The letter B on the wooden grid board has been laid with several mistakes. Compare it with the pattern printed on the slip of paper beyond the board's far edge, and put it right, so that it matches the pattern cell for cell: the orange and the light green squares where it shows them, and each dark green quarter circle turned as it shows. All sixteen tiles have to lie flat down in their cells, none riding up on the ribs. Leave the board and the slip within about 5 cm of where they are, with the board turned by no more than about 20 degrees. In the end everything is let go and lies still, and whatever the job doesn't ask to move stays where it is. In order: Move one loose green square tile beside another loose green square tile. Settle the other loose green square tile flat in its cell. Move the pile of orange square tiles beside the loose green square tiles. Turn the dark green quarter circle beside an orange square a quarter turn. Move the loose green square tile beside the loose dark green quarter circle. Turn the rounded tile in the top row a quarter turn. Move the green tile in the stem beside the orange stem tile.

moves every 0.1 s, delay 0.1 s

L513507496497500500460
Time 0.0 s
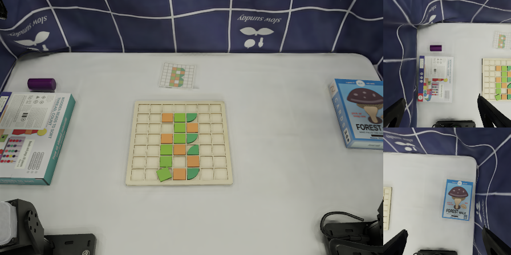C556 R597560344497589546600500507092 L423560339498588547600501502092

L525515492494500500460
L523513492495499500473
L523512489496497500492
L524513487496496501500
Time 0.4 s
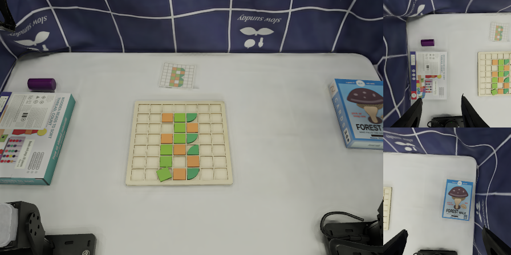C556 R597560344497589546600500507092 L430566338500592540600500499046

L522511489497496500500
L521514490496495500500
L523518489496495500500
L522516490497496500500
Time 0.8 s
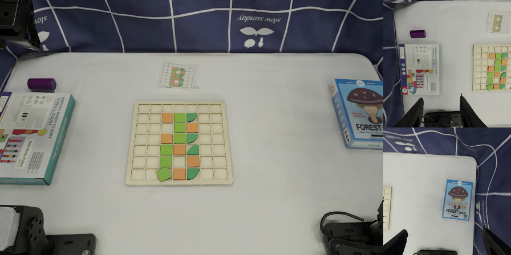C556 R597560344497589546600500507092 L440573333500595532600501498045

L522516492498495500500
L524517493498495500500
L522517493498495500500
L522519494498495500500
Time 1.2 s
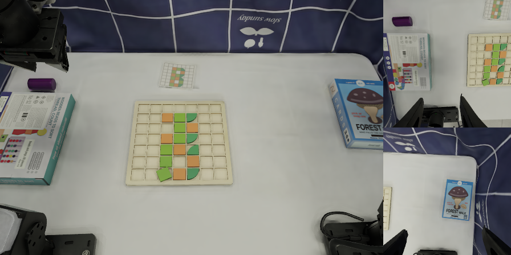C556 R597560344497589546600500507092 L448579330500597526600501498045

L523522495497495500500
L523523494496496500500
L523526495496496500500
L525529495496496501500
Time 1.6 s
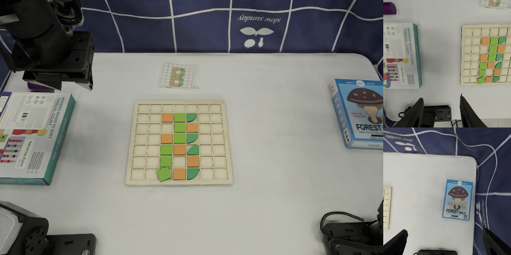C556 R597560344497589546600500507092 L456587327499598521600501499045

L525529494495496501500
L524530494495496500500
L524531495495496500500
L525531493495496500500
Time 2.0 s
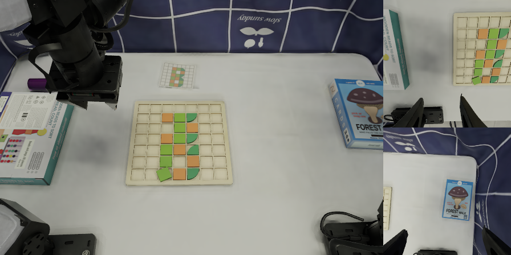C556 R597560344497589546600500507092 L465598324498599514600502500045

L527533492494496500500
L527534492494496499500
L526533492494497498500
L519524493495497498500
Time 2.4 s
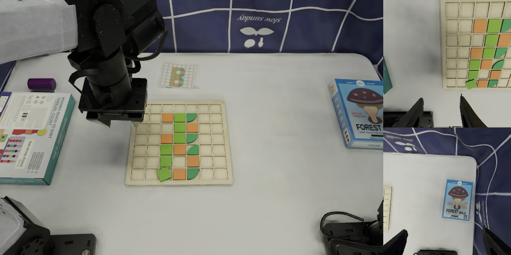C556 R597560344497589546600500507092 L473608323497600509600503501045

L517521493496497498500
L517519495497498498500
L516519494496498499500
L513517494496499499500
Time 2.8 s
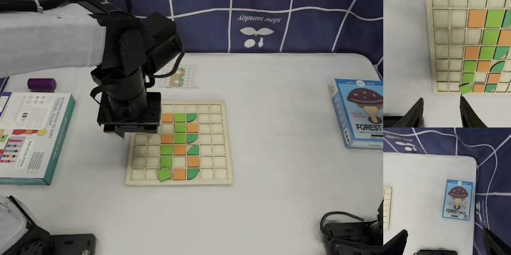C556 R597560344497589546600500507092 L478615321497600506600503502045

L511514496497499499500
L510511497
L509510497
L509509497498499499500
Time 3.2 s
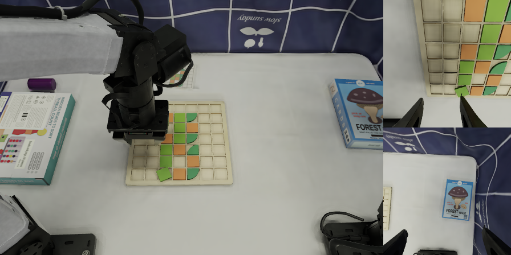C556 R597560344497589546600500507092 L480620320497600503600503502045

L508509497
L509509497
L507508497
L505505498
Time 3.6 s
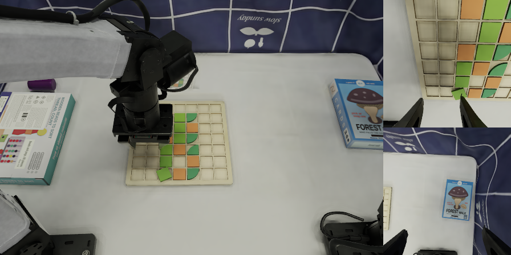C556 R597560344497589546600500507092 L482622319497600502600503502045

L504504498
L504502499
L504502499
L504502499
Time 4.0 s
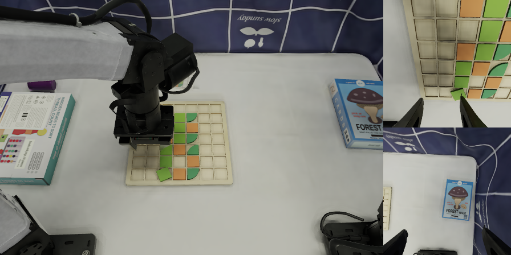C556 R597560344497589546600500507092 L482622319497600502600503503045

L504502499
L503502499
L502501500
hold
hold
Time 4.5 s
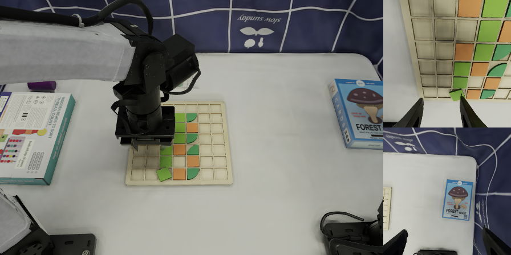C556 R597560344497589546600500507092 L483623319497600502600503503045

hold
L509503500500500498500
L517506499501500496500
L520510498502500495500
L517511497501500496500
L511511496
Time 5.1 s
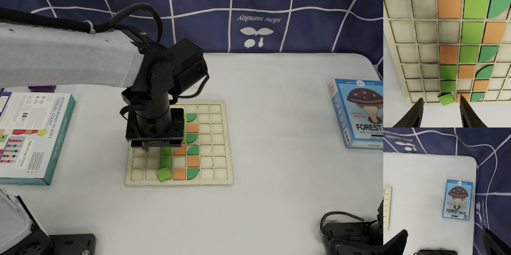C556 R597560344497589546600500507092 L489625319502600504600498502045

L508510497500499499500
L505507498
L501507498499499500500
L498507498498499502500
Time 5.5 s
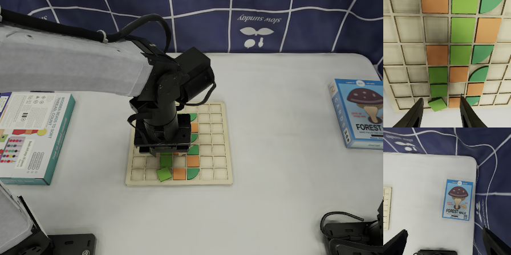C556 R597560344497589546600500507092 L492628319504600505600496502045

L497507498
L497507498498500502500
L497507498498500503500
L497507498498500503500
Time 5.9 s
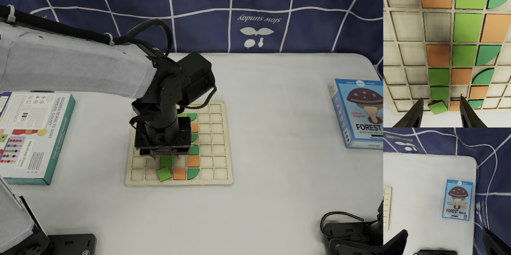C556 R597560344497589546600500507092 L491630318502600503600498503045

L498505499
hold
hold
hold
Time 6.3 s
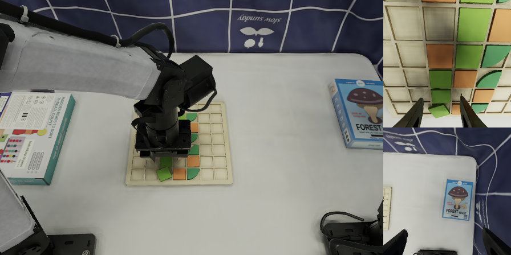C556 R597560344497589546600500507092 L491632318500600501600499503045

L499502499499500501483
L498505498498500502483
L498507498498500502492
L497508498498500503500
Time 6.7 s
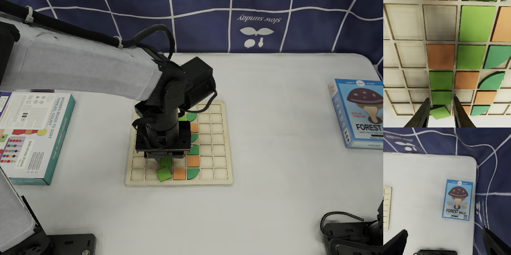C556 R597560344497589546600500507092 L490633317499600500600501503028

L498505499
L499504499
L499504499
L499504499
L499503499
L499503499
L499503499
L499503499
L499503499
L499503499
L499503499
L499503499
L499503499
L499503499
L499503499
L499503499
L499503499
L500502499499500500483
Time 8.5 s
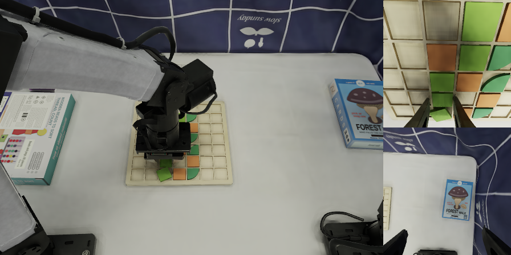C556 R597560344497589546600500507092 L490634317498600500600502503028

L501500500500500500483
L499500500500500501488
L499500500500500501488
L499500500500500501488
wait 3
L503489503503500497490
L506478506506500493490
L508470508508500491490
L510462509510500489490
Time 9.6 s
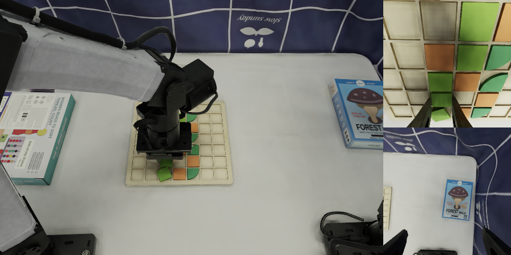C556 R597560344497589546600500507092 L491632317501600501600499503024

L500465508512500493490
L490472507513499499490
L480483506514498504490
L474492505514498507490
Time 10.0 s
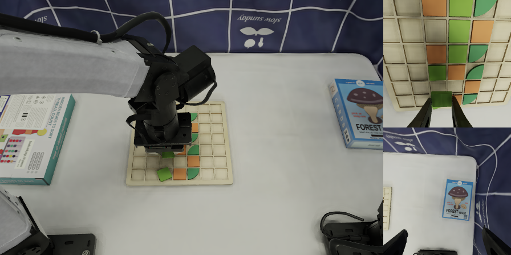C556 R597560344497589546600500507092 L491626319504599509600495502024

L478494505511498505490
L486497505508499504490
L493499505505499502490
L495501504503500502490
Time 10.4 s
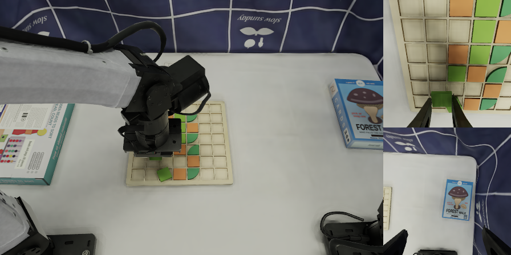C556 R597560344497589546600500507092 L485627318496599515600504503024

L495503503502500502490
L495505502501500502490
L495505502501500502490
L495505502500500502490
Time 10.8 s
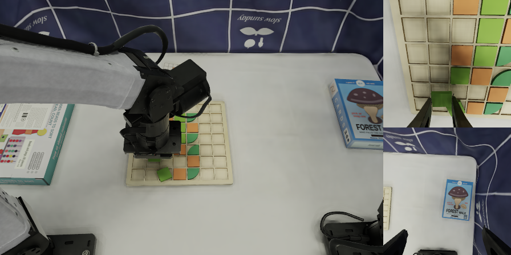C556 R597560344497589546600500507092 L485629318493599514600506503024

L495505501500500502490
L496502502
L497499503
L498498503
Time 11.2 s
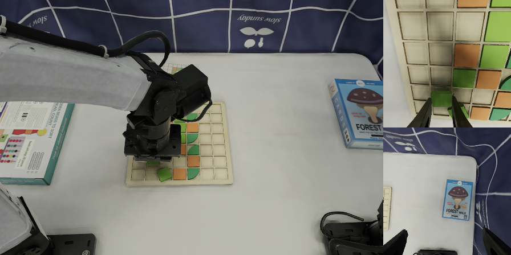C556 R597560344497589546600500507092 L484631317491599512600509503024

L498497503
L498497503
L498497503
L500496503
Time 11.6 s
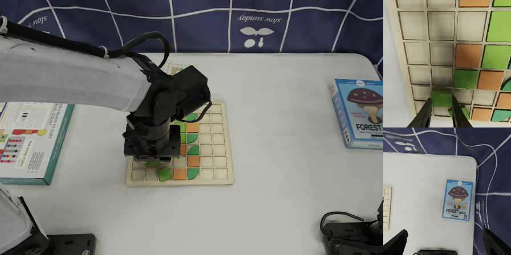C556 R597560344497589546600500507092 L484632317490599512600509503024

L501496502
L501496502
L501496501
L500498501
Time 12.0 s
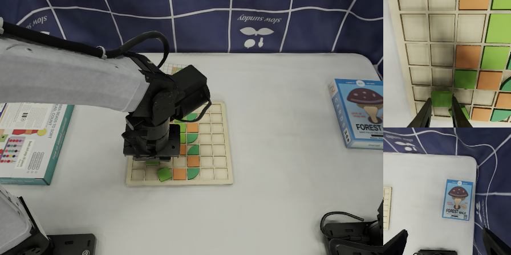C556 R597560344497589546600500507092 L484631318491599513600509503024

hold
hold
hold
L499503499499500501490
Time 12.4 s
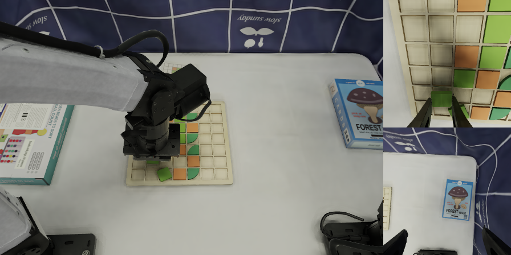C556 R597560344497589546600500507092 L484631318491599514600508503024

L498506499499500502490
L497508498498500503490
L496510498497500504490
L496509497497500504490
L496509498497500504490
L497507498498500503490
L497507498498500503490
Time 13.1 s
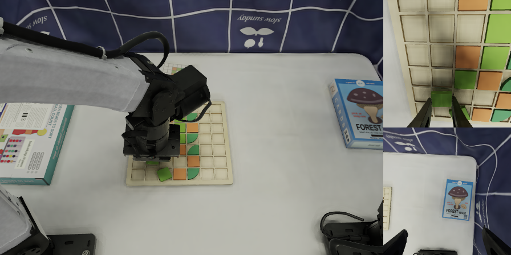C556 R597560344497589546600500507092 L483631318491599513600509502024

L497507498498500503490
L497507498498500503490
L498506498498500502490
L499503499
hold
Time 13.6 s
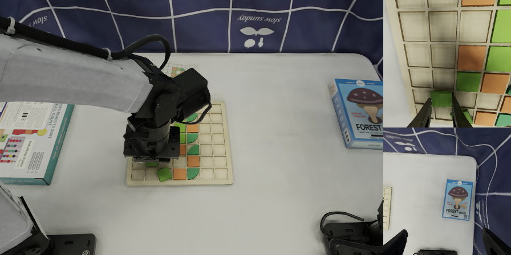C556 R597560344497589546600500507092 L483633318489599512599511502024

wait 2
L501500498
L503499497500502500490
L505499496
L506499495500503500490
L505499496
L505499497
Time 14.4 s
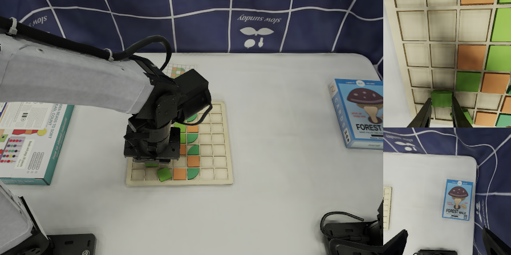C556 R597560344497589546600500507092 L483633317488599512599512501024

L504499497
L504499497
L505499498
L505499498
L504499498
L504499498
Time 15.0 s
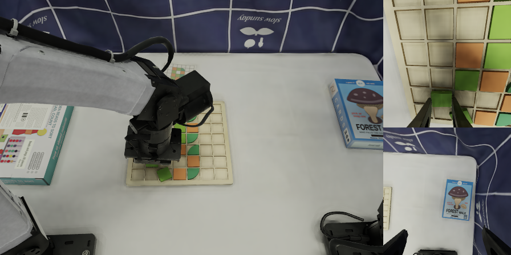C556 R597560344497589546600500507092 L483633317488598513599512500024

L503500499
L503500499
L502500500
L502499500
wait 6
L501499500500500499514
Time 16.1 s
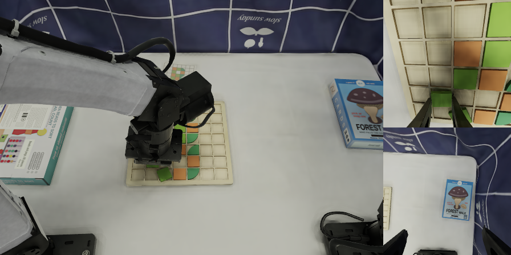C556 R597560344497589546600500507092 L484633317488598513599512500024

L500499501
L500497501
L499496503502500500490
L502489505504500497490
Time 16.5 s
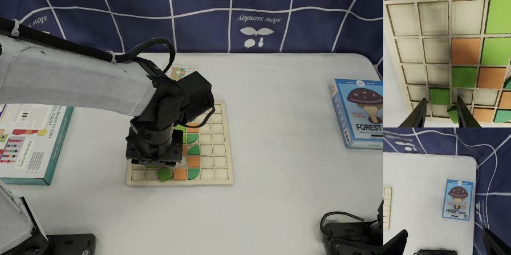C556 R597560344497589546600500507092 L484633316489599511599511499034

L504482506506500495494
L505477507508500493500
L506474508508500492500
L507480502505493492500
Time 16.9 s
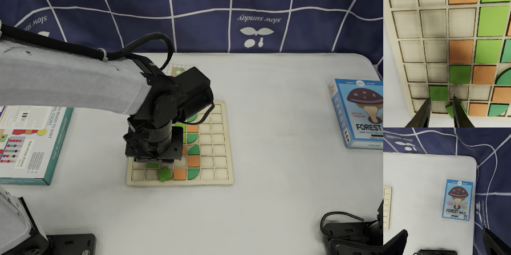C556 R597560344497589546600500507092 L485630317493599514600507500027

L508486497501487492500
L510490492498482492500
L512490491496479491500
L513492490496477490507
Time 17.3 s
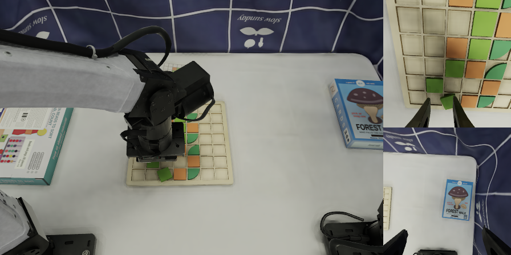C556 R597560344497589546600500507092 L487628315497599512600502509027

L512495490496476489507
L511498489496476490500
L510500489496478491500
L507501491497482492500
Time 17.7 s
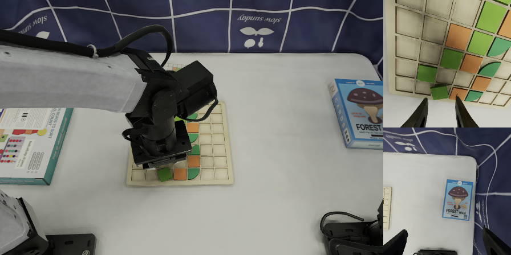C556 R597560344497589546600500507092 L491627312503600507596495529033

L501504492497487496500
L496507493497492500500
L494507494498495501500
L492510494498497503500
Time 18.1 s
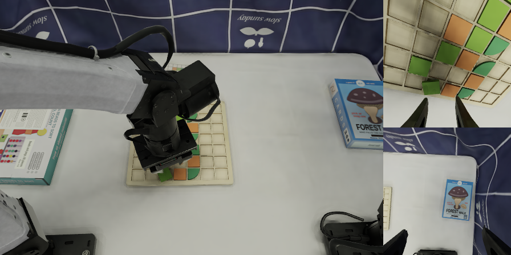C556 R597560344497589546600500507092 L494627311507600505591492540033

L491513494498497504500
L490514494497497504500
L491512494498498504500
L492509495499498503500
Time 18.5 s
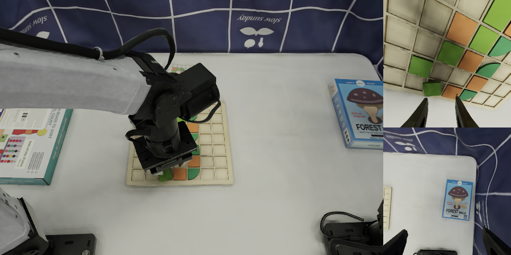C556 R597560344497589546600500507092 L493629311506600503591494540033

L492508495499498503500
L492507495499498502500
L492507495499498502500
L494506497
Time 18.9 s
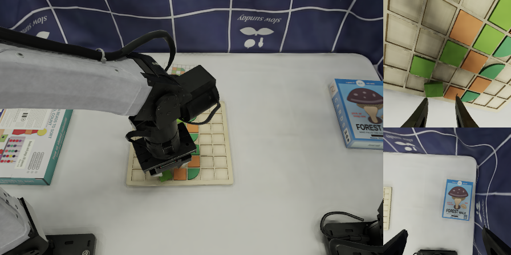C556 R597560344497589546600500507092 L492630310505600502591495541033

L497503499
L498501500
hold
hold
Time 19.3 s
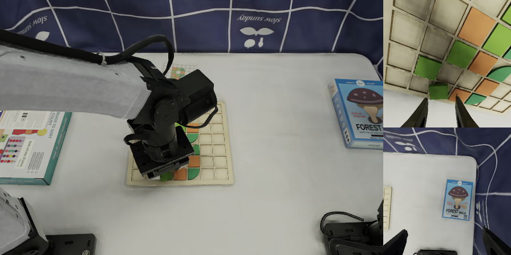C556 R597560344497589546600500507092 L491631309504600501591496542033

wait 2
L499502500500500501500
L499505499499500502500
L499505499
L498507498498500503500
L498508498498500503500
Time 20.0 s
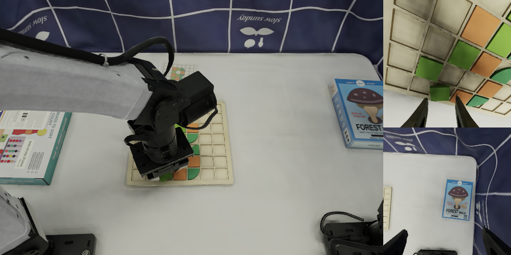C556 R597560344497589546600500507092 L491632309503600501591497542033

L498507499
L499504499
L499502500
L499502500
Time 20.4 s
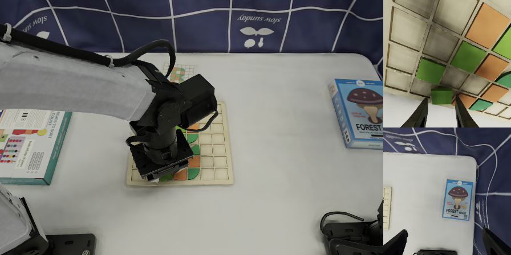C556 R597560344497589546600500507092 L491633309501600499591499542033

L499502499
L499502499
L499502500
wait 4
L500500500500500500478
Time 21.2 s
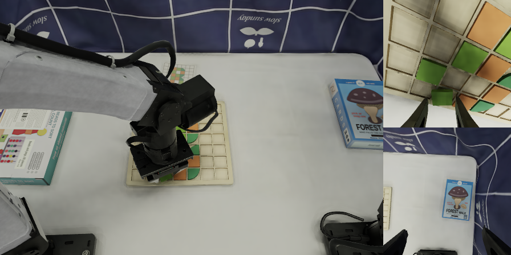C556 R597560344497589546600500507092 L490633309500600499591500542033

L501500500500500500478
L500500500500500500488
L500500500500500500488
L500500500500500500488
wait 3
L502493502502500498490
L505486503503500495490
L506480505505500493490
L508475506506500491490
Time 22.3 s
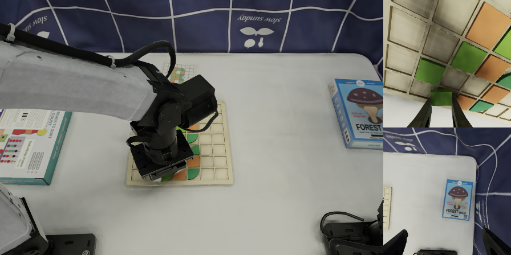C556 R597560344497589546600500507092 L491633309501600500591499542024

L507477505504506491490
L505482503501512492490
L504487501499518492490
L504487501498521491490
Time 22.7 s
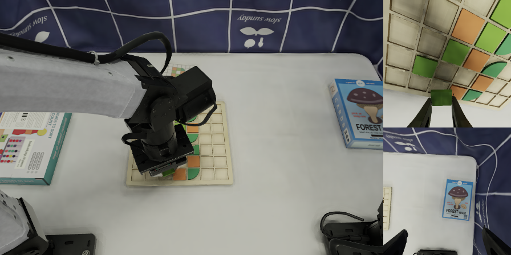C556 R597560344497589546600500507092 L492629310506600502593493537024

L505488501498522491490
L505490500498523490490
L506492500498524490490
L505494499497524490490
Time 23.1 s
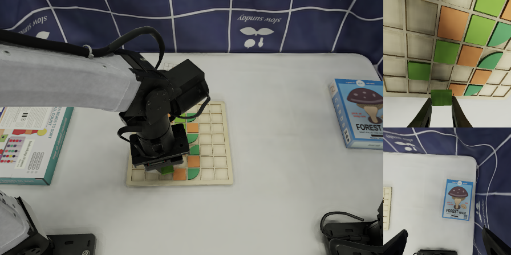C556 R597560344497589546600500507092 L492629310511599498597489520024

L504497498497518493490
L503500497497512496490
L503502497497507498490
L502503498496504499490
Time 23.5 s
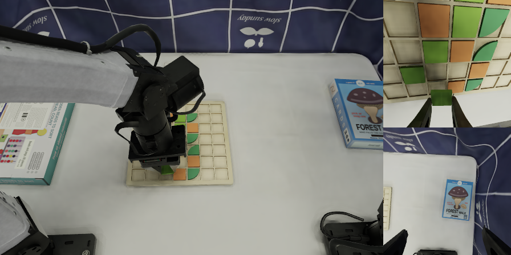C556 R597560344497589546600500507092 L492629310514599493599486505024

L501503498496502499490
L502502499497502498490
L502499500498501498490
L502497500
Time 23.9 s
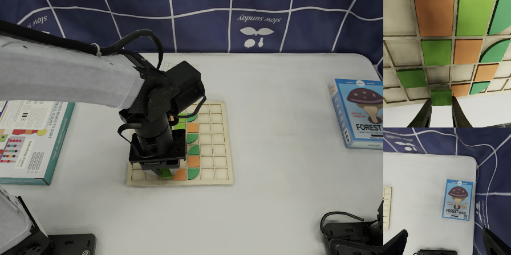C556 R597560344497589546600500507092 L491631309512599490599488503024

L503497500499501497490
L503496501499501497490
L502496500
L502496501
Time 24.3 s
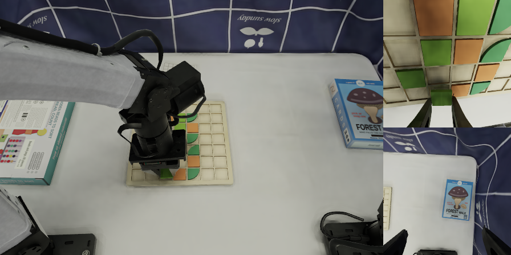C556 R597560344497589546600500507092 L491631309512599489599488503024

L502497500
L503497501
L502497501
L501497501
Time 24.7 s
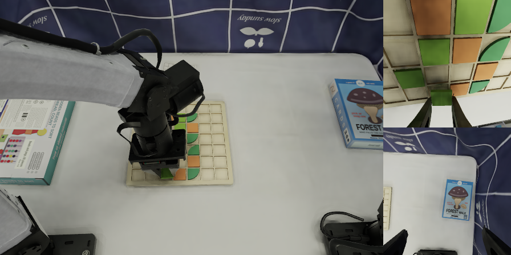C556 R597560344497589546600500507092 L492631309514598488599486503024

L502497502
L502497502
L502498502
L502498502
L501498502
L501498501
L501498502
L500500500500500501490
L499503499499500501490
L499506499498500502490
L498507498498500503490
L498507498498500502490
L498507498498500502490
L498507498498500503490
L497507498498500503490
L498507498498500502490
L498506498
L499504499
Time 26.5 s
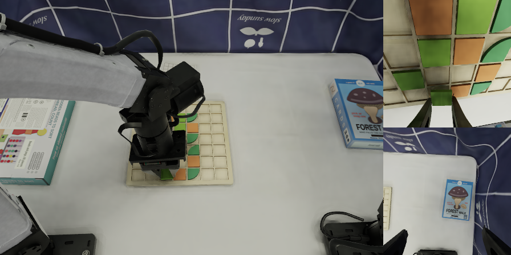C556 R597560344497589546600500507092 L492632308513598487599488503024

L498502499
L499502499
hold
hold
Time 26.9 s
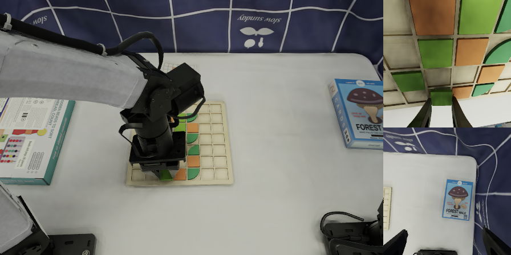C556 R597560344497589546600500507092 L491633308512598486599488503024

L498500501500499500490
L497499503
L496499504500497500490
L496499505
L497499504
L498500502
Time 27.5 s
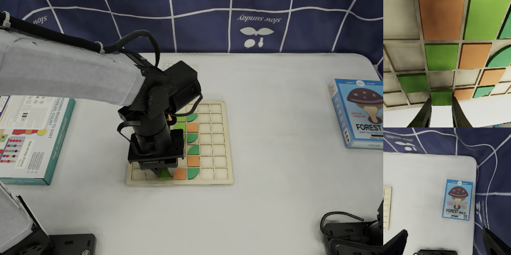C556 R597560344497589546600500507092 L490633310513598486599488505024

hold
hold
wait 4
L500499500500500500514
hold
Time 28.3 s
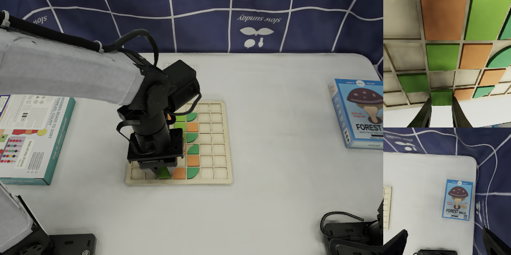C556 R597560344497589546600500507092 L490633310513598486599488505025

L501497501501500499500
L502496501501500499490
L504488503504500496490
L507480506506500493494
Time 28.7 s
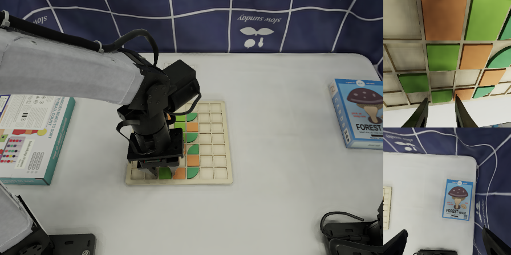C556 R597560344497589546600500507092 L490633310513598486599488505030

L507474506508500492500
L507474506508500492500
L518481509508500499500
L528488513508500506500
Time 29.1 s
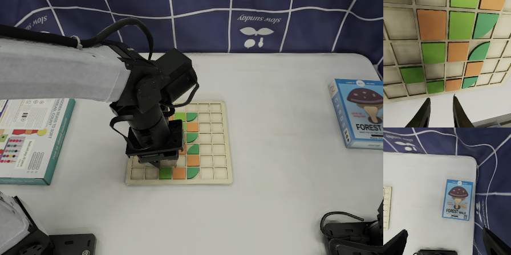C556 R597560344497589546600500507092 L492627312519598493598481504027

L528492513507500507500
L526500513507498508500
L521503512507497509500
L522504512507497508500
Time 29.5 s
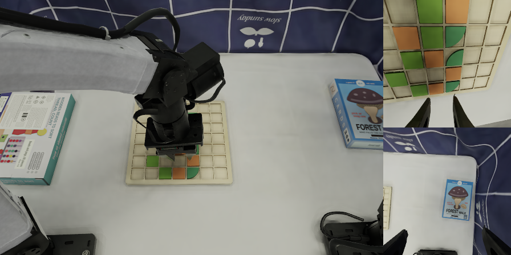C556 R597560344497589546600500507092 L500625315513599499599487501027

L520503512507497507500
L513501508505497505500
L507504505503498504518
L503506502501498504518
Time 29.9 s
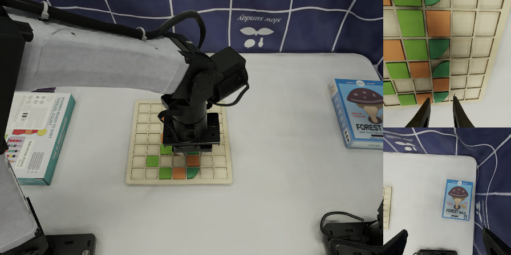C556 R597560344497589546600500507092 L505626318507600503600493501031

L503508500500498504509
L504506500501499503500
L504505500501499502500
L504505500501499502500
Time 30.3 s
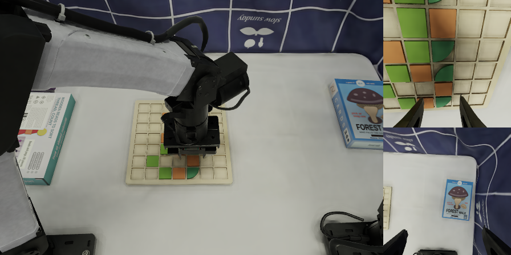C556 R597560344497589546600500507092 L504629318503600502600497502044

L502508499500499503500
L502507498500499503500
L503505499
L504502499
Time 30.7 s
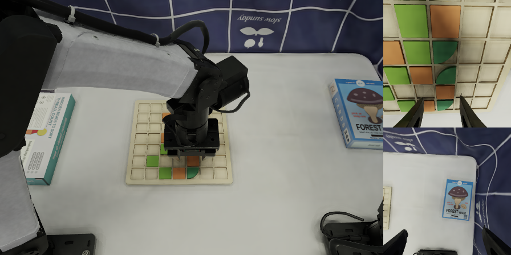C556 R597560344497589546600500507092 L504631318501600501600499502044

L504501499
L504501499
L504501500
L504501500
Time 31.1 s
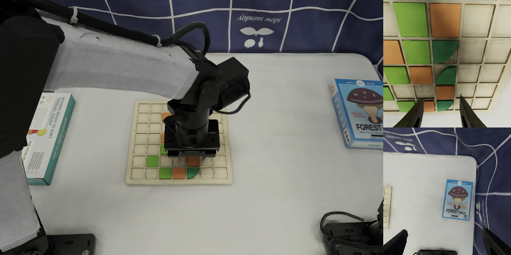C556 R597560344497589546600500507092 L504631317501600501600499502044

L503500501
L502499501
hold
hold
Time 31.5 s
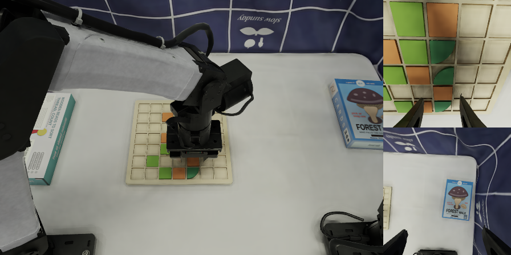C556 R597560344497589546600500507092 L505631317500600502600500503044

hold
hold
L499503499499500501490
L498506499499500502490
L498508498498500502495
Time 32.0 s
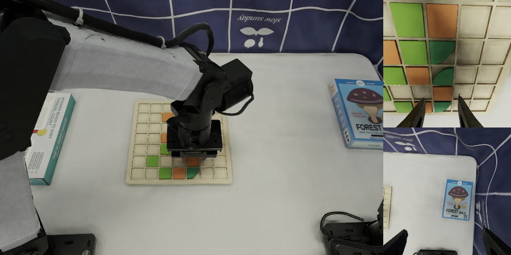C556 R597560344497589546600500507092 L505632317500600502600500503037

L497508498498500502500
L498506498
L499503499
L499502499
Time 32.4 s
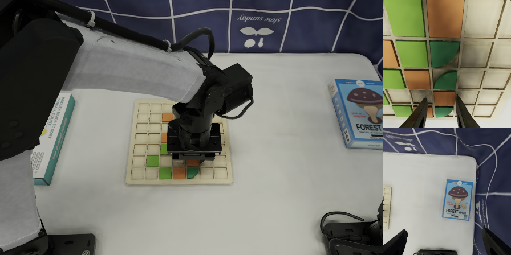C556 R597560344497589546600500507092 L504634317498600501600502503035

L499502499
L499502499
L499502499
L499502499
L499502499
L499502499
L499502499
L499502499
L499502499
L499502499
L499502499
L499501499
L499501498
L499501498
L499501499
L501501500500500500477
L503500500500500500477
L501500500500500501488
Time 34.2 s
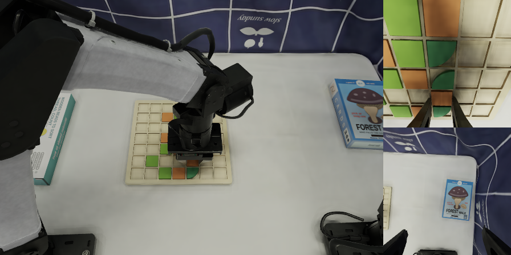C556 R597560344497589546600500507092 L505634317499600500600501503024

L501500501500500501488
L501500501501500501488
hold
hold
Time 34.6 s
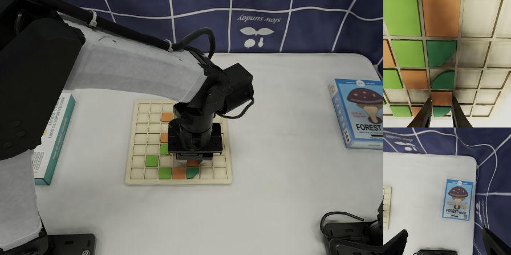C556 R597560344497589546600500507092 L505634317498600500600502503024

hold
L503490502503500498490
L506481504505500495490
L507473505506500493490
L509466506507500490490
L494464507504501487490
L480466506501501485490
L478476503499502488490
L477486501498503489490
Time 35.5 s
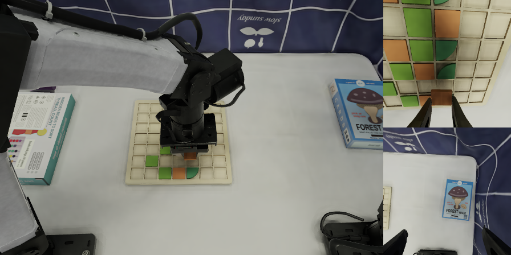C556 R597560344497589546600500507092 L502627318507600502600493504024

L480492498497505489490
L478493498497505490490
L484490499498505490490
L492493498499505493490
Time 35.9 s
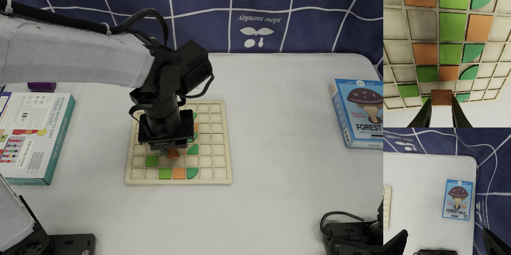C556 R597560344497589546600500507092 L494628319512599496599488505024

L497496497499504495490
L498498497500503497490
L498499498500502497490
L497502498499502498490
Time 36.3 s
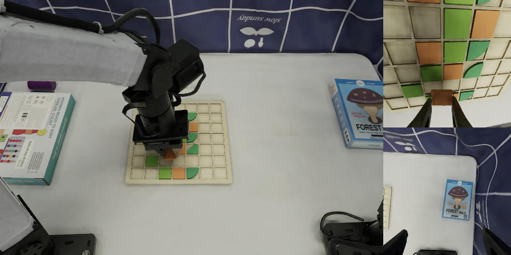C556 R597560344497589546600500507092 L493628318514599493599486503024

L496504497499501499490
L495506497498501500490
L495505497
L496502498
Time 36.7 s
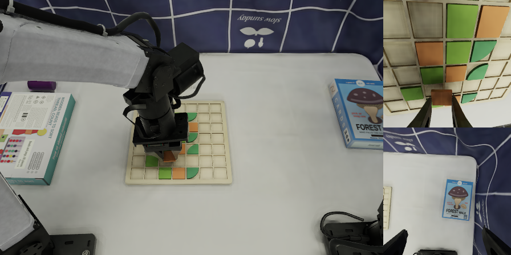C556 R597560344497589546600500507092 L493630318513599491599487503024

L497500498
L498498499
L497498499
L498498499
L498498499
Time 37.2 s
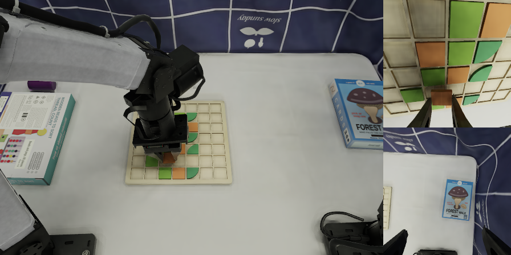C556 R597560344497589546600500507092 L492631317513599491599487503024

L498497499
L499496500
L501495501
L502494502
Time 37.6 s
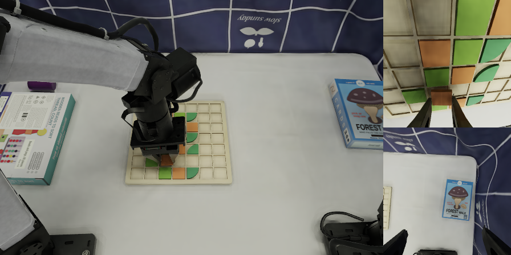C556 R597560344497589546600500507092 L491632317513599489599487502024

L502495502
L501497501
hold
hold
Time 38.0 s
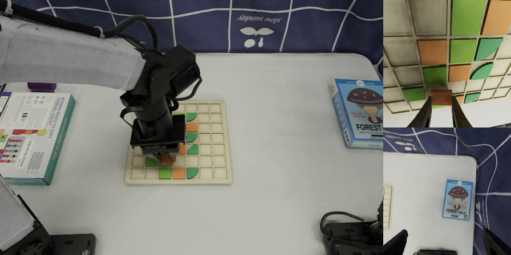C556 R597560344497589546600500507092 L492631317514599491599486502024

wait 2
L499503499499500502490
L498505498498500502490
L497508497497500503490
L497510497497500503490
L497510497497500503490
L497509497497500503490
L497509497497500503490
L497509497497500503490
L497507497497500503490
L498504498
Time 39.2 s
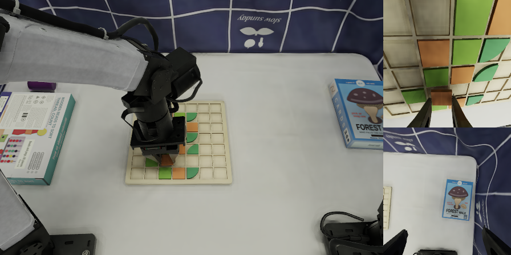C556 R597560344497589546600500507092 L491632317512599489599488502024

L499502499
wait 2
L498500502
L497500503500498500490
L495500504
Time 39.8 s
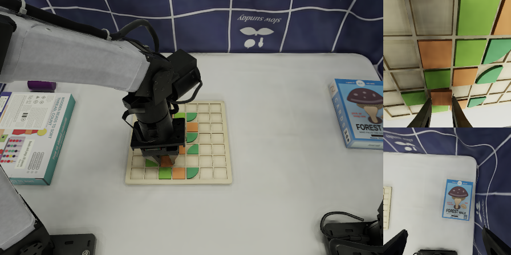C556 R597560344497589546600500507092 L491633316512599488599488503024

L494500505500497501490
L495500503
L496500502
L497500502
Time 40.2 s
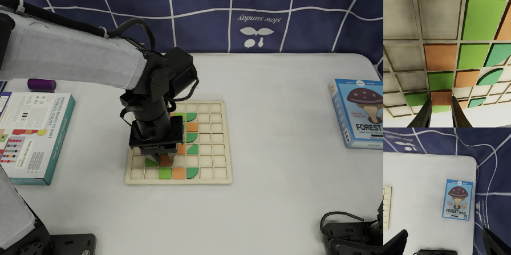C556 R597560344497589546600500507092 L490633317513598488599487505024

L497500501
L497500501
L497500501
L497500501
L497500501
L498500501
L498500501
L498500501
L498500501
L498500501
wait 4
L500499501500500500514
L501499500
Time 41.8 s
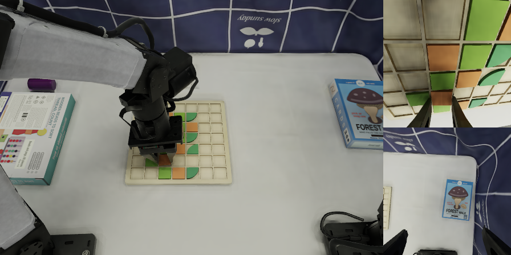C556 R597560344497589546600500507092 L490633317513598488599488505025

L502497500
L505496500501501498490
L508488502503501495490
L511480503505501492494
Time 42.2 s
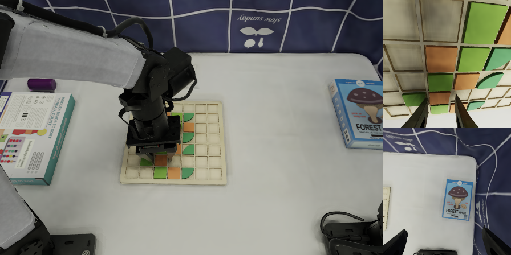C556 R597560344497589546600500507092 L488633318510599489599491505030

L513474504506501489500
L514471504507501489500
L525477506507501494500
L537484508506502499500
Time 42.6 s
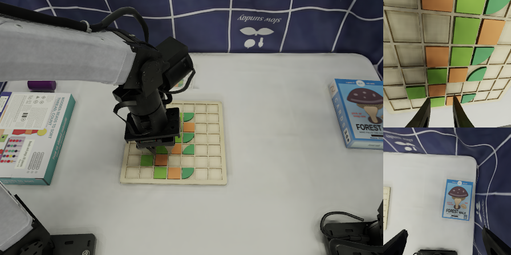C556 R597560344497589546600500507092 L489628320514599495599486505026

L538487509506501500500
L540494510505501500500
L535498509505500501500
L535500509504500501500
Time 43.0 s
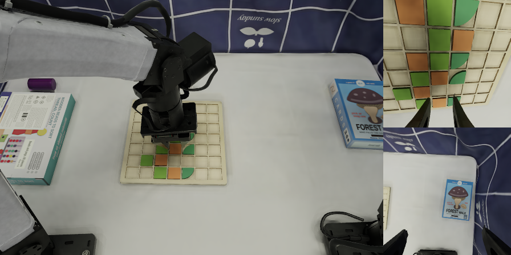C556 R597560344497589546600500507092 L497626323510599501599490503026

L532499507504501500500
L526497505503501498500
L519499501501501498518
L516501498499501498518
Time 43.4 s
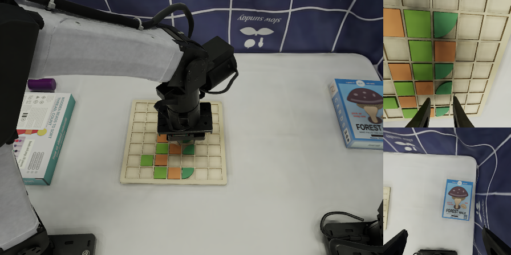C556 R597560344497589546600500507092 L502628325505600506600495503035

L515504497498501499509
L516501497498502498500
L516501497498502497500
L516501497498502497500
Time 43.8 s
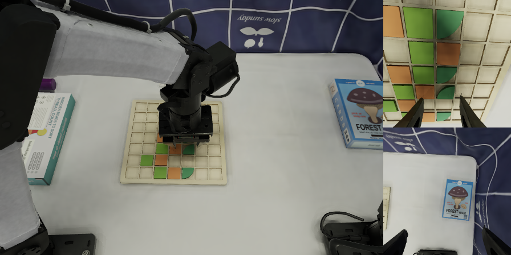C556 R597560344497589546600500507092 L501630325502600504600498504044

L515503497498502497500
L515502497498502497500
L516499497498502496500
L516497497499502496500
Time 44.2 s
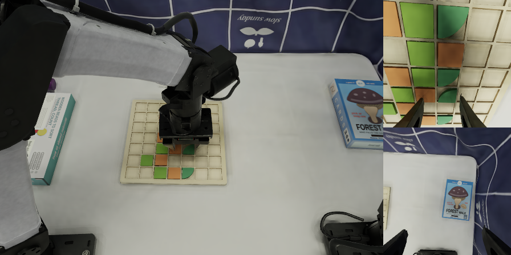C556 R597560344497589546600500507092 L501632325500600503600500504044

L517496498499502495500
L517496498499502495500
L517496498499502495500
L514497496498502496500
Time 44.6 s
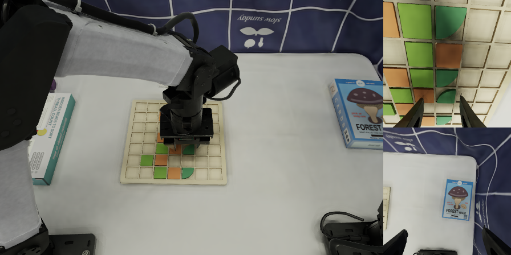C556 R597560344497589546600500507092 L502632325501600503600499503044

L510498496498501497500
L506499497
L503500498
hold
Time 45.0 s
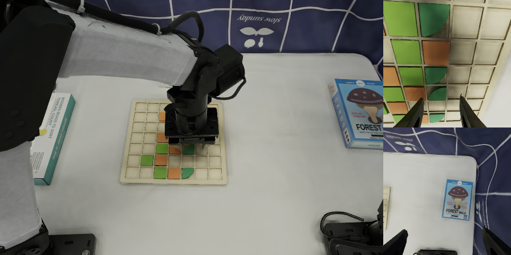C556 R597560344497589546600500507092 L504631325503600502600497502044

hold
hold
hold
L499503500500501501493
L498506499499502502493
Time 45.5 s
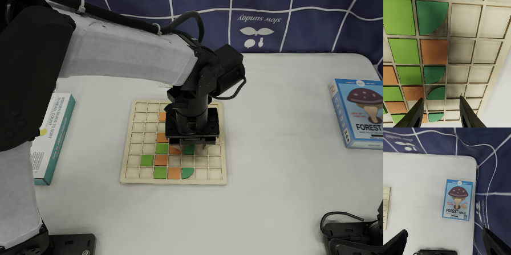C556 R597560344497589546600500507092 L505631324504600502600496503041

L498508498498503502500
L498508498498503502500
L499504499499503501500
L499503499
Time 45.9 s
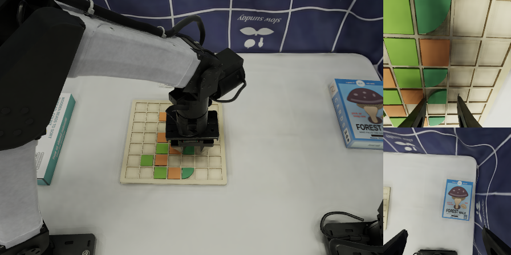C556 R597560344497589546600500507092 L504633324502600500600498502037

L499503499
L498503499
L498503499
L498503499
L498503499
L498502499
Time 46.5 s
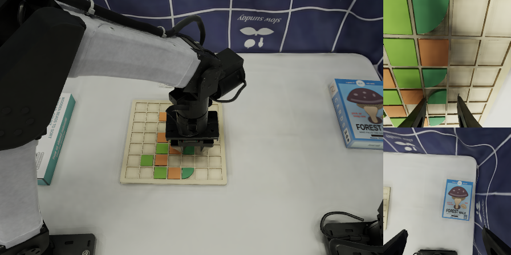C556 R597560344497589546600500507092 L504633324502600500600498501037

L498502499
L498502499
L498502500
L498502499
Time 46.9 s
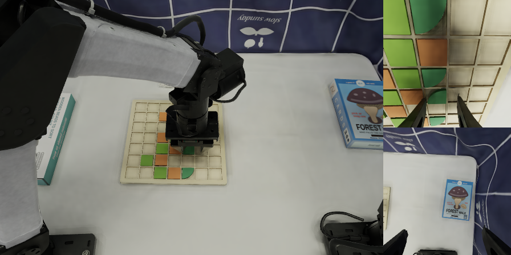C556 R597560344497589546600500507092 L504633324502600500600498500037

L499502500
L499502500
L499502500
L499502500
L499502499
L502488502503500497500
L506475505505500494500
L506476505505500494500
L506476505505500494500
L506476505505500493509
L506477505505500494509
L505477504505500494505
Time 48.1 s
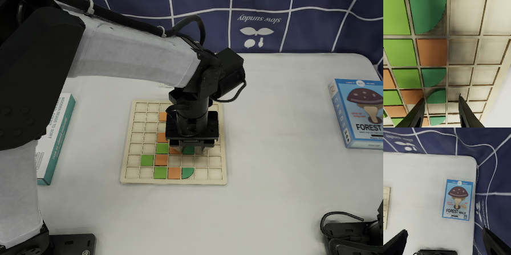C556 R597560344497589546600500507092 L505633324502600500600498499043

L505478504505500494500
L504481503504500495500
L503489502502500497500
L500502499499500501494
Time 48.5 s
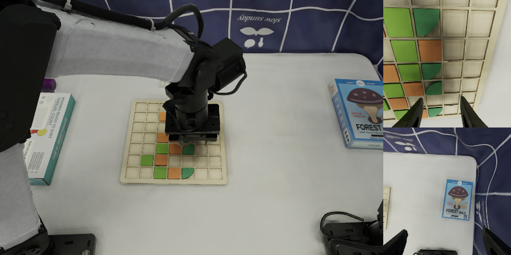C556 R597560344497589546600500507092 L506628325507600504600493499046

L498510498498500503494
L497513498497500503500
L497516497497500504500
L496518496496500505500
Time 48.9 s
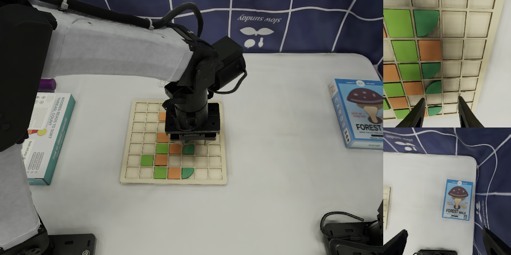C556 R597560344497589546600500507092 L506628325507600504600493499040

L495521496495500506500
L495521496495500506500
L496520496496500505500
L497515498497500504500
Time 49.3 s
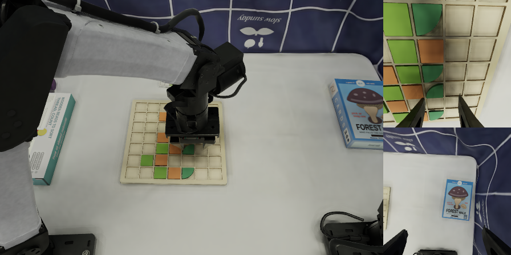C556 R597560344497589546600500507092 L505631324504600502600496499040

L497513497497500504500
L497512498497500503500
L498511498498500503500
L498511498498500503500
L497511498497500503500
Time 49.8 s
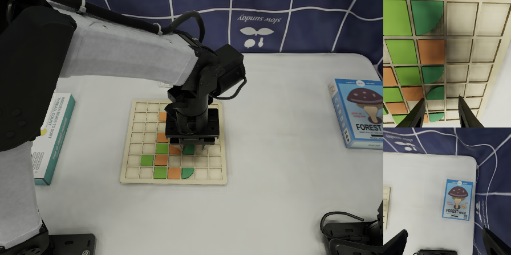C556 R597560344497589546600500507092 L505632324503600501600497499040

L498509498498500502500
L500505499
L500502500
hold
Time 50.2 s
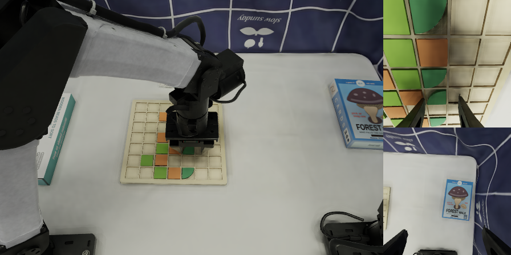C556 R597560344497589546600500507092 L504634324502600500600498499040

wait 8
L497501500500500500471
L495500500500500500471
L496499499500500500486
L497500498500500500488
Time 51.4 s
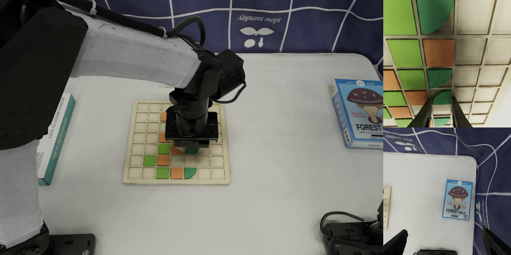C556 R597560344497589546600500507092 L504634324501600500600499499024

L497500498500500499488
L497500498500500499488
L497500498
L497500498
L497500498
L497500498
L497500498
L497500498
L497500498
L497500498
L497500498
L497500498
L497500498
L500488500502500497490
L502476503505500493490
L504466504507500491490
L506458506509500489490
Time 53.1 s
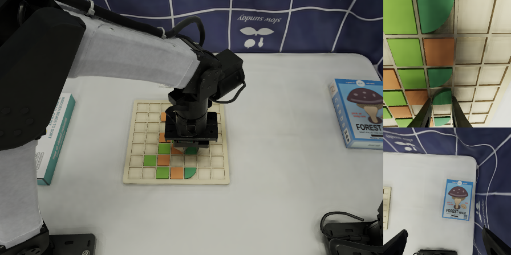C556 R597560344497589546600500507092 L504633324502600501600498499024

L505464506508508492490
L502475504506516497490
L500483503505522501490
L501484504506525502490
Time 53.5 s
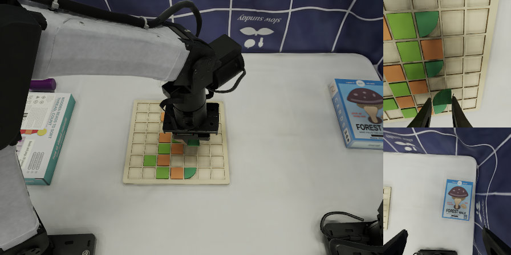C556 R597560344497589546600500507092 L505626324507600504599493488024

L504483506506527502490
L505482507507528502490
L504483509508528502490
L503486508507529503490
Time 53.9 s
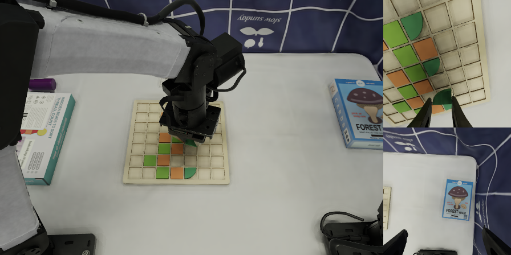C556 R597560344497589546600500507092 L504625324506600504594496466024

L503486507507529504490
L505487507508529504490
L504488507508529504490
L503489506507529505490
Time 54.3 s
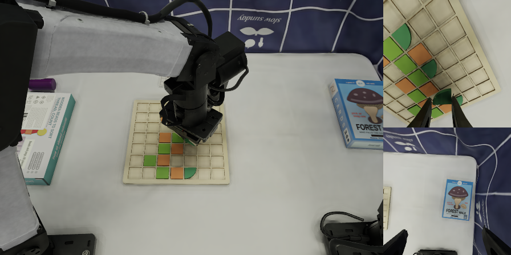C556 R597560344497589546600500507092 L504624325504600506581501442024

L503489507507529505490
L504490507507529505490
L504490507507529505490
L504490507507529505490
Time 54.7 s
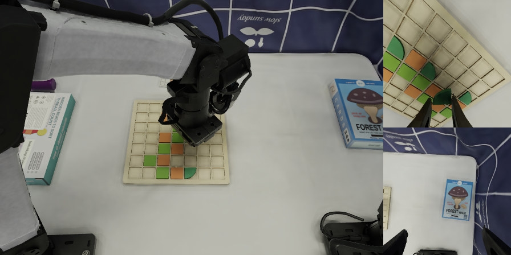C556 R597560344497589546600500507092 L503624325501600509562507422024

L504490507507529505490
L503490506506529505490
L502491506506529505490
L502492505506529505490
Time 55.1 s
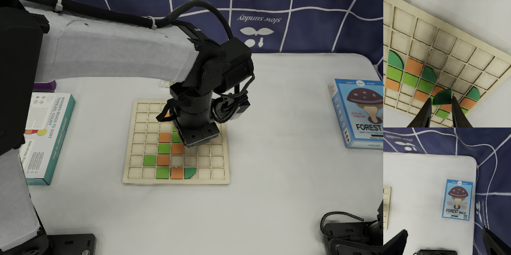C556 R597560344497589546600500507092 L503624325498599512537512408024

L502493505506529505490
L502494504506529505490
L500500503504521505490
L498505500502513505490
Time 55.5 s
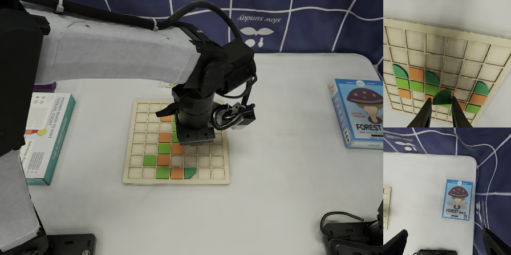C556 R597560344497589546600500507092 L503624326498599515511515402024

L496509499500507505490
L496511498500504505490
L497508498500502504490
L497506499500501503490
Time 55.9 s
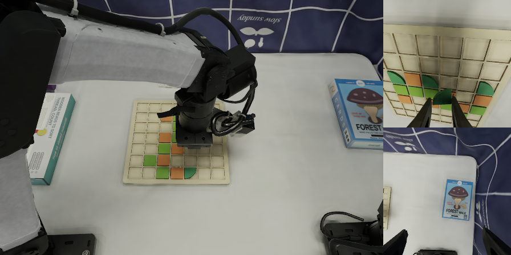C556 R597560344497589546600500507092 L503627326494599514502514401024

L497505499
L497506499500501503490
L497506498500501503490
L498504499
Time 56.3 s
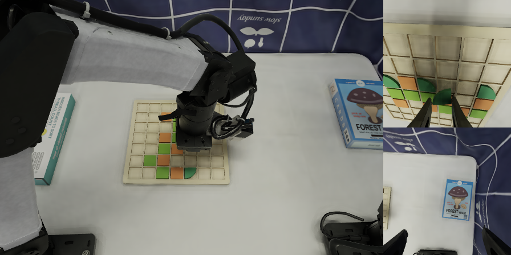C556 R597560344497589546600500507092 L502630326492599513502513401024

hold
L499498500
L499497500
L499497500
L499497500
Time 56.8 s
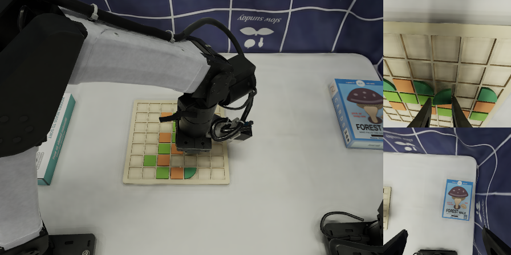C556 R597560344497589546600500507092 L502631325491599512501512401024

L499498500
L499498500
L500498500
L500497500
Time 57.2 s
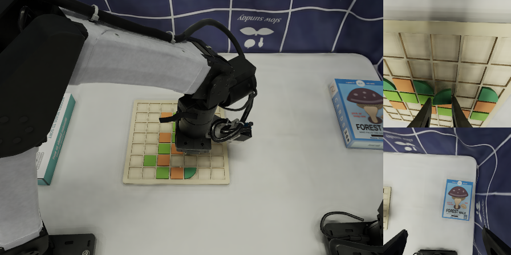C556 R597560344497589546600500507092 L502631325490599513501513401024

L500497500
L500497500
L501497500
L501497500
L501498501500504500490
L502499501499508502490
L502499501499507502490
L503499502500505501490
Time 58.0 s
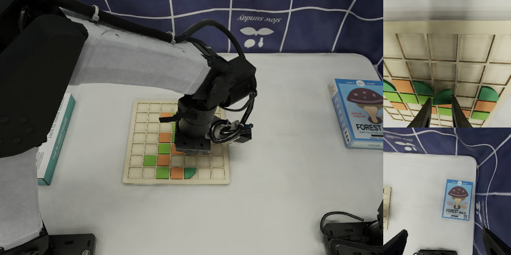C556 R597560344497589546600500507092 L501631325490599513497513401024

L503499502
L503499502
L503499502
L503499502
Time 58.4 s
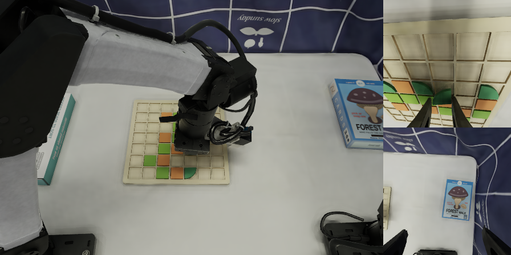C556 R597560344497589546600500507092 L501631325489599513494513401024

L503499502
L503499502
L503499502
L503500502
L502501501
L500501501
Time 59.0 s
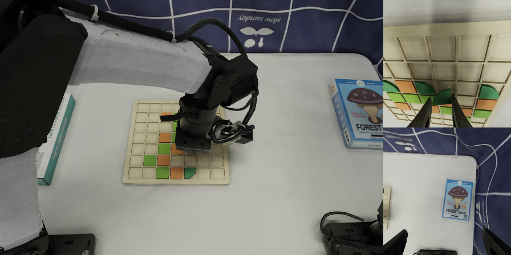C556 R597560344497589546600500507092 L502630326490599514493513401024

L500502500
L500502500
L498505499499500501490
L497507498498500502490
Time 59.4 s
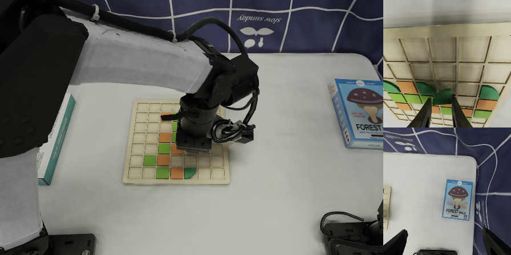C556 R597560344497589546600500507092 L502631326490599514493513401024

L496509497498500503490
L496508497498500503490
L497505498
L499502499
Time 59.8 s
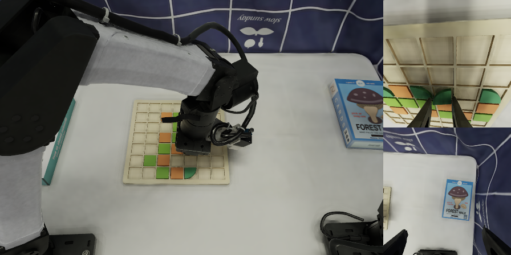C556 R597560344497589546600500507092 L502633325487598512493511401024

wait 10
L501500498
L503499497500501500490
L504499496
L505499496500502499490
L503499497
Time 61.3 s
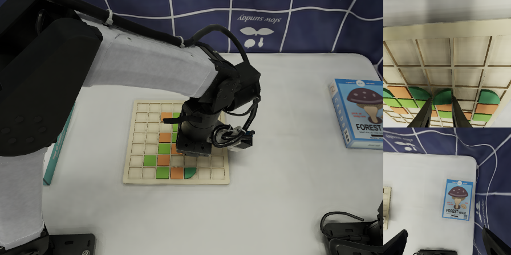C556 R597560344497589546600500507092 L502633325486598513491512401024

L502500498
L501500498
L501499498
L501499498
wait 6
L500499499500500500514
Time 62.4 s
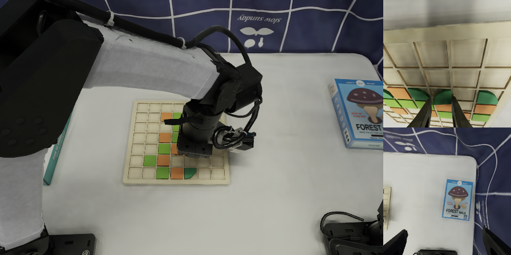C556 R597560344497589546600500507092 L502633324486598513490512401024

L500499500
L501496501501500499500
L501493503502500498490
L502484505504500496490
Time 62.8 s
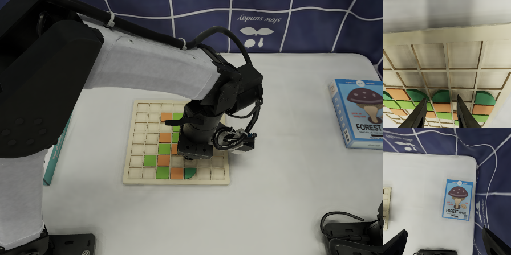C556 R597560344497589546600500507092 L503633324487598513490511401034

L504476506505499494494
L505470507507499492500
L505468507507499492500
L489476502504498491500
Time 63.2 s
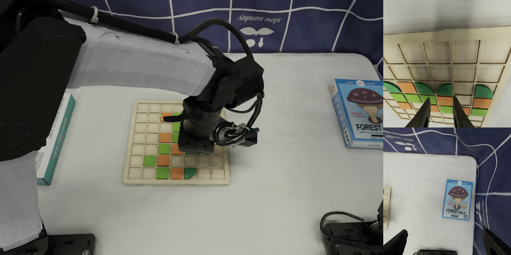C556 R597560344497589546600500507092 L504628325491598516491515402026

L472486498501496491500
L459493493498496491500
L455499495496495492500
L461503494496496493500
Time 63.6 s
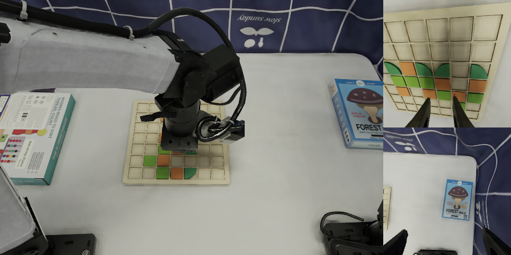C556 R597560344497589546600500507092 L496624323500599516495516401026

L468505494497497493500
L473505494497498494500
L478503496498498495500
L486506497498499498518
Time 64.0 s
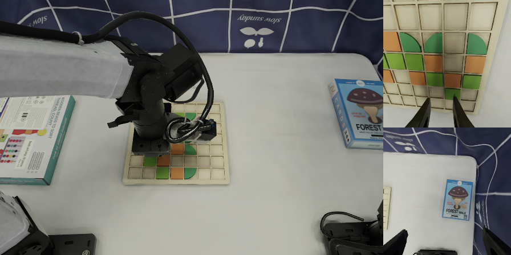C556 R597560344497589546600500507092 L486626320506599511500511401026

L492508498498499500518
L493510499497499502509
L493509500498499502500
L492512499497499503500
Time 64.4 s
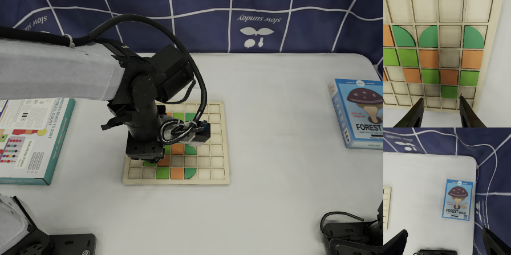C556 R597560344497589546600500507092 L484627319507599509499509400044

L492512499497499503500
L492514498496498504500
L491514498497498504500
L492511499498498503500
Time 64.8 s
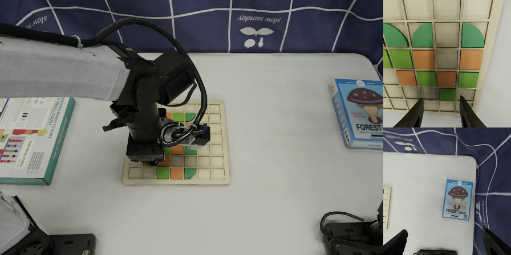C556 R597560344497589546600500507092 L484629319505600506499506400044

L493508500499498502500
L493507501499498502500
L493507501499498502500
L493507500499498502500
L493506501
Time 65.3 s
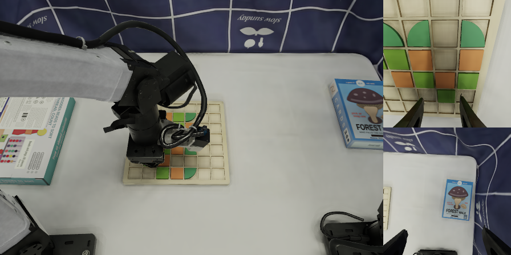C556 R597560344497589546600500507092 L483630319504600506499506400044

L494505500
L496503501
L498502501
hold
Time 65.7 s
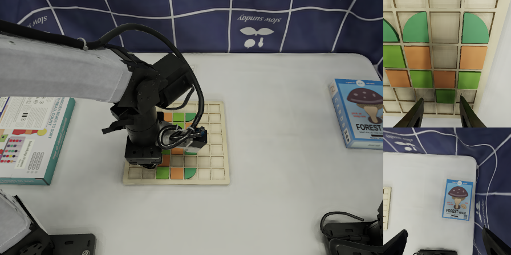C556 R597560344497589546600500507092 L482632319503600505500505400044

hold
hold
hold
L499502499499500501489
L498505498498500502489
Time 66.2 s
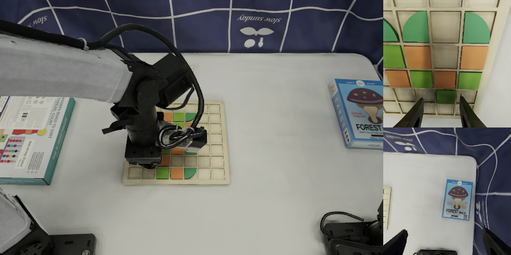C556 R597560344497589546600500507092 L482632319503600504500504400041

L498508498498500502494
L498506498
L499503499
hold
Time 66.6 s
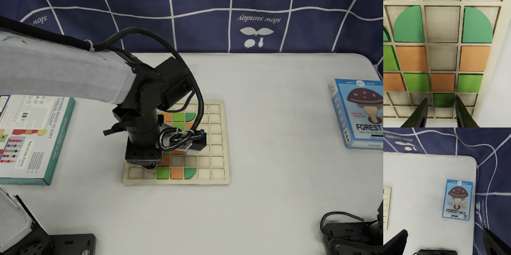C556 R597560344497589546600500507092 L482634318501600503500503400033

hold
hold
L499502499
L499501499
L499501499
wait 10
L500501498499500501478
L500500498500500500478
L500499500501500500488
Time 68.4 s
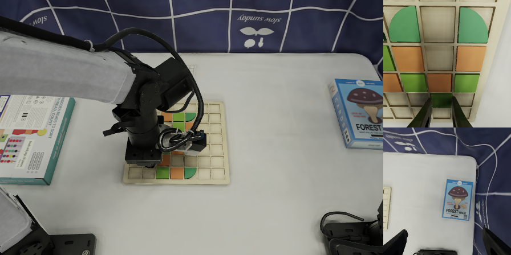C556 R597560344497589546600500507092 L482634317502600501500501400024

L500499500501500500488
L500499500501500500488
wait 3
L503490503504500497490
L506480505507500494490
L508473507509500492490
L510466510511500490490
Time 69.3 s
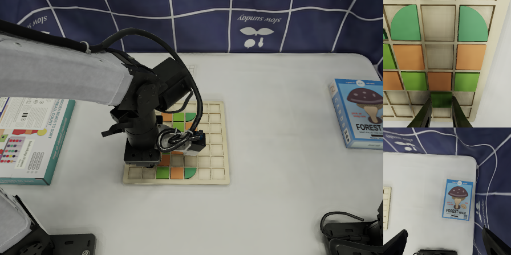C556 R597560344497589546600500507092 L482633318503600504500504400024

L524471507509500495490
L535478504507499501490
L545481504506498505490
L548485506507496505490
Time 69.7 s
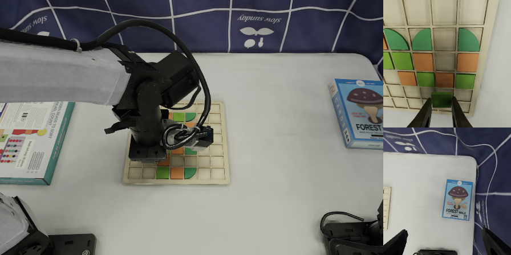C556 R597560344497589546600500507092 L487628318504599510498510400024

L544488507507495505490
L538489506506494504490
L533489507506495503490
L528488507506496501490
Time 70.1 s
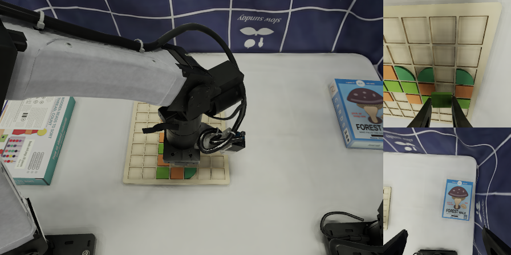C556 R597560344497589546600500507092 L499628318496599512498512401024

L519492505504497500490
L512495504502498500490
L509497503501498501490
L510495503
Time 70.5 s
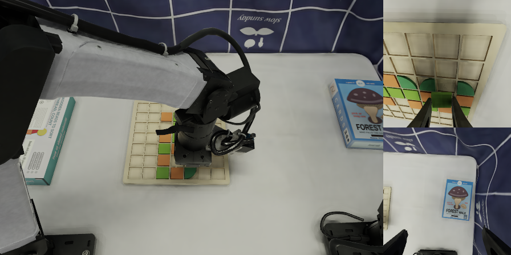C556 R597560344497589546600500507092 L502630318491599513500513401024

L510494503
L510494503502500499490
L509496502501500500490
L508497502
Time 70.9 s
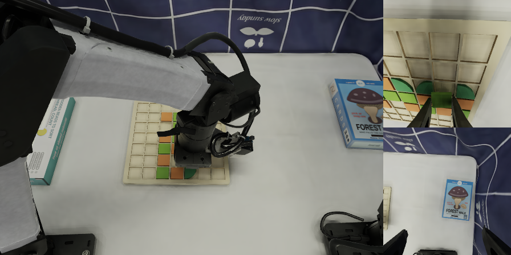C556 R597560344497589546600500507092 L501632318489599512500512401024

L510494502
L510491503
L510491503
L510491503
L510491503
L510491503
L510491503
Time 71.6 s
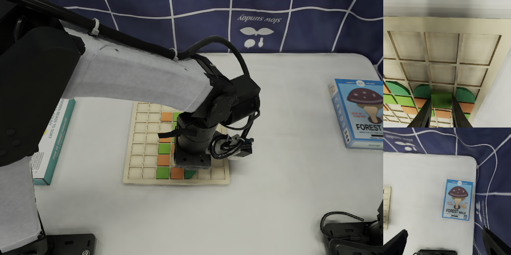C556 R597560344497589546600500507092 L501633318488599512500512401024

L508493502
L503496501
hold
hold
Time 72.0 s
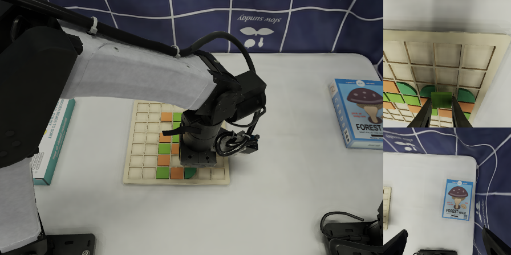C556 R597560344497589546600500507092 L504631318490599514500514401024

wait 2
L499503499499500501490
L498506499499500502490
L498508498498500503490
L497509498498500502490
L499506498
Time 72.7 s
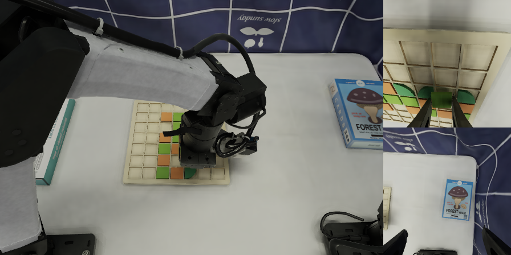C556 R597560344497589546600500507092 L503632318488598513500513401024

L499503498
L498503498
L498503498
L498503498
L498503498
L498503498
L498503498
L498503498
L498503498
L498503499
L498503499
L498503499
L498502499
hold
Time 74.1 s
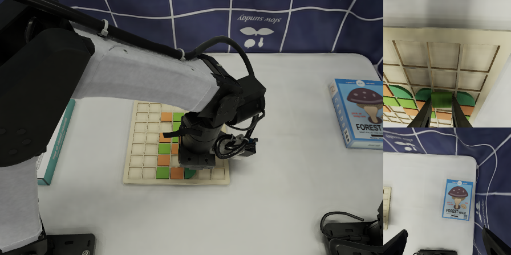C556 R597560344497589546600500507092 L503633318487598512500512401024

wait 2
L502500499
L504499497501502499490
L506499496
L508500494501503499490
L507500494
L506500495
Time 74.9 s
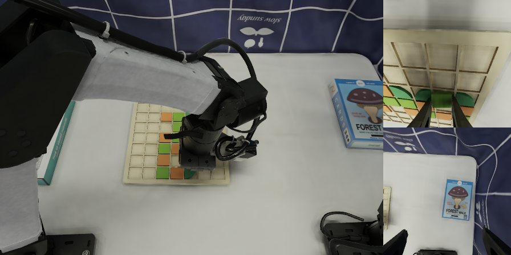C556 R597560344497589546600500507092 L503633318487598514498514401024

L505500495
L505500496
L505500496
L505500496
L505500496
L504500496
L503500497
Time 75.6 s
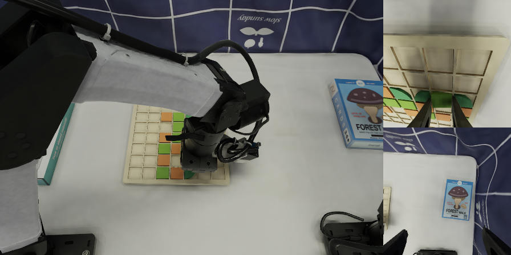C556 R597560344497589546600500507092 L504633317488598514497514401024

L501500498
L501500498
L501500498
L501500498
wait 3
L501499499500500499514
L500499500
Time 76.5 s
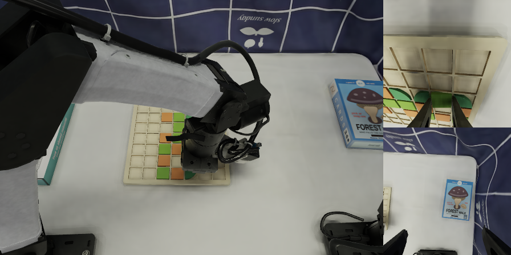C556 R597560344497589546600500507092 L504633317488598514497513401027

L500497501
L498495502502500500490
L501486504503500497490
L502476506505500495495
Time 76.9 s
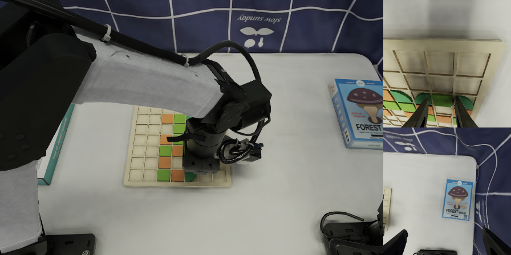C556 R597560344497589546600500507092 L505633316490599512497512401029

L503469510508499493500
L503463511509499491500
L498469526507499493500
L493478540504498495500
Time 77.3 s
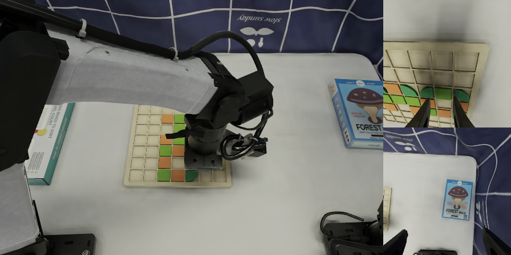C556 R597560344497589546600500507092 L508628316497599514498514401027

L492484547502499497500
L494485555502500497500
L494491554501502498500
L492495549500503500500
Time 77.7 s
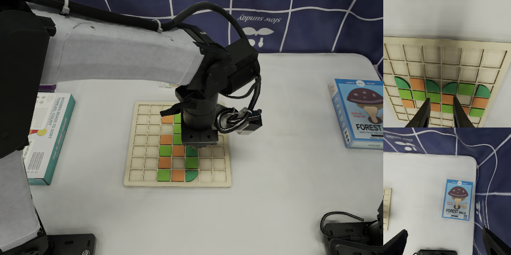C556 R597560344497589546600500507092 L507625327503599512503512401027

L491496548500503500518
L493496545501503499518
L493496543501502499509
L492495537
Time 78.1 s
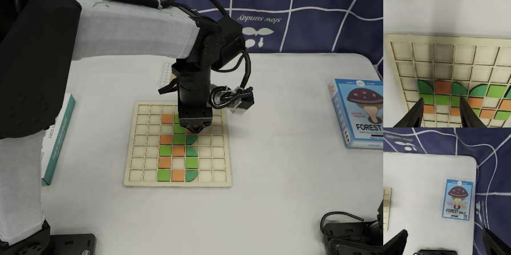C556 R597560344497589546600500507092 L506626339505600507503507400044

L493494529502502501500
L493498520502502502500
L493501515502502503500
L492504513502501504500
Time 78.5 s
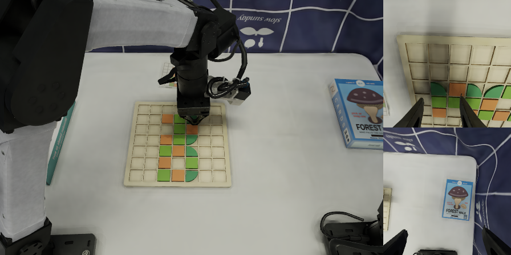C556 R597560344497589546600500507092 L505628343506600505502505400044

L491502513502501504500
L491501513502500504500
L491501513502500504500
L491502514502500504500
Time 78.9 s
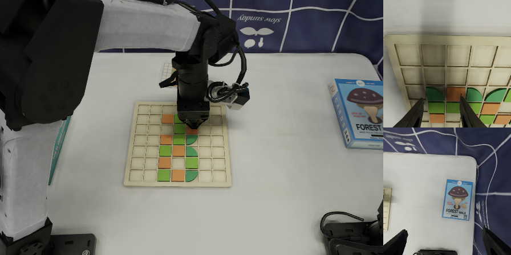C556 R597560344497589546600500507092 L505631343504600502501502400044

L491502514502500504500
L492498515503500503500
L492495516504500503500
L493493516505500503500
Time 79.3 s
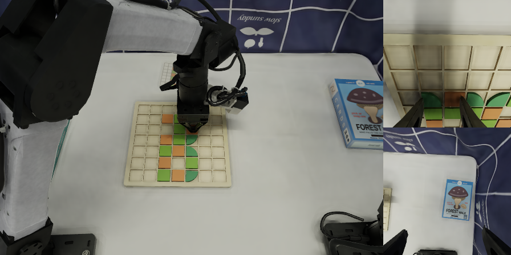C556 R597560344497589546600500507092 L505633342503600500501500400044

L493493516505500503500
L492493516504500503500
L492493516505500503500
L493495514504500502500
L493497509503500502500
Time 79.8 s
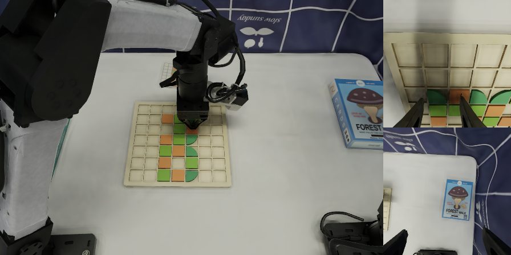C556 R597560344497589546600500507092 L504632344503600501501501400044

L497498506
L498499503
hold
hold
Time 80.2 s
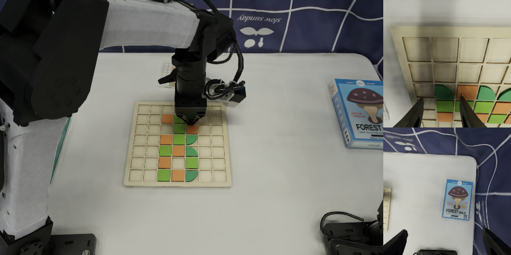C556 R597560344497589546600500507092 L503631346501600504500504400044

hold
hold
L502487501503500498489
L504474503505500495489
L505477502504499496494
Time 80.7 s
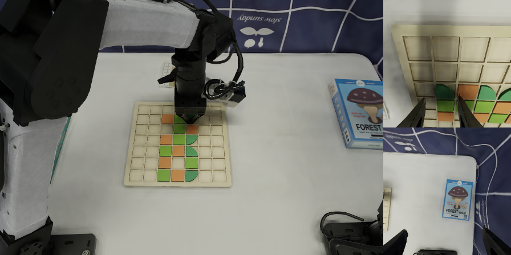C556 R597560344497589546600500507092 L503631346501600504500504400037

L506479501502498496500
L506486501501498497500
L505492500500498497500
L504497498
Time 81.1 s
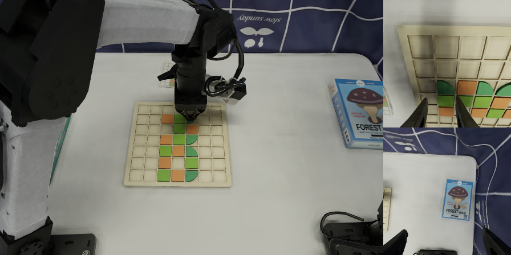C556 R597560344497589546600500507092 L503629347501600504500504400034

L504499498499498498500
L502502496
L502504496498498499500
L501507495497498500500
L501508495497498500500
L502507496497498500500
L502504496
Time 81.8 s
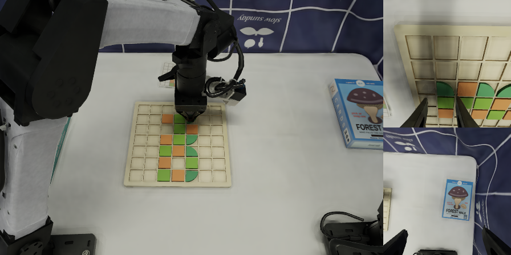C556 R597560344497589546600500507092 L503630346500600503500503400034

L503502497
L503501497
L503500497
L503500497
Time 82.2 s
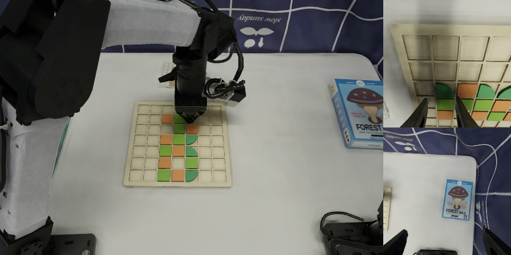C556 R597560344497589546600500507092 L503631346500600503501503400034

L503500498
L502500498
L502500499
hold
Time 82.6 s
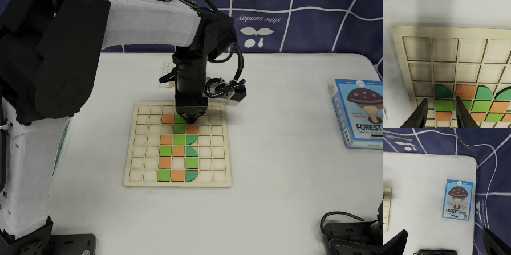C556 R597560344497589546600500507092 L503631346501600502503502400034

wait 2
L500503500
L501505500499500500500
L499508498498500501500
L499510498497500501500
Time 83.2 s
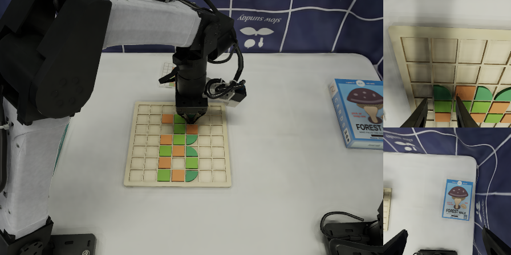C556 R597560344497589546600500507092 L503632346501600501503501400034

L499506499
L500503499
L500502499
L500502499
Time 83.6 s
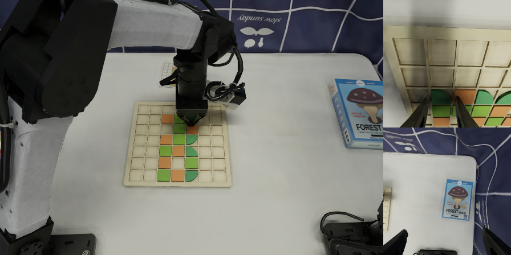C556 R597560344497589546600500507092 L503633345500600499503499400034

L500502499
L500502499
L500502499
hold
L500502499
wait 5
L502490502502500498500
L504478504505500496500
L505469505507500494500
L506460507509500492500
L505463508510501494500
L502470508511502496500
L499483506508502499511
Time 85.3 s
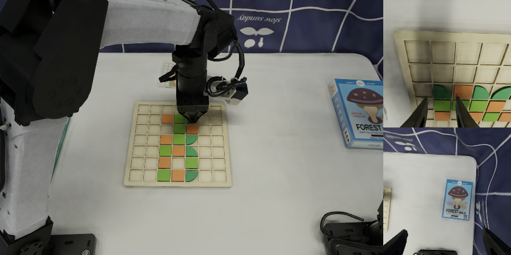C556 R597560344497589546600500507092 L504630346504600501503501400034

L497492504505502501511
L494496503504502502506
L494498502503502503500
L494499502503502503500
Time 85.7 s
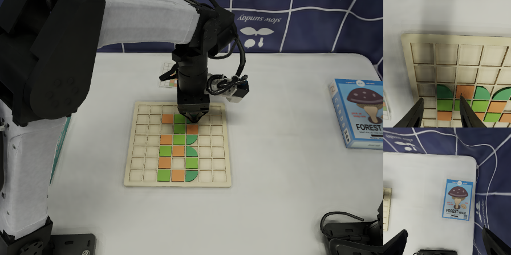C556 R597560344497589546600500507092 L505629346505600503503503400044

L494502501502501503500
L493505501502501504500
L493507500501502504500
L493506500501502504500
L493503501502502504500
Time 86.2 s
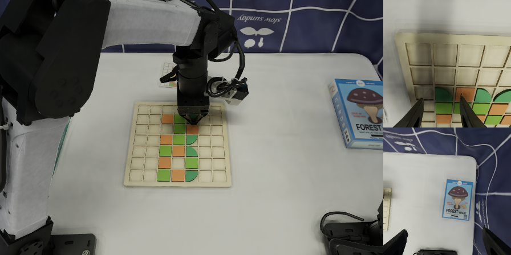C556 R597560344497589546600500507092 L505631346504600501502501400044

L494500501503502503500
L495498502503501503500
L494498502503501503500
L494498502503501503500
L494497502503501502500
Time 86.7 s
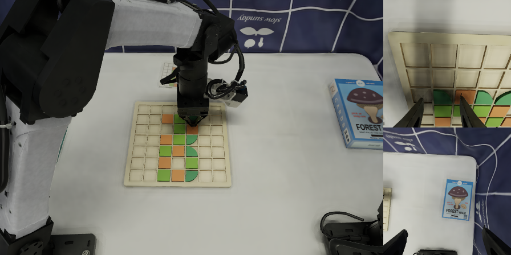C556 R597560344497589546600500507092 L504632346503600500502500400044

L495497502503501502500
L496498501502501502500
L498496501
L499496501
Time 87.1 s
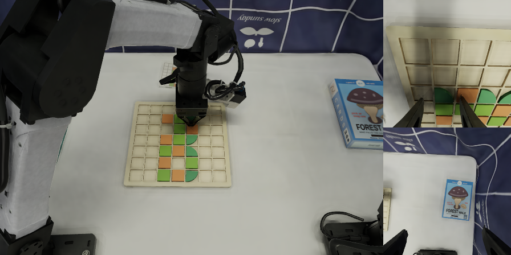C556 R597560344497589546600500507092 L503633346500600502502502400044

L499496500
L500496500
L501496500
L501495501
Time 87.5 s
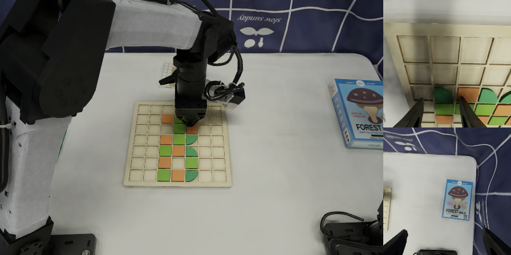C556 R597560344497589546600500507092 L503633346499600502501502400044

L501495501
L501496501
L501496500
L501498500
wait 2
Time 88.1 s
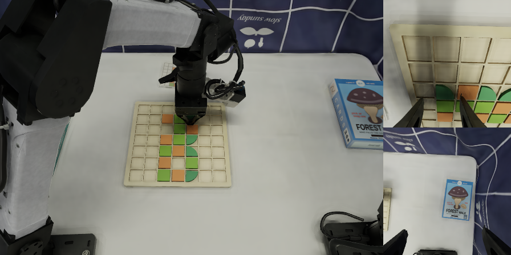C556 R597560344497589546600500507092 L503632346500600503501503400044

hold
L500503499499500500488
L499506499499500501488
L499509498498500502494
L499509498
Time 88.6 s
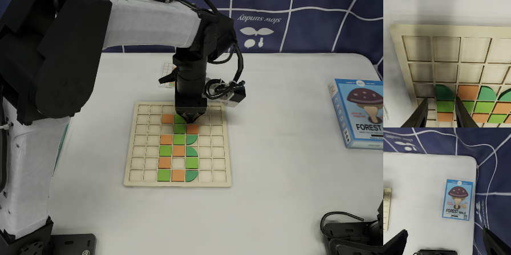C556 R597560344497589546600500507092 L503632346500600503501503400033

L498508498
L498508498
L498508498
L498508498
L498508498
L498508499
L498508499
L499508499
L499506499
L500503500
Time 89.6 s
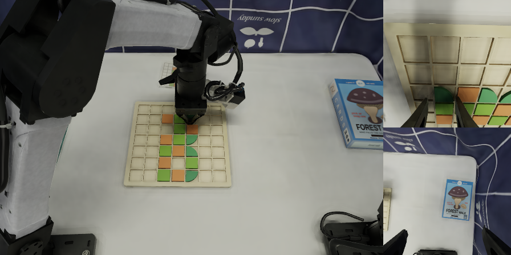C556 R597560344497589546600500507092 L503633346499600502501502400033

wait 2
L500502500
L499503499499500501500
L499503498
L499503499
L500503499
L499503499
L500503499
L500503499
L500503499
L500503500
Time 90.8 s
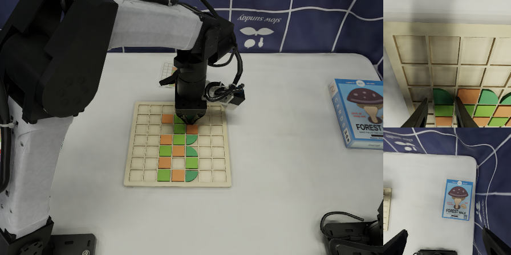C556 R597560344497589546600500507092 L502634346499600501501501400033

L500502500
L500502499
L499502499
L499502499
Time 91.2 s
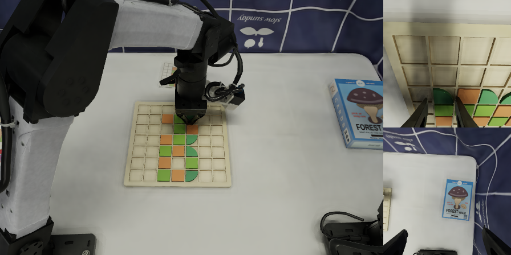C556 R597560344497589546600500507092 L502634346498600501501501400033

L499502499
L499501498500500500479
L500499498500500500479
L500499500501500500488
L500499500501500500488
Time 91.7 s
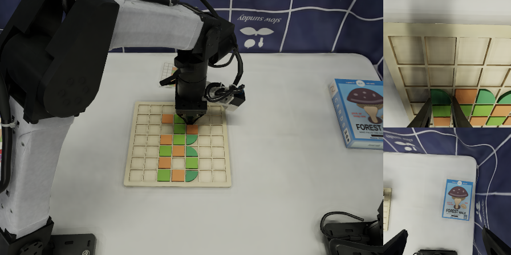C556 R597560344497589546600500507092 L503634345498600500501500400024

L500499500501500500488
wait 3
L502487502503500497490
L504474505506500495490
L505464506508500493490
L507454508510500491490
L508455508508491490490
L508460506505483491490
L507469504502477492490
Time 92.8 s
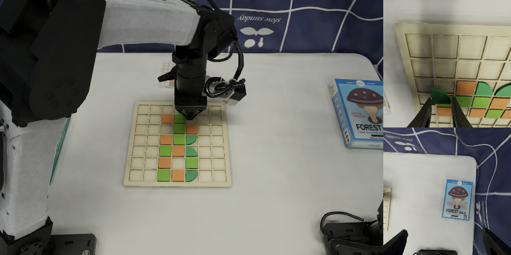C556 R597560344497589546600500507092 L503629346500600504504504400024

L508471505501474491490
L510470506501472490490
L511470507500471490490
L512470507499470490490
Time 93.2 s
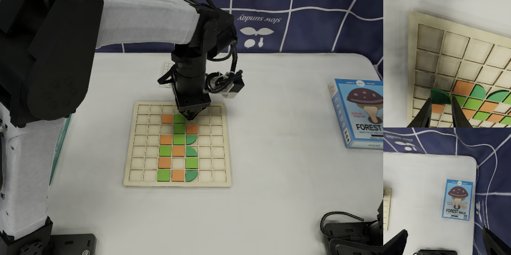C556 R597560344497589546600500507092 L502628345499600503527503404024

L513471507499470490490
L511475506499469490490
L509478506498469491490
L508479506497469491490
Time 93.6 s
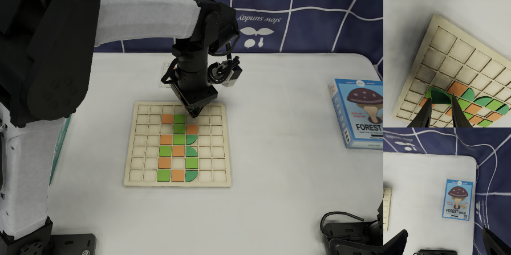C556 R597560344497589546600500507092 L504626344502600501552500414024

L508479507497469491490
L508481507497469491490
L508482507497469492490
L508482506497469492490
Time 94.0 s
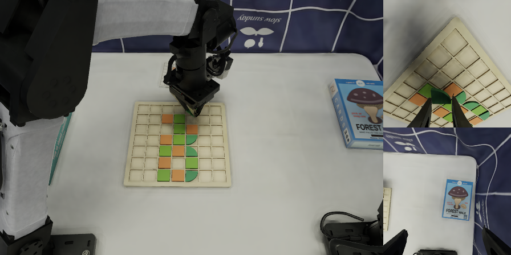C556 R597560344497589546600500507092 L504625344505600498574495432024

L508483506497469492490
L507483506497469492490
L506484506496469492490
L505485506496469492490
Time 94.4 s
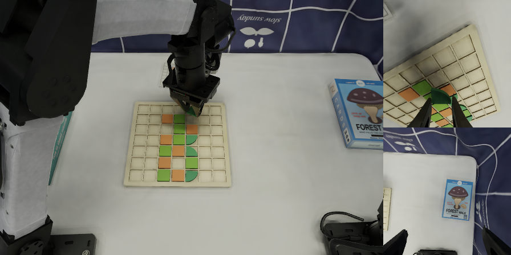C556 R597560344497589546600500507092 L505625344507600495589491456024

L506486506496469492490
L505486505497469492490
L504487503496470493490
L502493500495478495490
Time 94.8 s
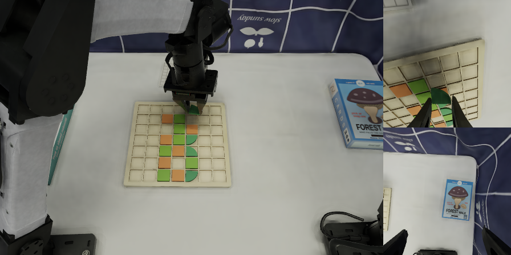C556 R597560344497589546600500507092 L506626345511599494598488483024

L501496501496485496490
L501500501497491497490
L500503501497495498490
L499503501497496499490
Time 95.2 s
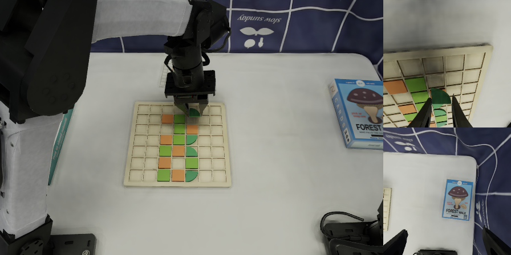C556 R597560344497589546600500507092 L506627344512599492599488497024

L499502501498497498490
L500500502498497498490
L500500502498498498490
L500499502498498498490
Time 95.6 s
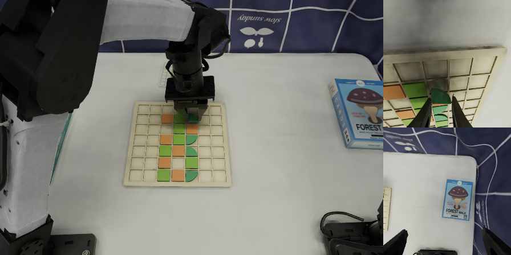C556 R597560344497589546600500507092 L505631343510599490599490498024

L501496503499498497490
L501492504500498497490
L501491504500498497490
L501491504500498497490
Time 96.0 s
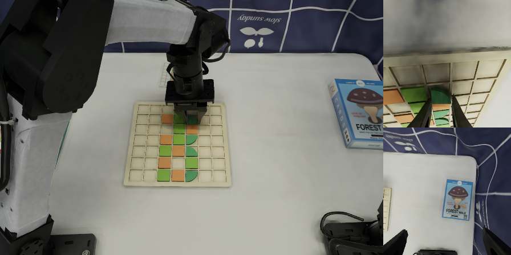C556 R597560344497589546600500507092 L505633343509599488600491498024

L501491504500498497490
L501490504500498496490
L502490504501498497490
L503491503501499497490
L503491503
L503491503
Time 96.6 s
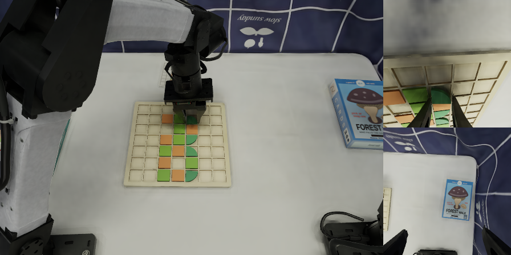C556 R597560344497589546600500507092 L505633343510599487599489500024

L503492504
L503492504
L502492504
L502492503
L502493503
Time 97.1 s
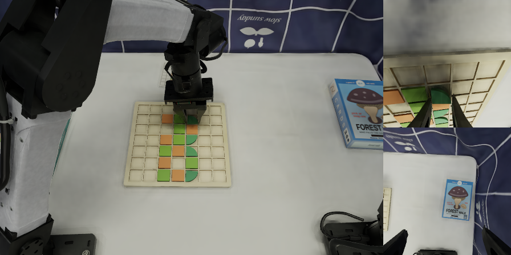C556 R597560344497589546600500507092 L505632343511599487599489500024

L501495502
hold
hold
hold
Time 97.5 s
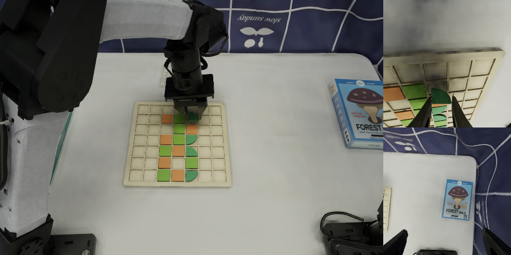C556 R597560344497589546600500507092 L506630344513599489599487500024

hold
L499504499499500501490
L499507498
L499509498498500502490
L498510497497500502490
L498510497498500502490
L499510498
L498510497497500502490
L498510497497500502490
L498510498
L499509498
L499509498
L499508498
L499505498
L499502499
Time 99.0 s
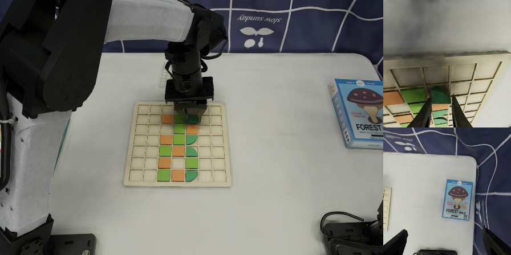C556 R597560344497589546600500507092 L505632344511599487599489500024

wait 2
L498500501
L497500503500499500490
L495500504
L495500504500498500490
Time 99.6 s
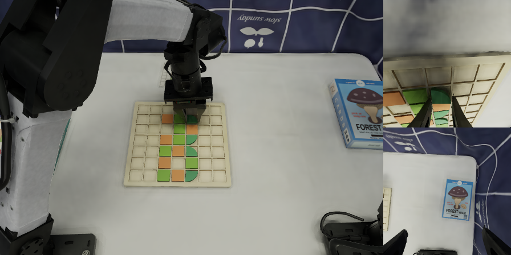C556 R597560344497589546600500507092 L505633344511598487599489501024

L497500503
L498500502
L498500501
L498500501
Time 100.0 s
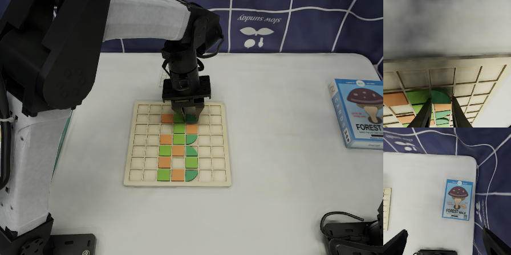C556 R597560344497589546600500507092 L504633345512598487599488502024

L498500501
L498500501
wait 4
L500499500500500500514
hold
L501495501501500499500
L501492501502500499490
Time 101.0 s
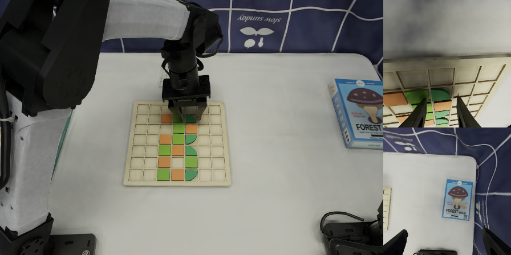C556 R597560344497589546600500507092 L504632345512598486599488503036

L503483503504500497490
L505473504506500495494
L506465505508500494500
L506458506510500493500
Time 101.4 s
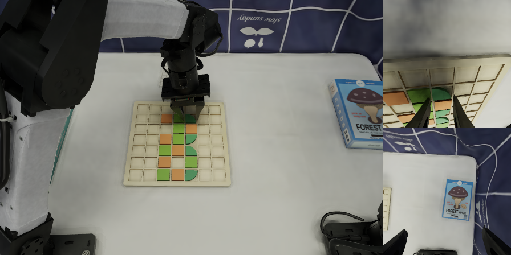C556 R597560344497589546600500507092 L504631345513598488599487503027

L506463505509501494500
L504470503507501495500
L496481495508500501500
L488486487510499506500
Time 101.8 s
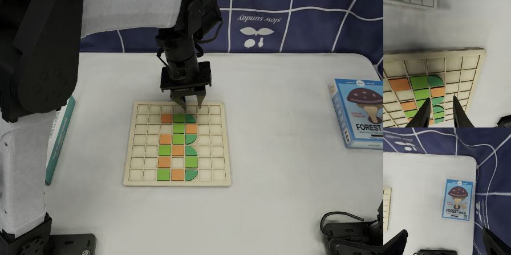C556 R597560344497589546600500507092 L505623346517598494598483502026

L481494480512499510518
L481501480513499511518
L486503484510499509509
L489507490505499507500
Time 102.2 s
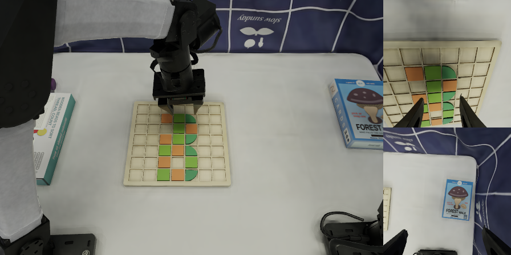C556 R597560344497589546600500507092 L499624342509600503600491501044

L493508495502499505500
L496509495500500504500
L498512495499501504500
L498514494498501504500
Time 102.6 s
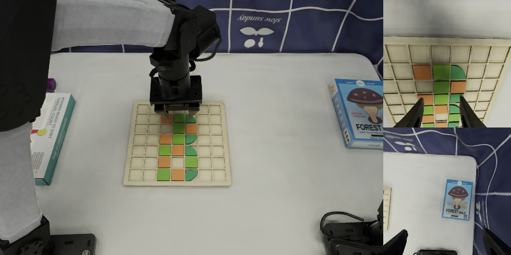C556 R597560344497589546600500507092 L497625341504600505600495503044

L498514494498501504500
L498513493498501504500
L499513493498501503500
L498515493498501504500
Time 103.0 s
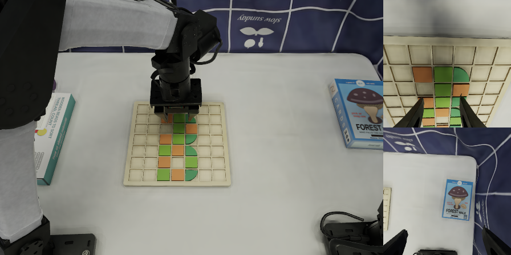C556 R597560344497589546600500507092 L497627340503600503600497503044

L498516492497501504500
L498513493498501503500
L499510493499501503500
L500508494
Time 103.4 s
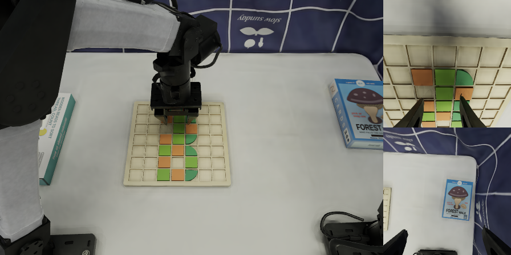C556 R597560344497589546600500507092 L496630340501600502600499503044

L500508494
L500508494
L500508494
L499507494
L499504496
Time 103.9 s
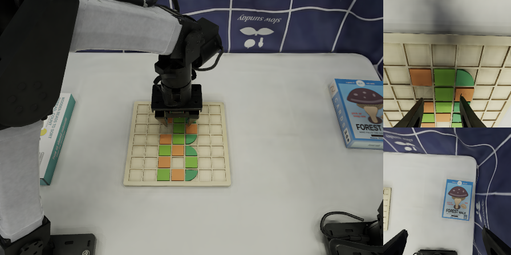C556 R597560344497589546600500507092 L496631339500600501600500502044

L499502499
hold
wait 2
L500503499499500500493
L499506498498500501493
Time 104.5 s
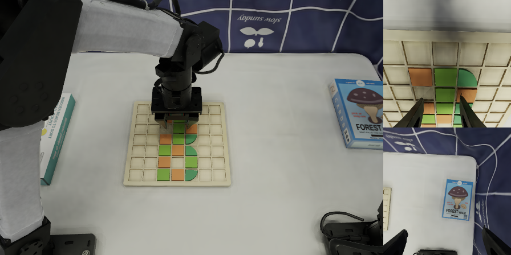C556 R597560344497589546600500507092 L496632339499600501600501502042

L498508498
L499507498498500502500
L499503499
hold
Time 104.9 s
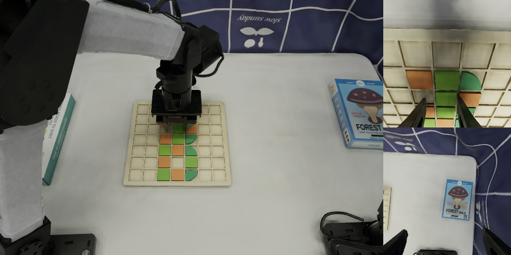C556 R597560344497589546600500507092 L496634338497600500600503502037

hold
hold
hold
hold
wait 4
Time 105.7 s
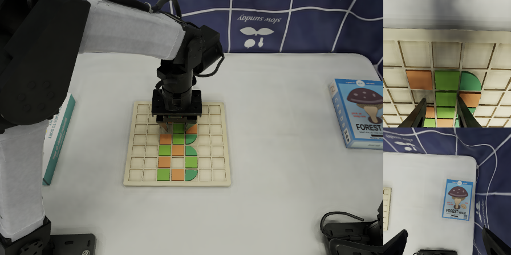C556 R597560344497589546600500507092 L496634338497600500600503502037

hold
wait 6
L502501500500500500474
L504500500500500500474
L502500500500500501487
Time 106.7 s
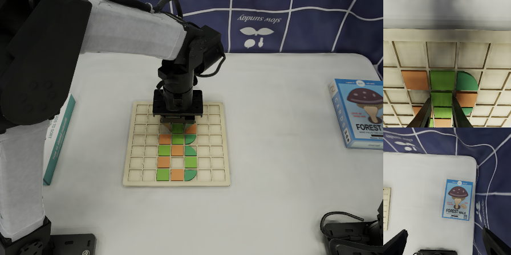C556 R597560344497589546600500507092 L496634338497600500600503502024

L502500501500500500488
L502500500500500500488
L501500500500500500488
hold
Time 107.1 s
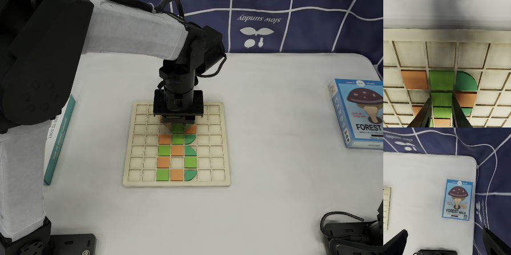C556 R597560344497589546600500507092 L496634338496600500600504502024

hold
L503489502502500497490
L505479504505500495490
L507471506507500493490
L508463507508500492490
L499461508512500494490
L491462509515500497490
L481472506516499501490
L477483505515499504490
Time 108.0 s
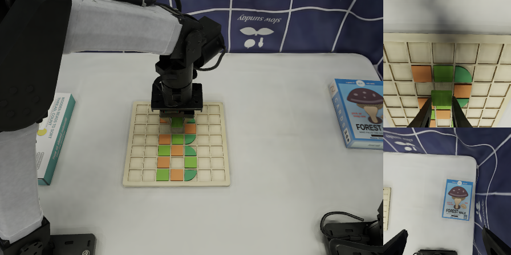C556 R597560344497589546600500507092 L495628340498600507600502502024

L481488503512499504490
L488491503508500502490
L494492502505500500490
L497493502503500500490
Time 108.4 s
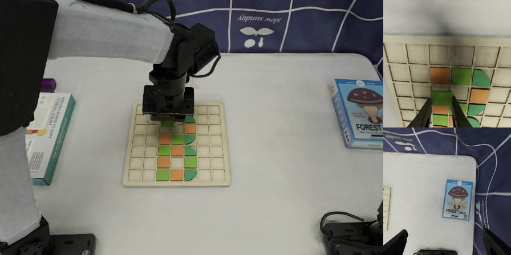C556 R597560344497589546600500507092 L490630340491599514600509503024

L498494501
L497496500502500500490
L497499499501500500490
L497502499500500501490
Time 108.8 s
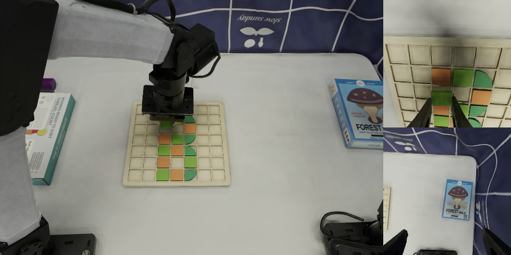C556 R597560344497589546600500507092 L490630340491599514600509503024

L497504498
L497501499
L498497500
L498496500
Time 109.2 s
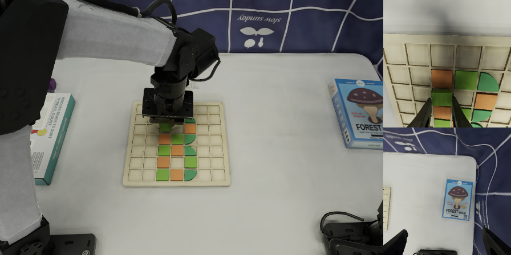C556 R597560344497589546600500507092 L489632339489599512599511503024

L498496500
L498496500
L498496500
L499494500
L500493501
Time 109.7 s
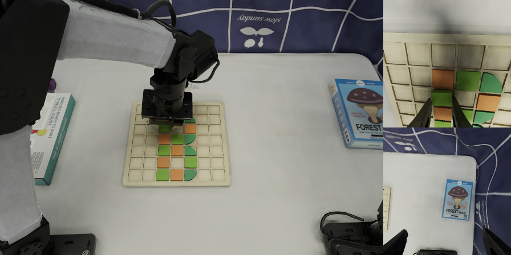C556 R597560344497589546600500507092 L489633339488599512599511503024

L501492502
L501492502
L502493502
L501496501
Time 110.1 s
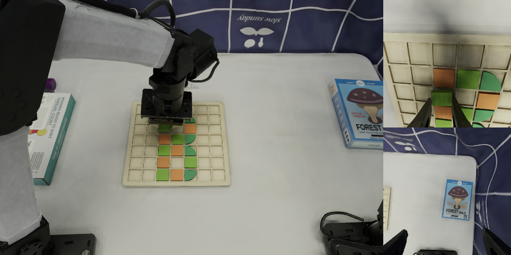C556 R597560344497589546600500507092 L489631339489599513599511503024

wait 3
L499503499499500501490
L498506498498500502490
L498508497497500502490
L497509497497500502490
L497509497497500502490
L497509497497500503490
L497509497497500503490
L497509497497500502490
L497509497497500502490
L497509497497500502490
L497509497497500502490
L498508497498500502490
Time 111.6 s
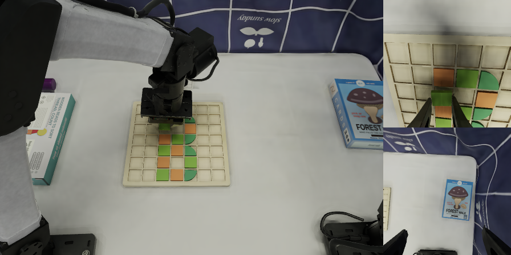C556 R597560344497589546600500507092 L489631339489598513599511503024

L499505498
L499502498
hold
hold
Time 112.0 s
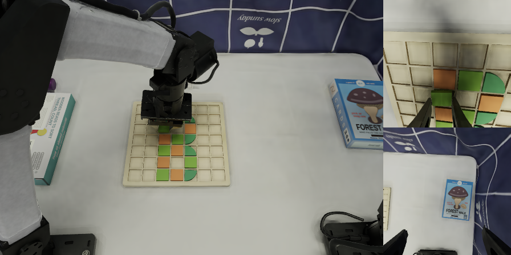C556 R597560344497589546600500507092 L488633339488599512599512503024

hold
L502500498
L503500497500502500490
L505500496
L506500495
L505500496
L503500497
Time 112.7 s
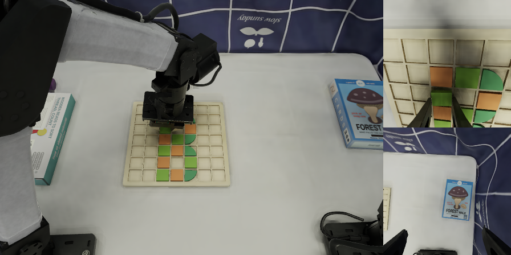C556 R597560344497589546600500507092 L489633338488598512599512501024

L502500498
L502500498
L502500498
L501500498
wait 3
L501499500500500500514
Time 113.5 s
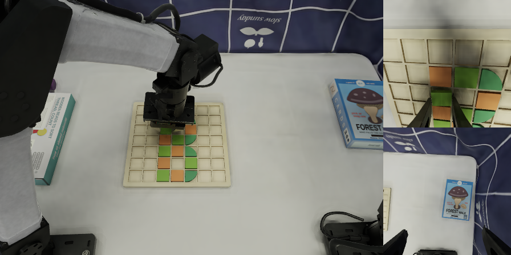C556 R597560344497589546600500507092 L490633337488598513599512501024

L500499500
L501497501
L501495503502500499490
L502486505504500496490
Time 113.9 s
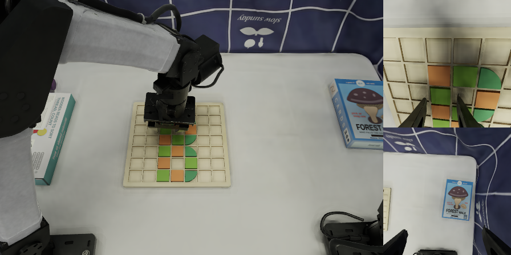C556 R597560344497589546600500507092 L490633337488598513599512501034

L504477507506500494494
L505470508508500493500
L507464510509499492500
L503470503502499492500
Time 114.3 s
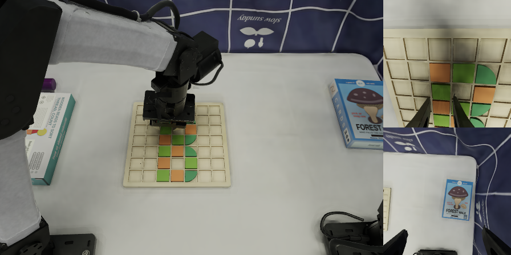C556 R597560344497589546600500507092 L490630337490598515599510501027

L500477498497499493500
L501480497494500493500
L504481502497500492500
L506479506499500491500
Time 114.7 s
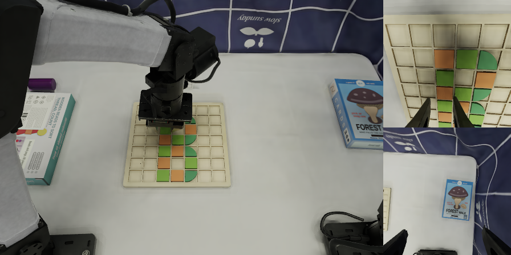C556 R597560344497589546600500507092 L489628333491599508600509501026

L507478507499500491500
L506476506498500491500
L506476507498500491500
L506477507499501491500
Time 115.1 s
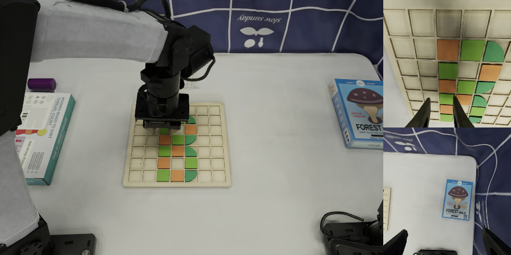C556 R597560344497589546600500507092 L488627331492600500600508502026

L508479510501501492500
L508480512503501492500
L508480513504501493500
L507481513504501493500
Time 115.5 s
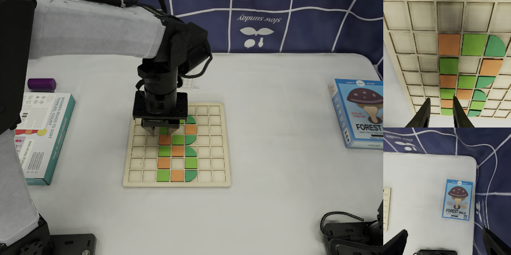C556 R597560344497589546600500507092 L488626330494600496600506502026

L507481514505501494500
L507482514505501494500
L505484511505501495500
L503489506503501497500
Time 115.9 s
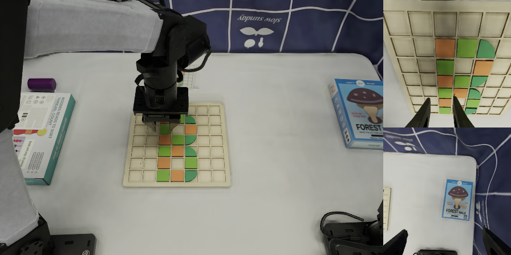C556 R597560344497589546600500507092 L489623332497600498600503501026

L502495503
hold
hold
hold
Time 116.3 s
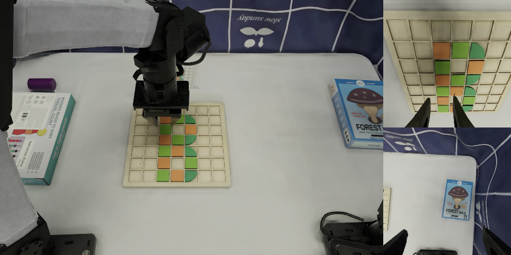C556 R597560344497589546600500507092 L490621333500600501600500501026

L507487493500499500533
L515473485500499500533
L522463482501498499516
L528458480502498498500
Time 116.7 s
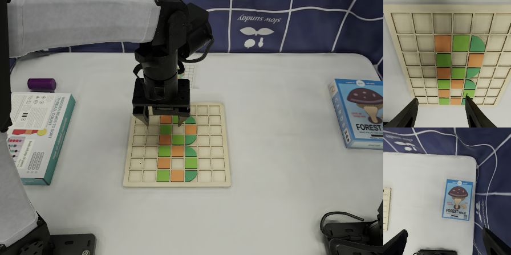C556 R597560344497589546600500507092 L491616330498600498600502500059

L520472487502497498500
L512488494502496498500
L504499496500496500500
L502501496
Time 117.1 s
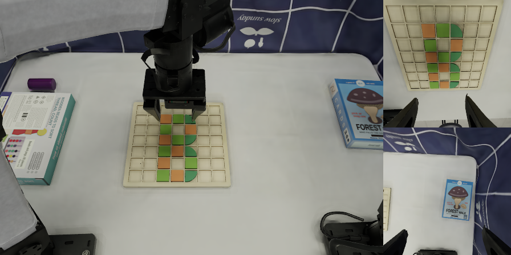C556 R597560344497589546600500507092 L496607327501600500600499500059

L502501497
L502501497
L502501497
L501501498
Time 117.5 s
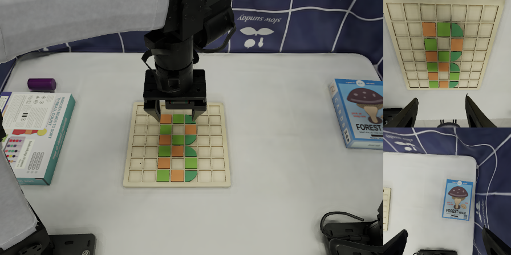C556 R597560344497589546600500507092 L497607326500600500600500502059

hold
hold
hold
hold
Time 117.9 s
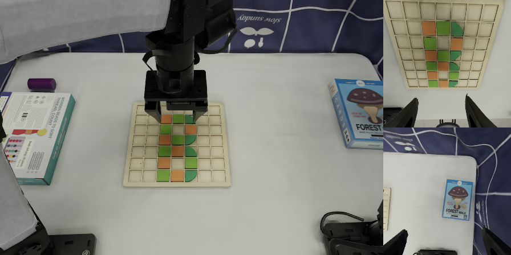C556 R597560344497589546600500507092 L497607326500600500600500503059

hold
hold
hold
hold
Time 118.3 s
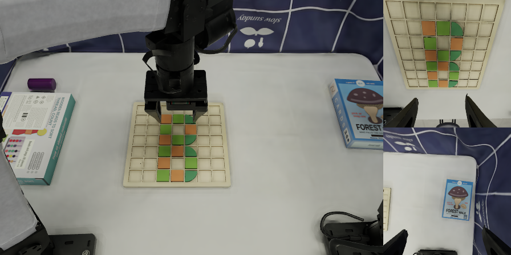C556 R597560344497589546600500507092 L497607326500600500600500503059

hold
hold
hold
hold
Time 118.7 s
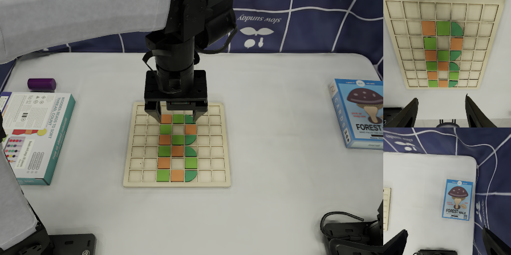C556 R597560344497589546600500507092 L497607326500600500600500503059

hold
hold
hold
hold
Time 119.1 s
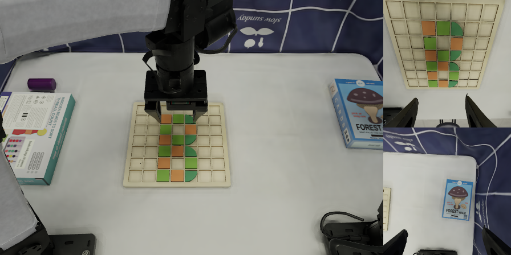C556 R597560344497589546600500507092 L497607326500600500600500503059

done
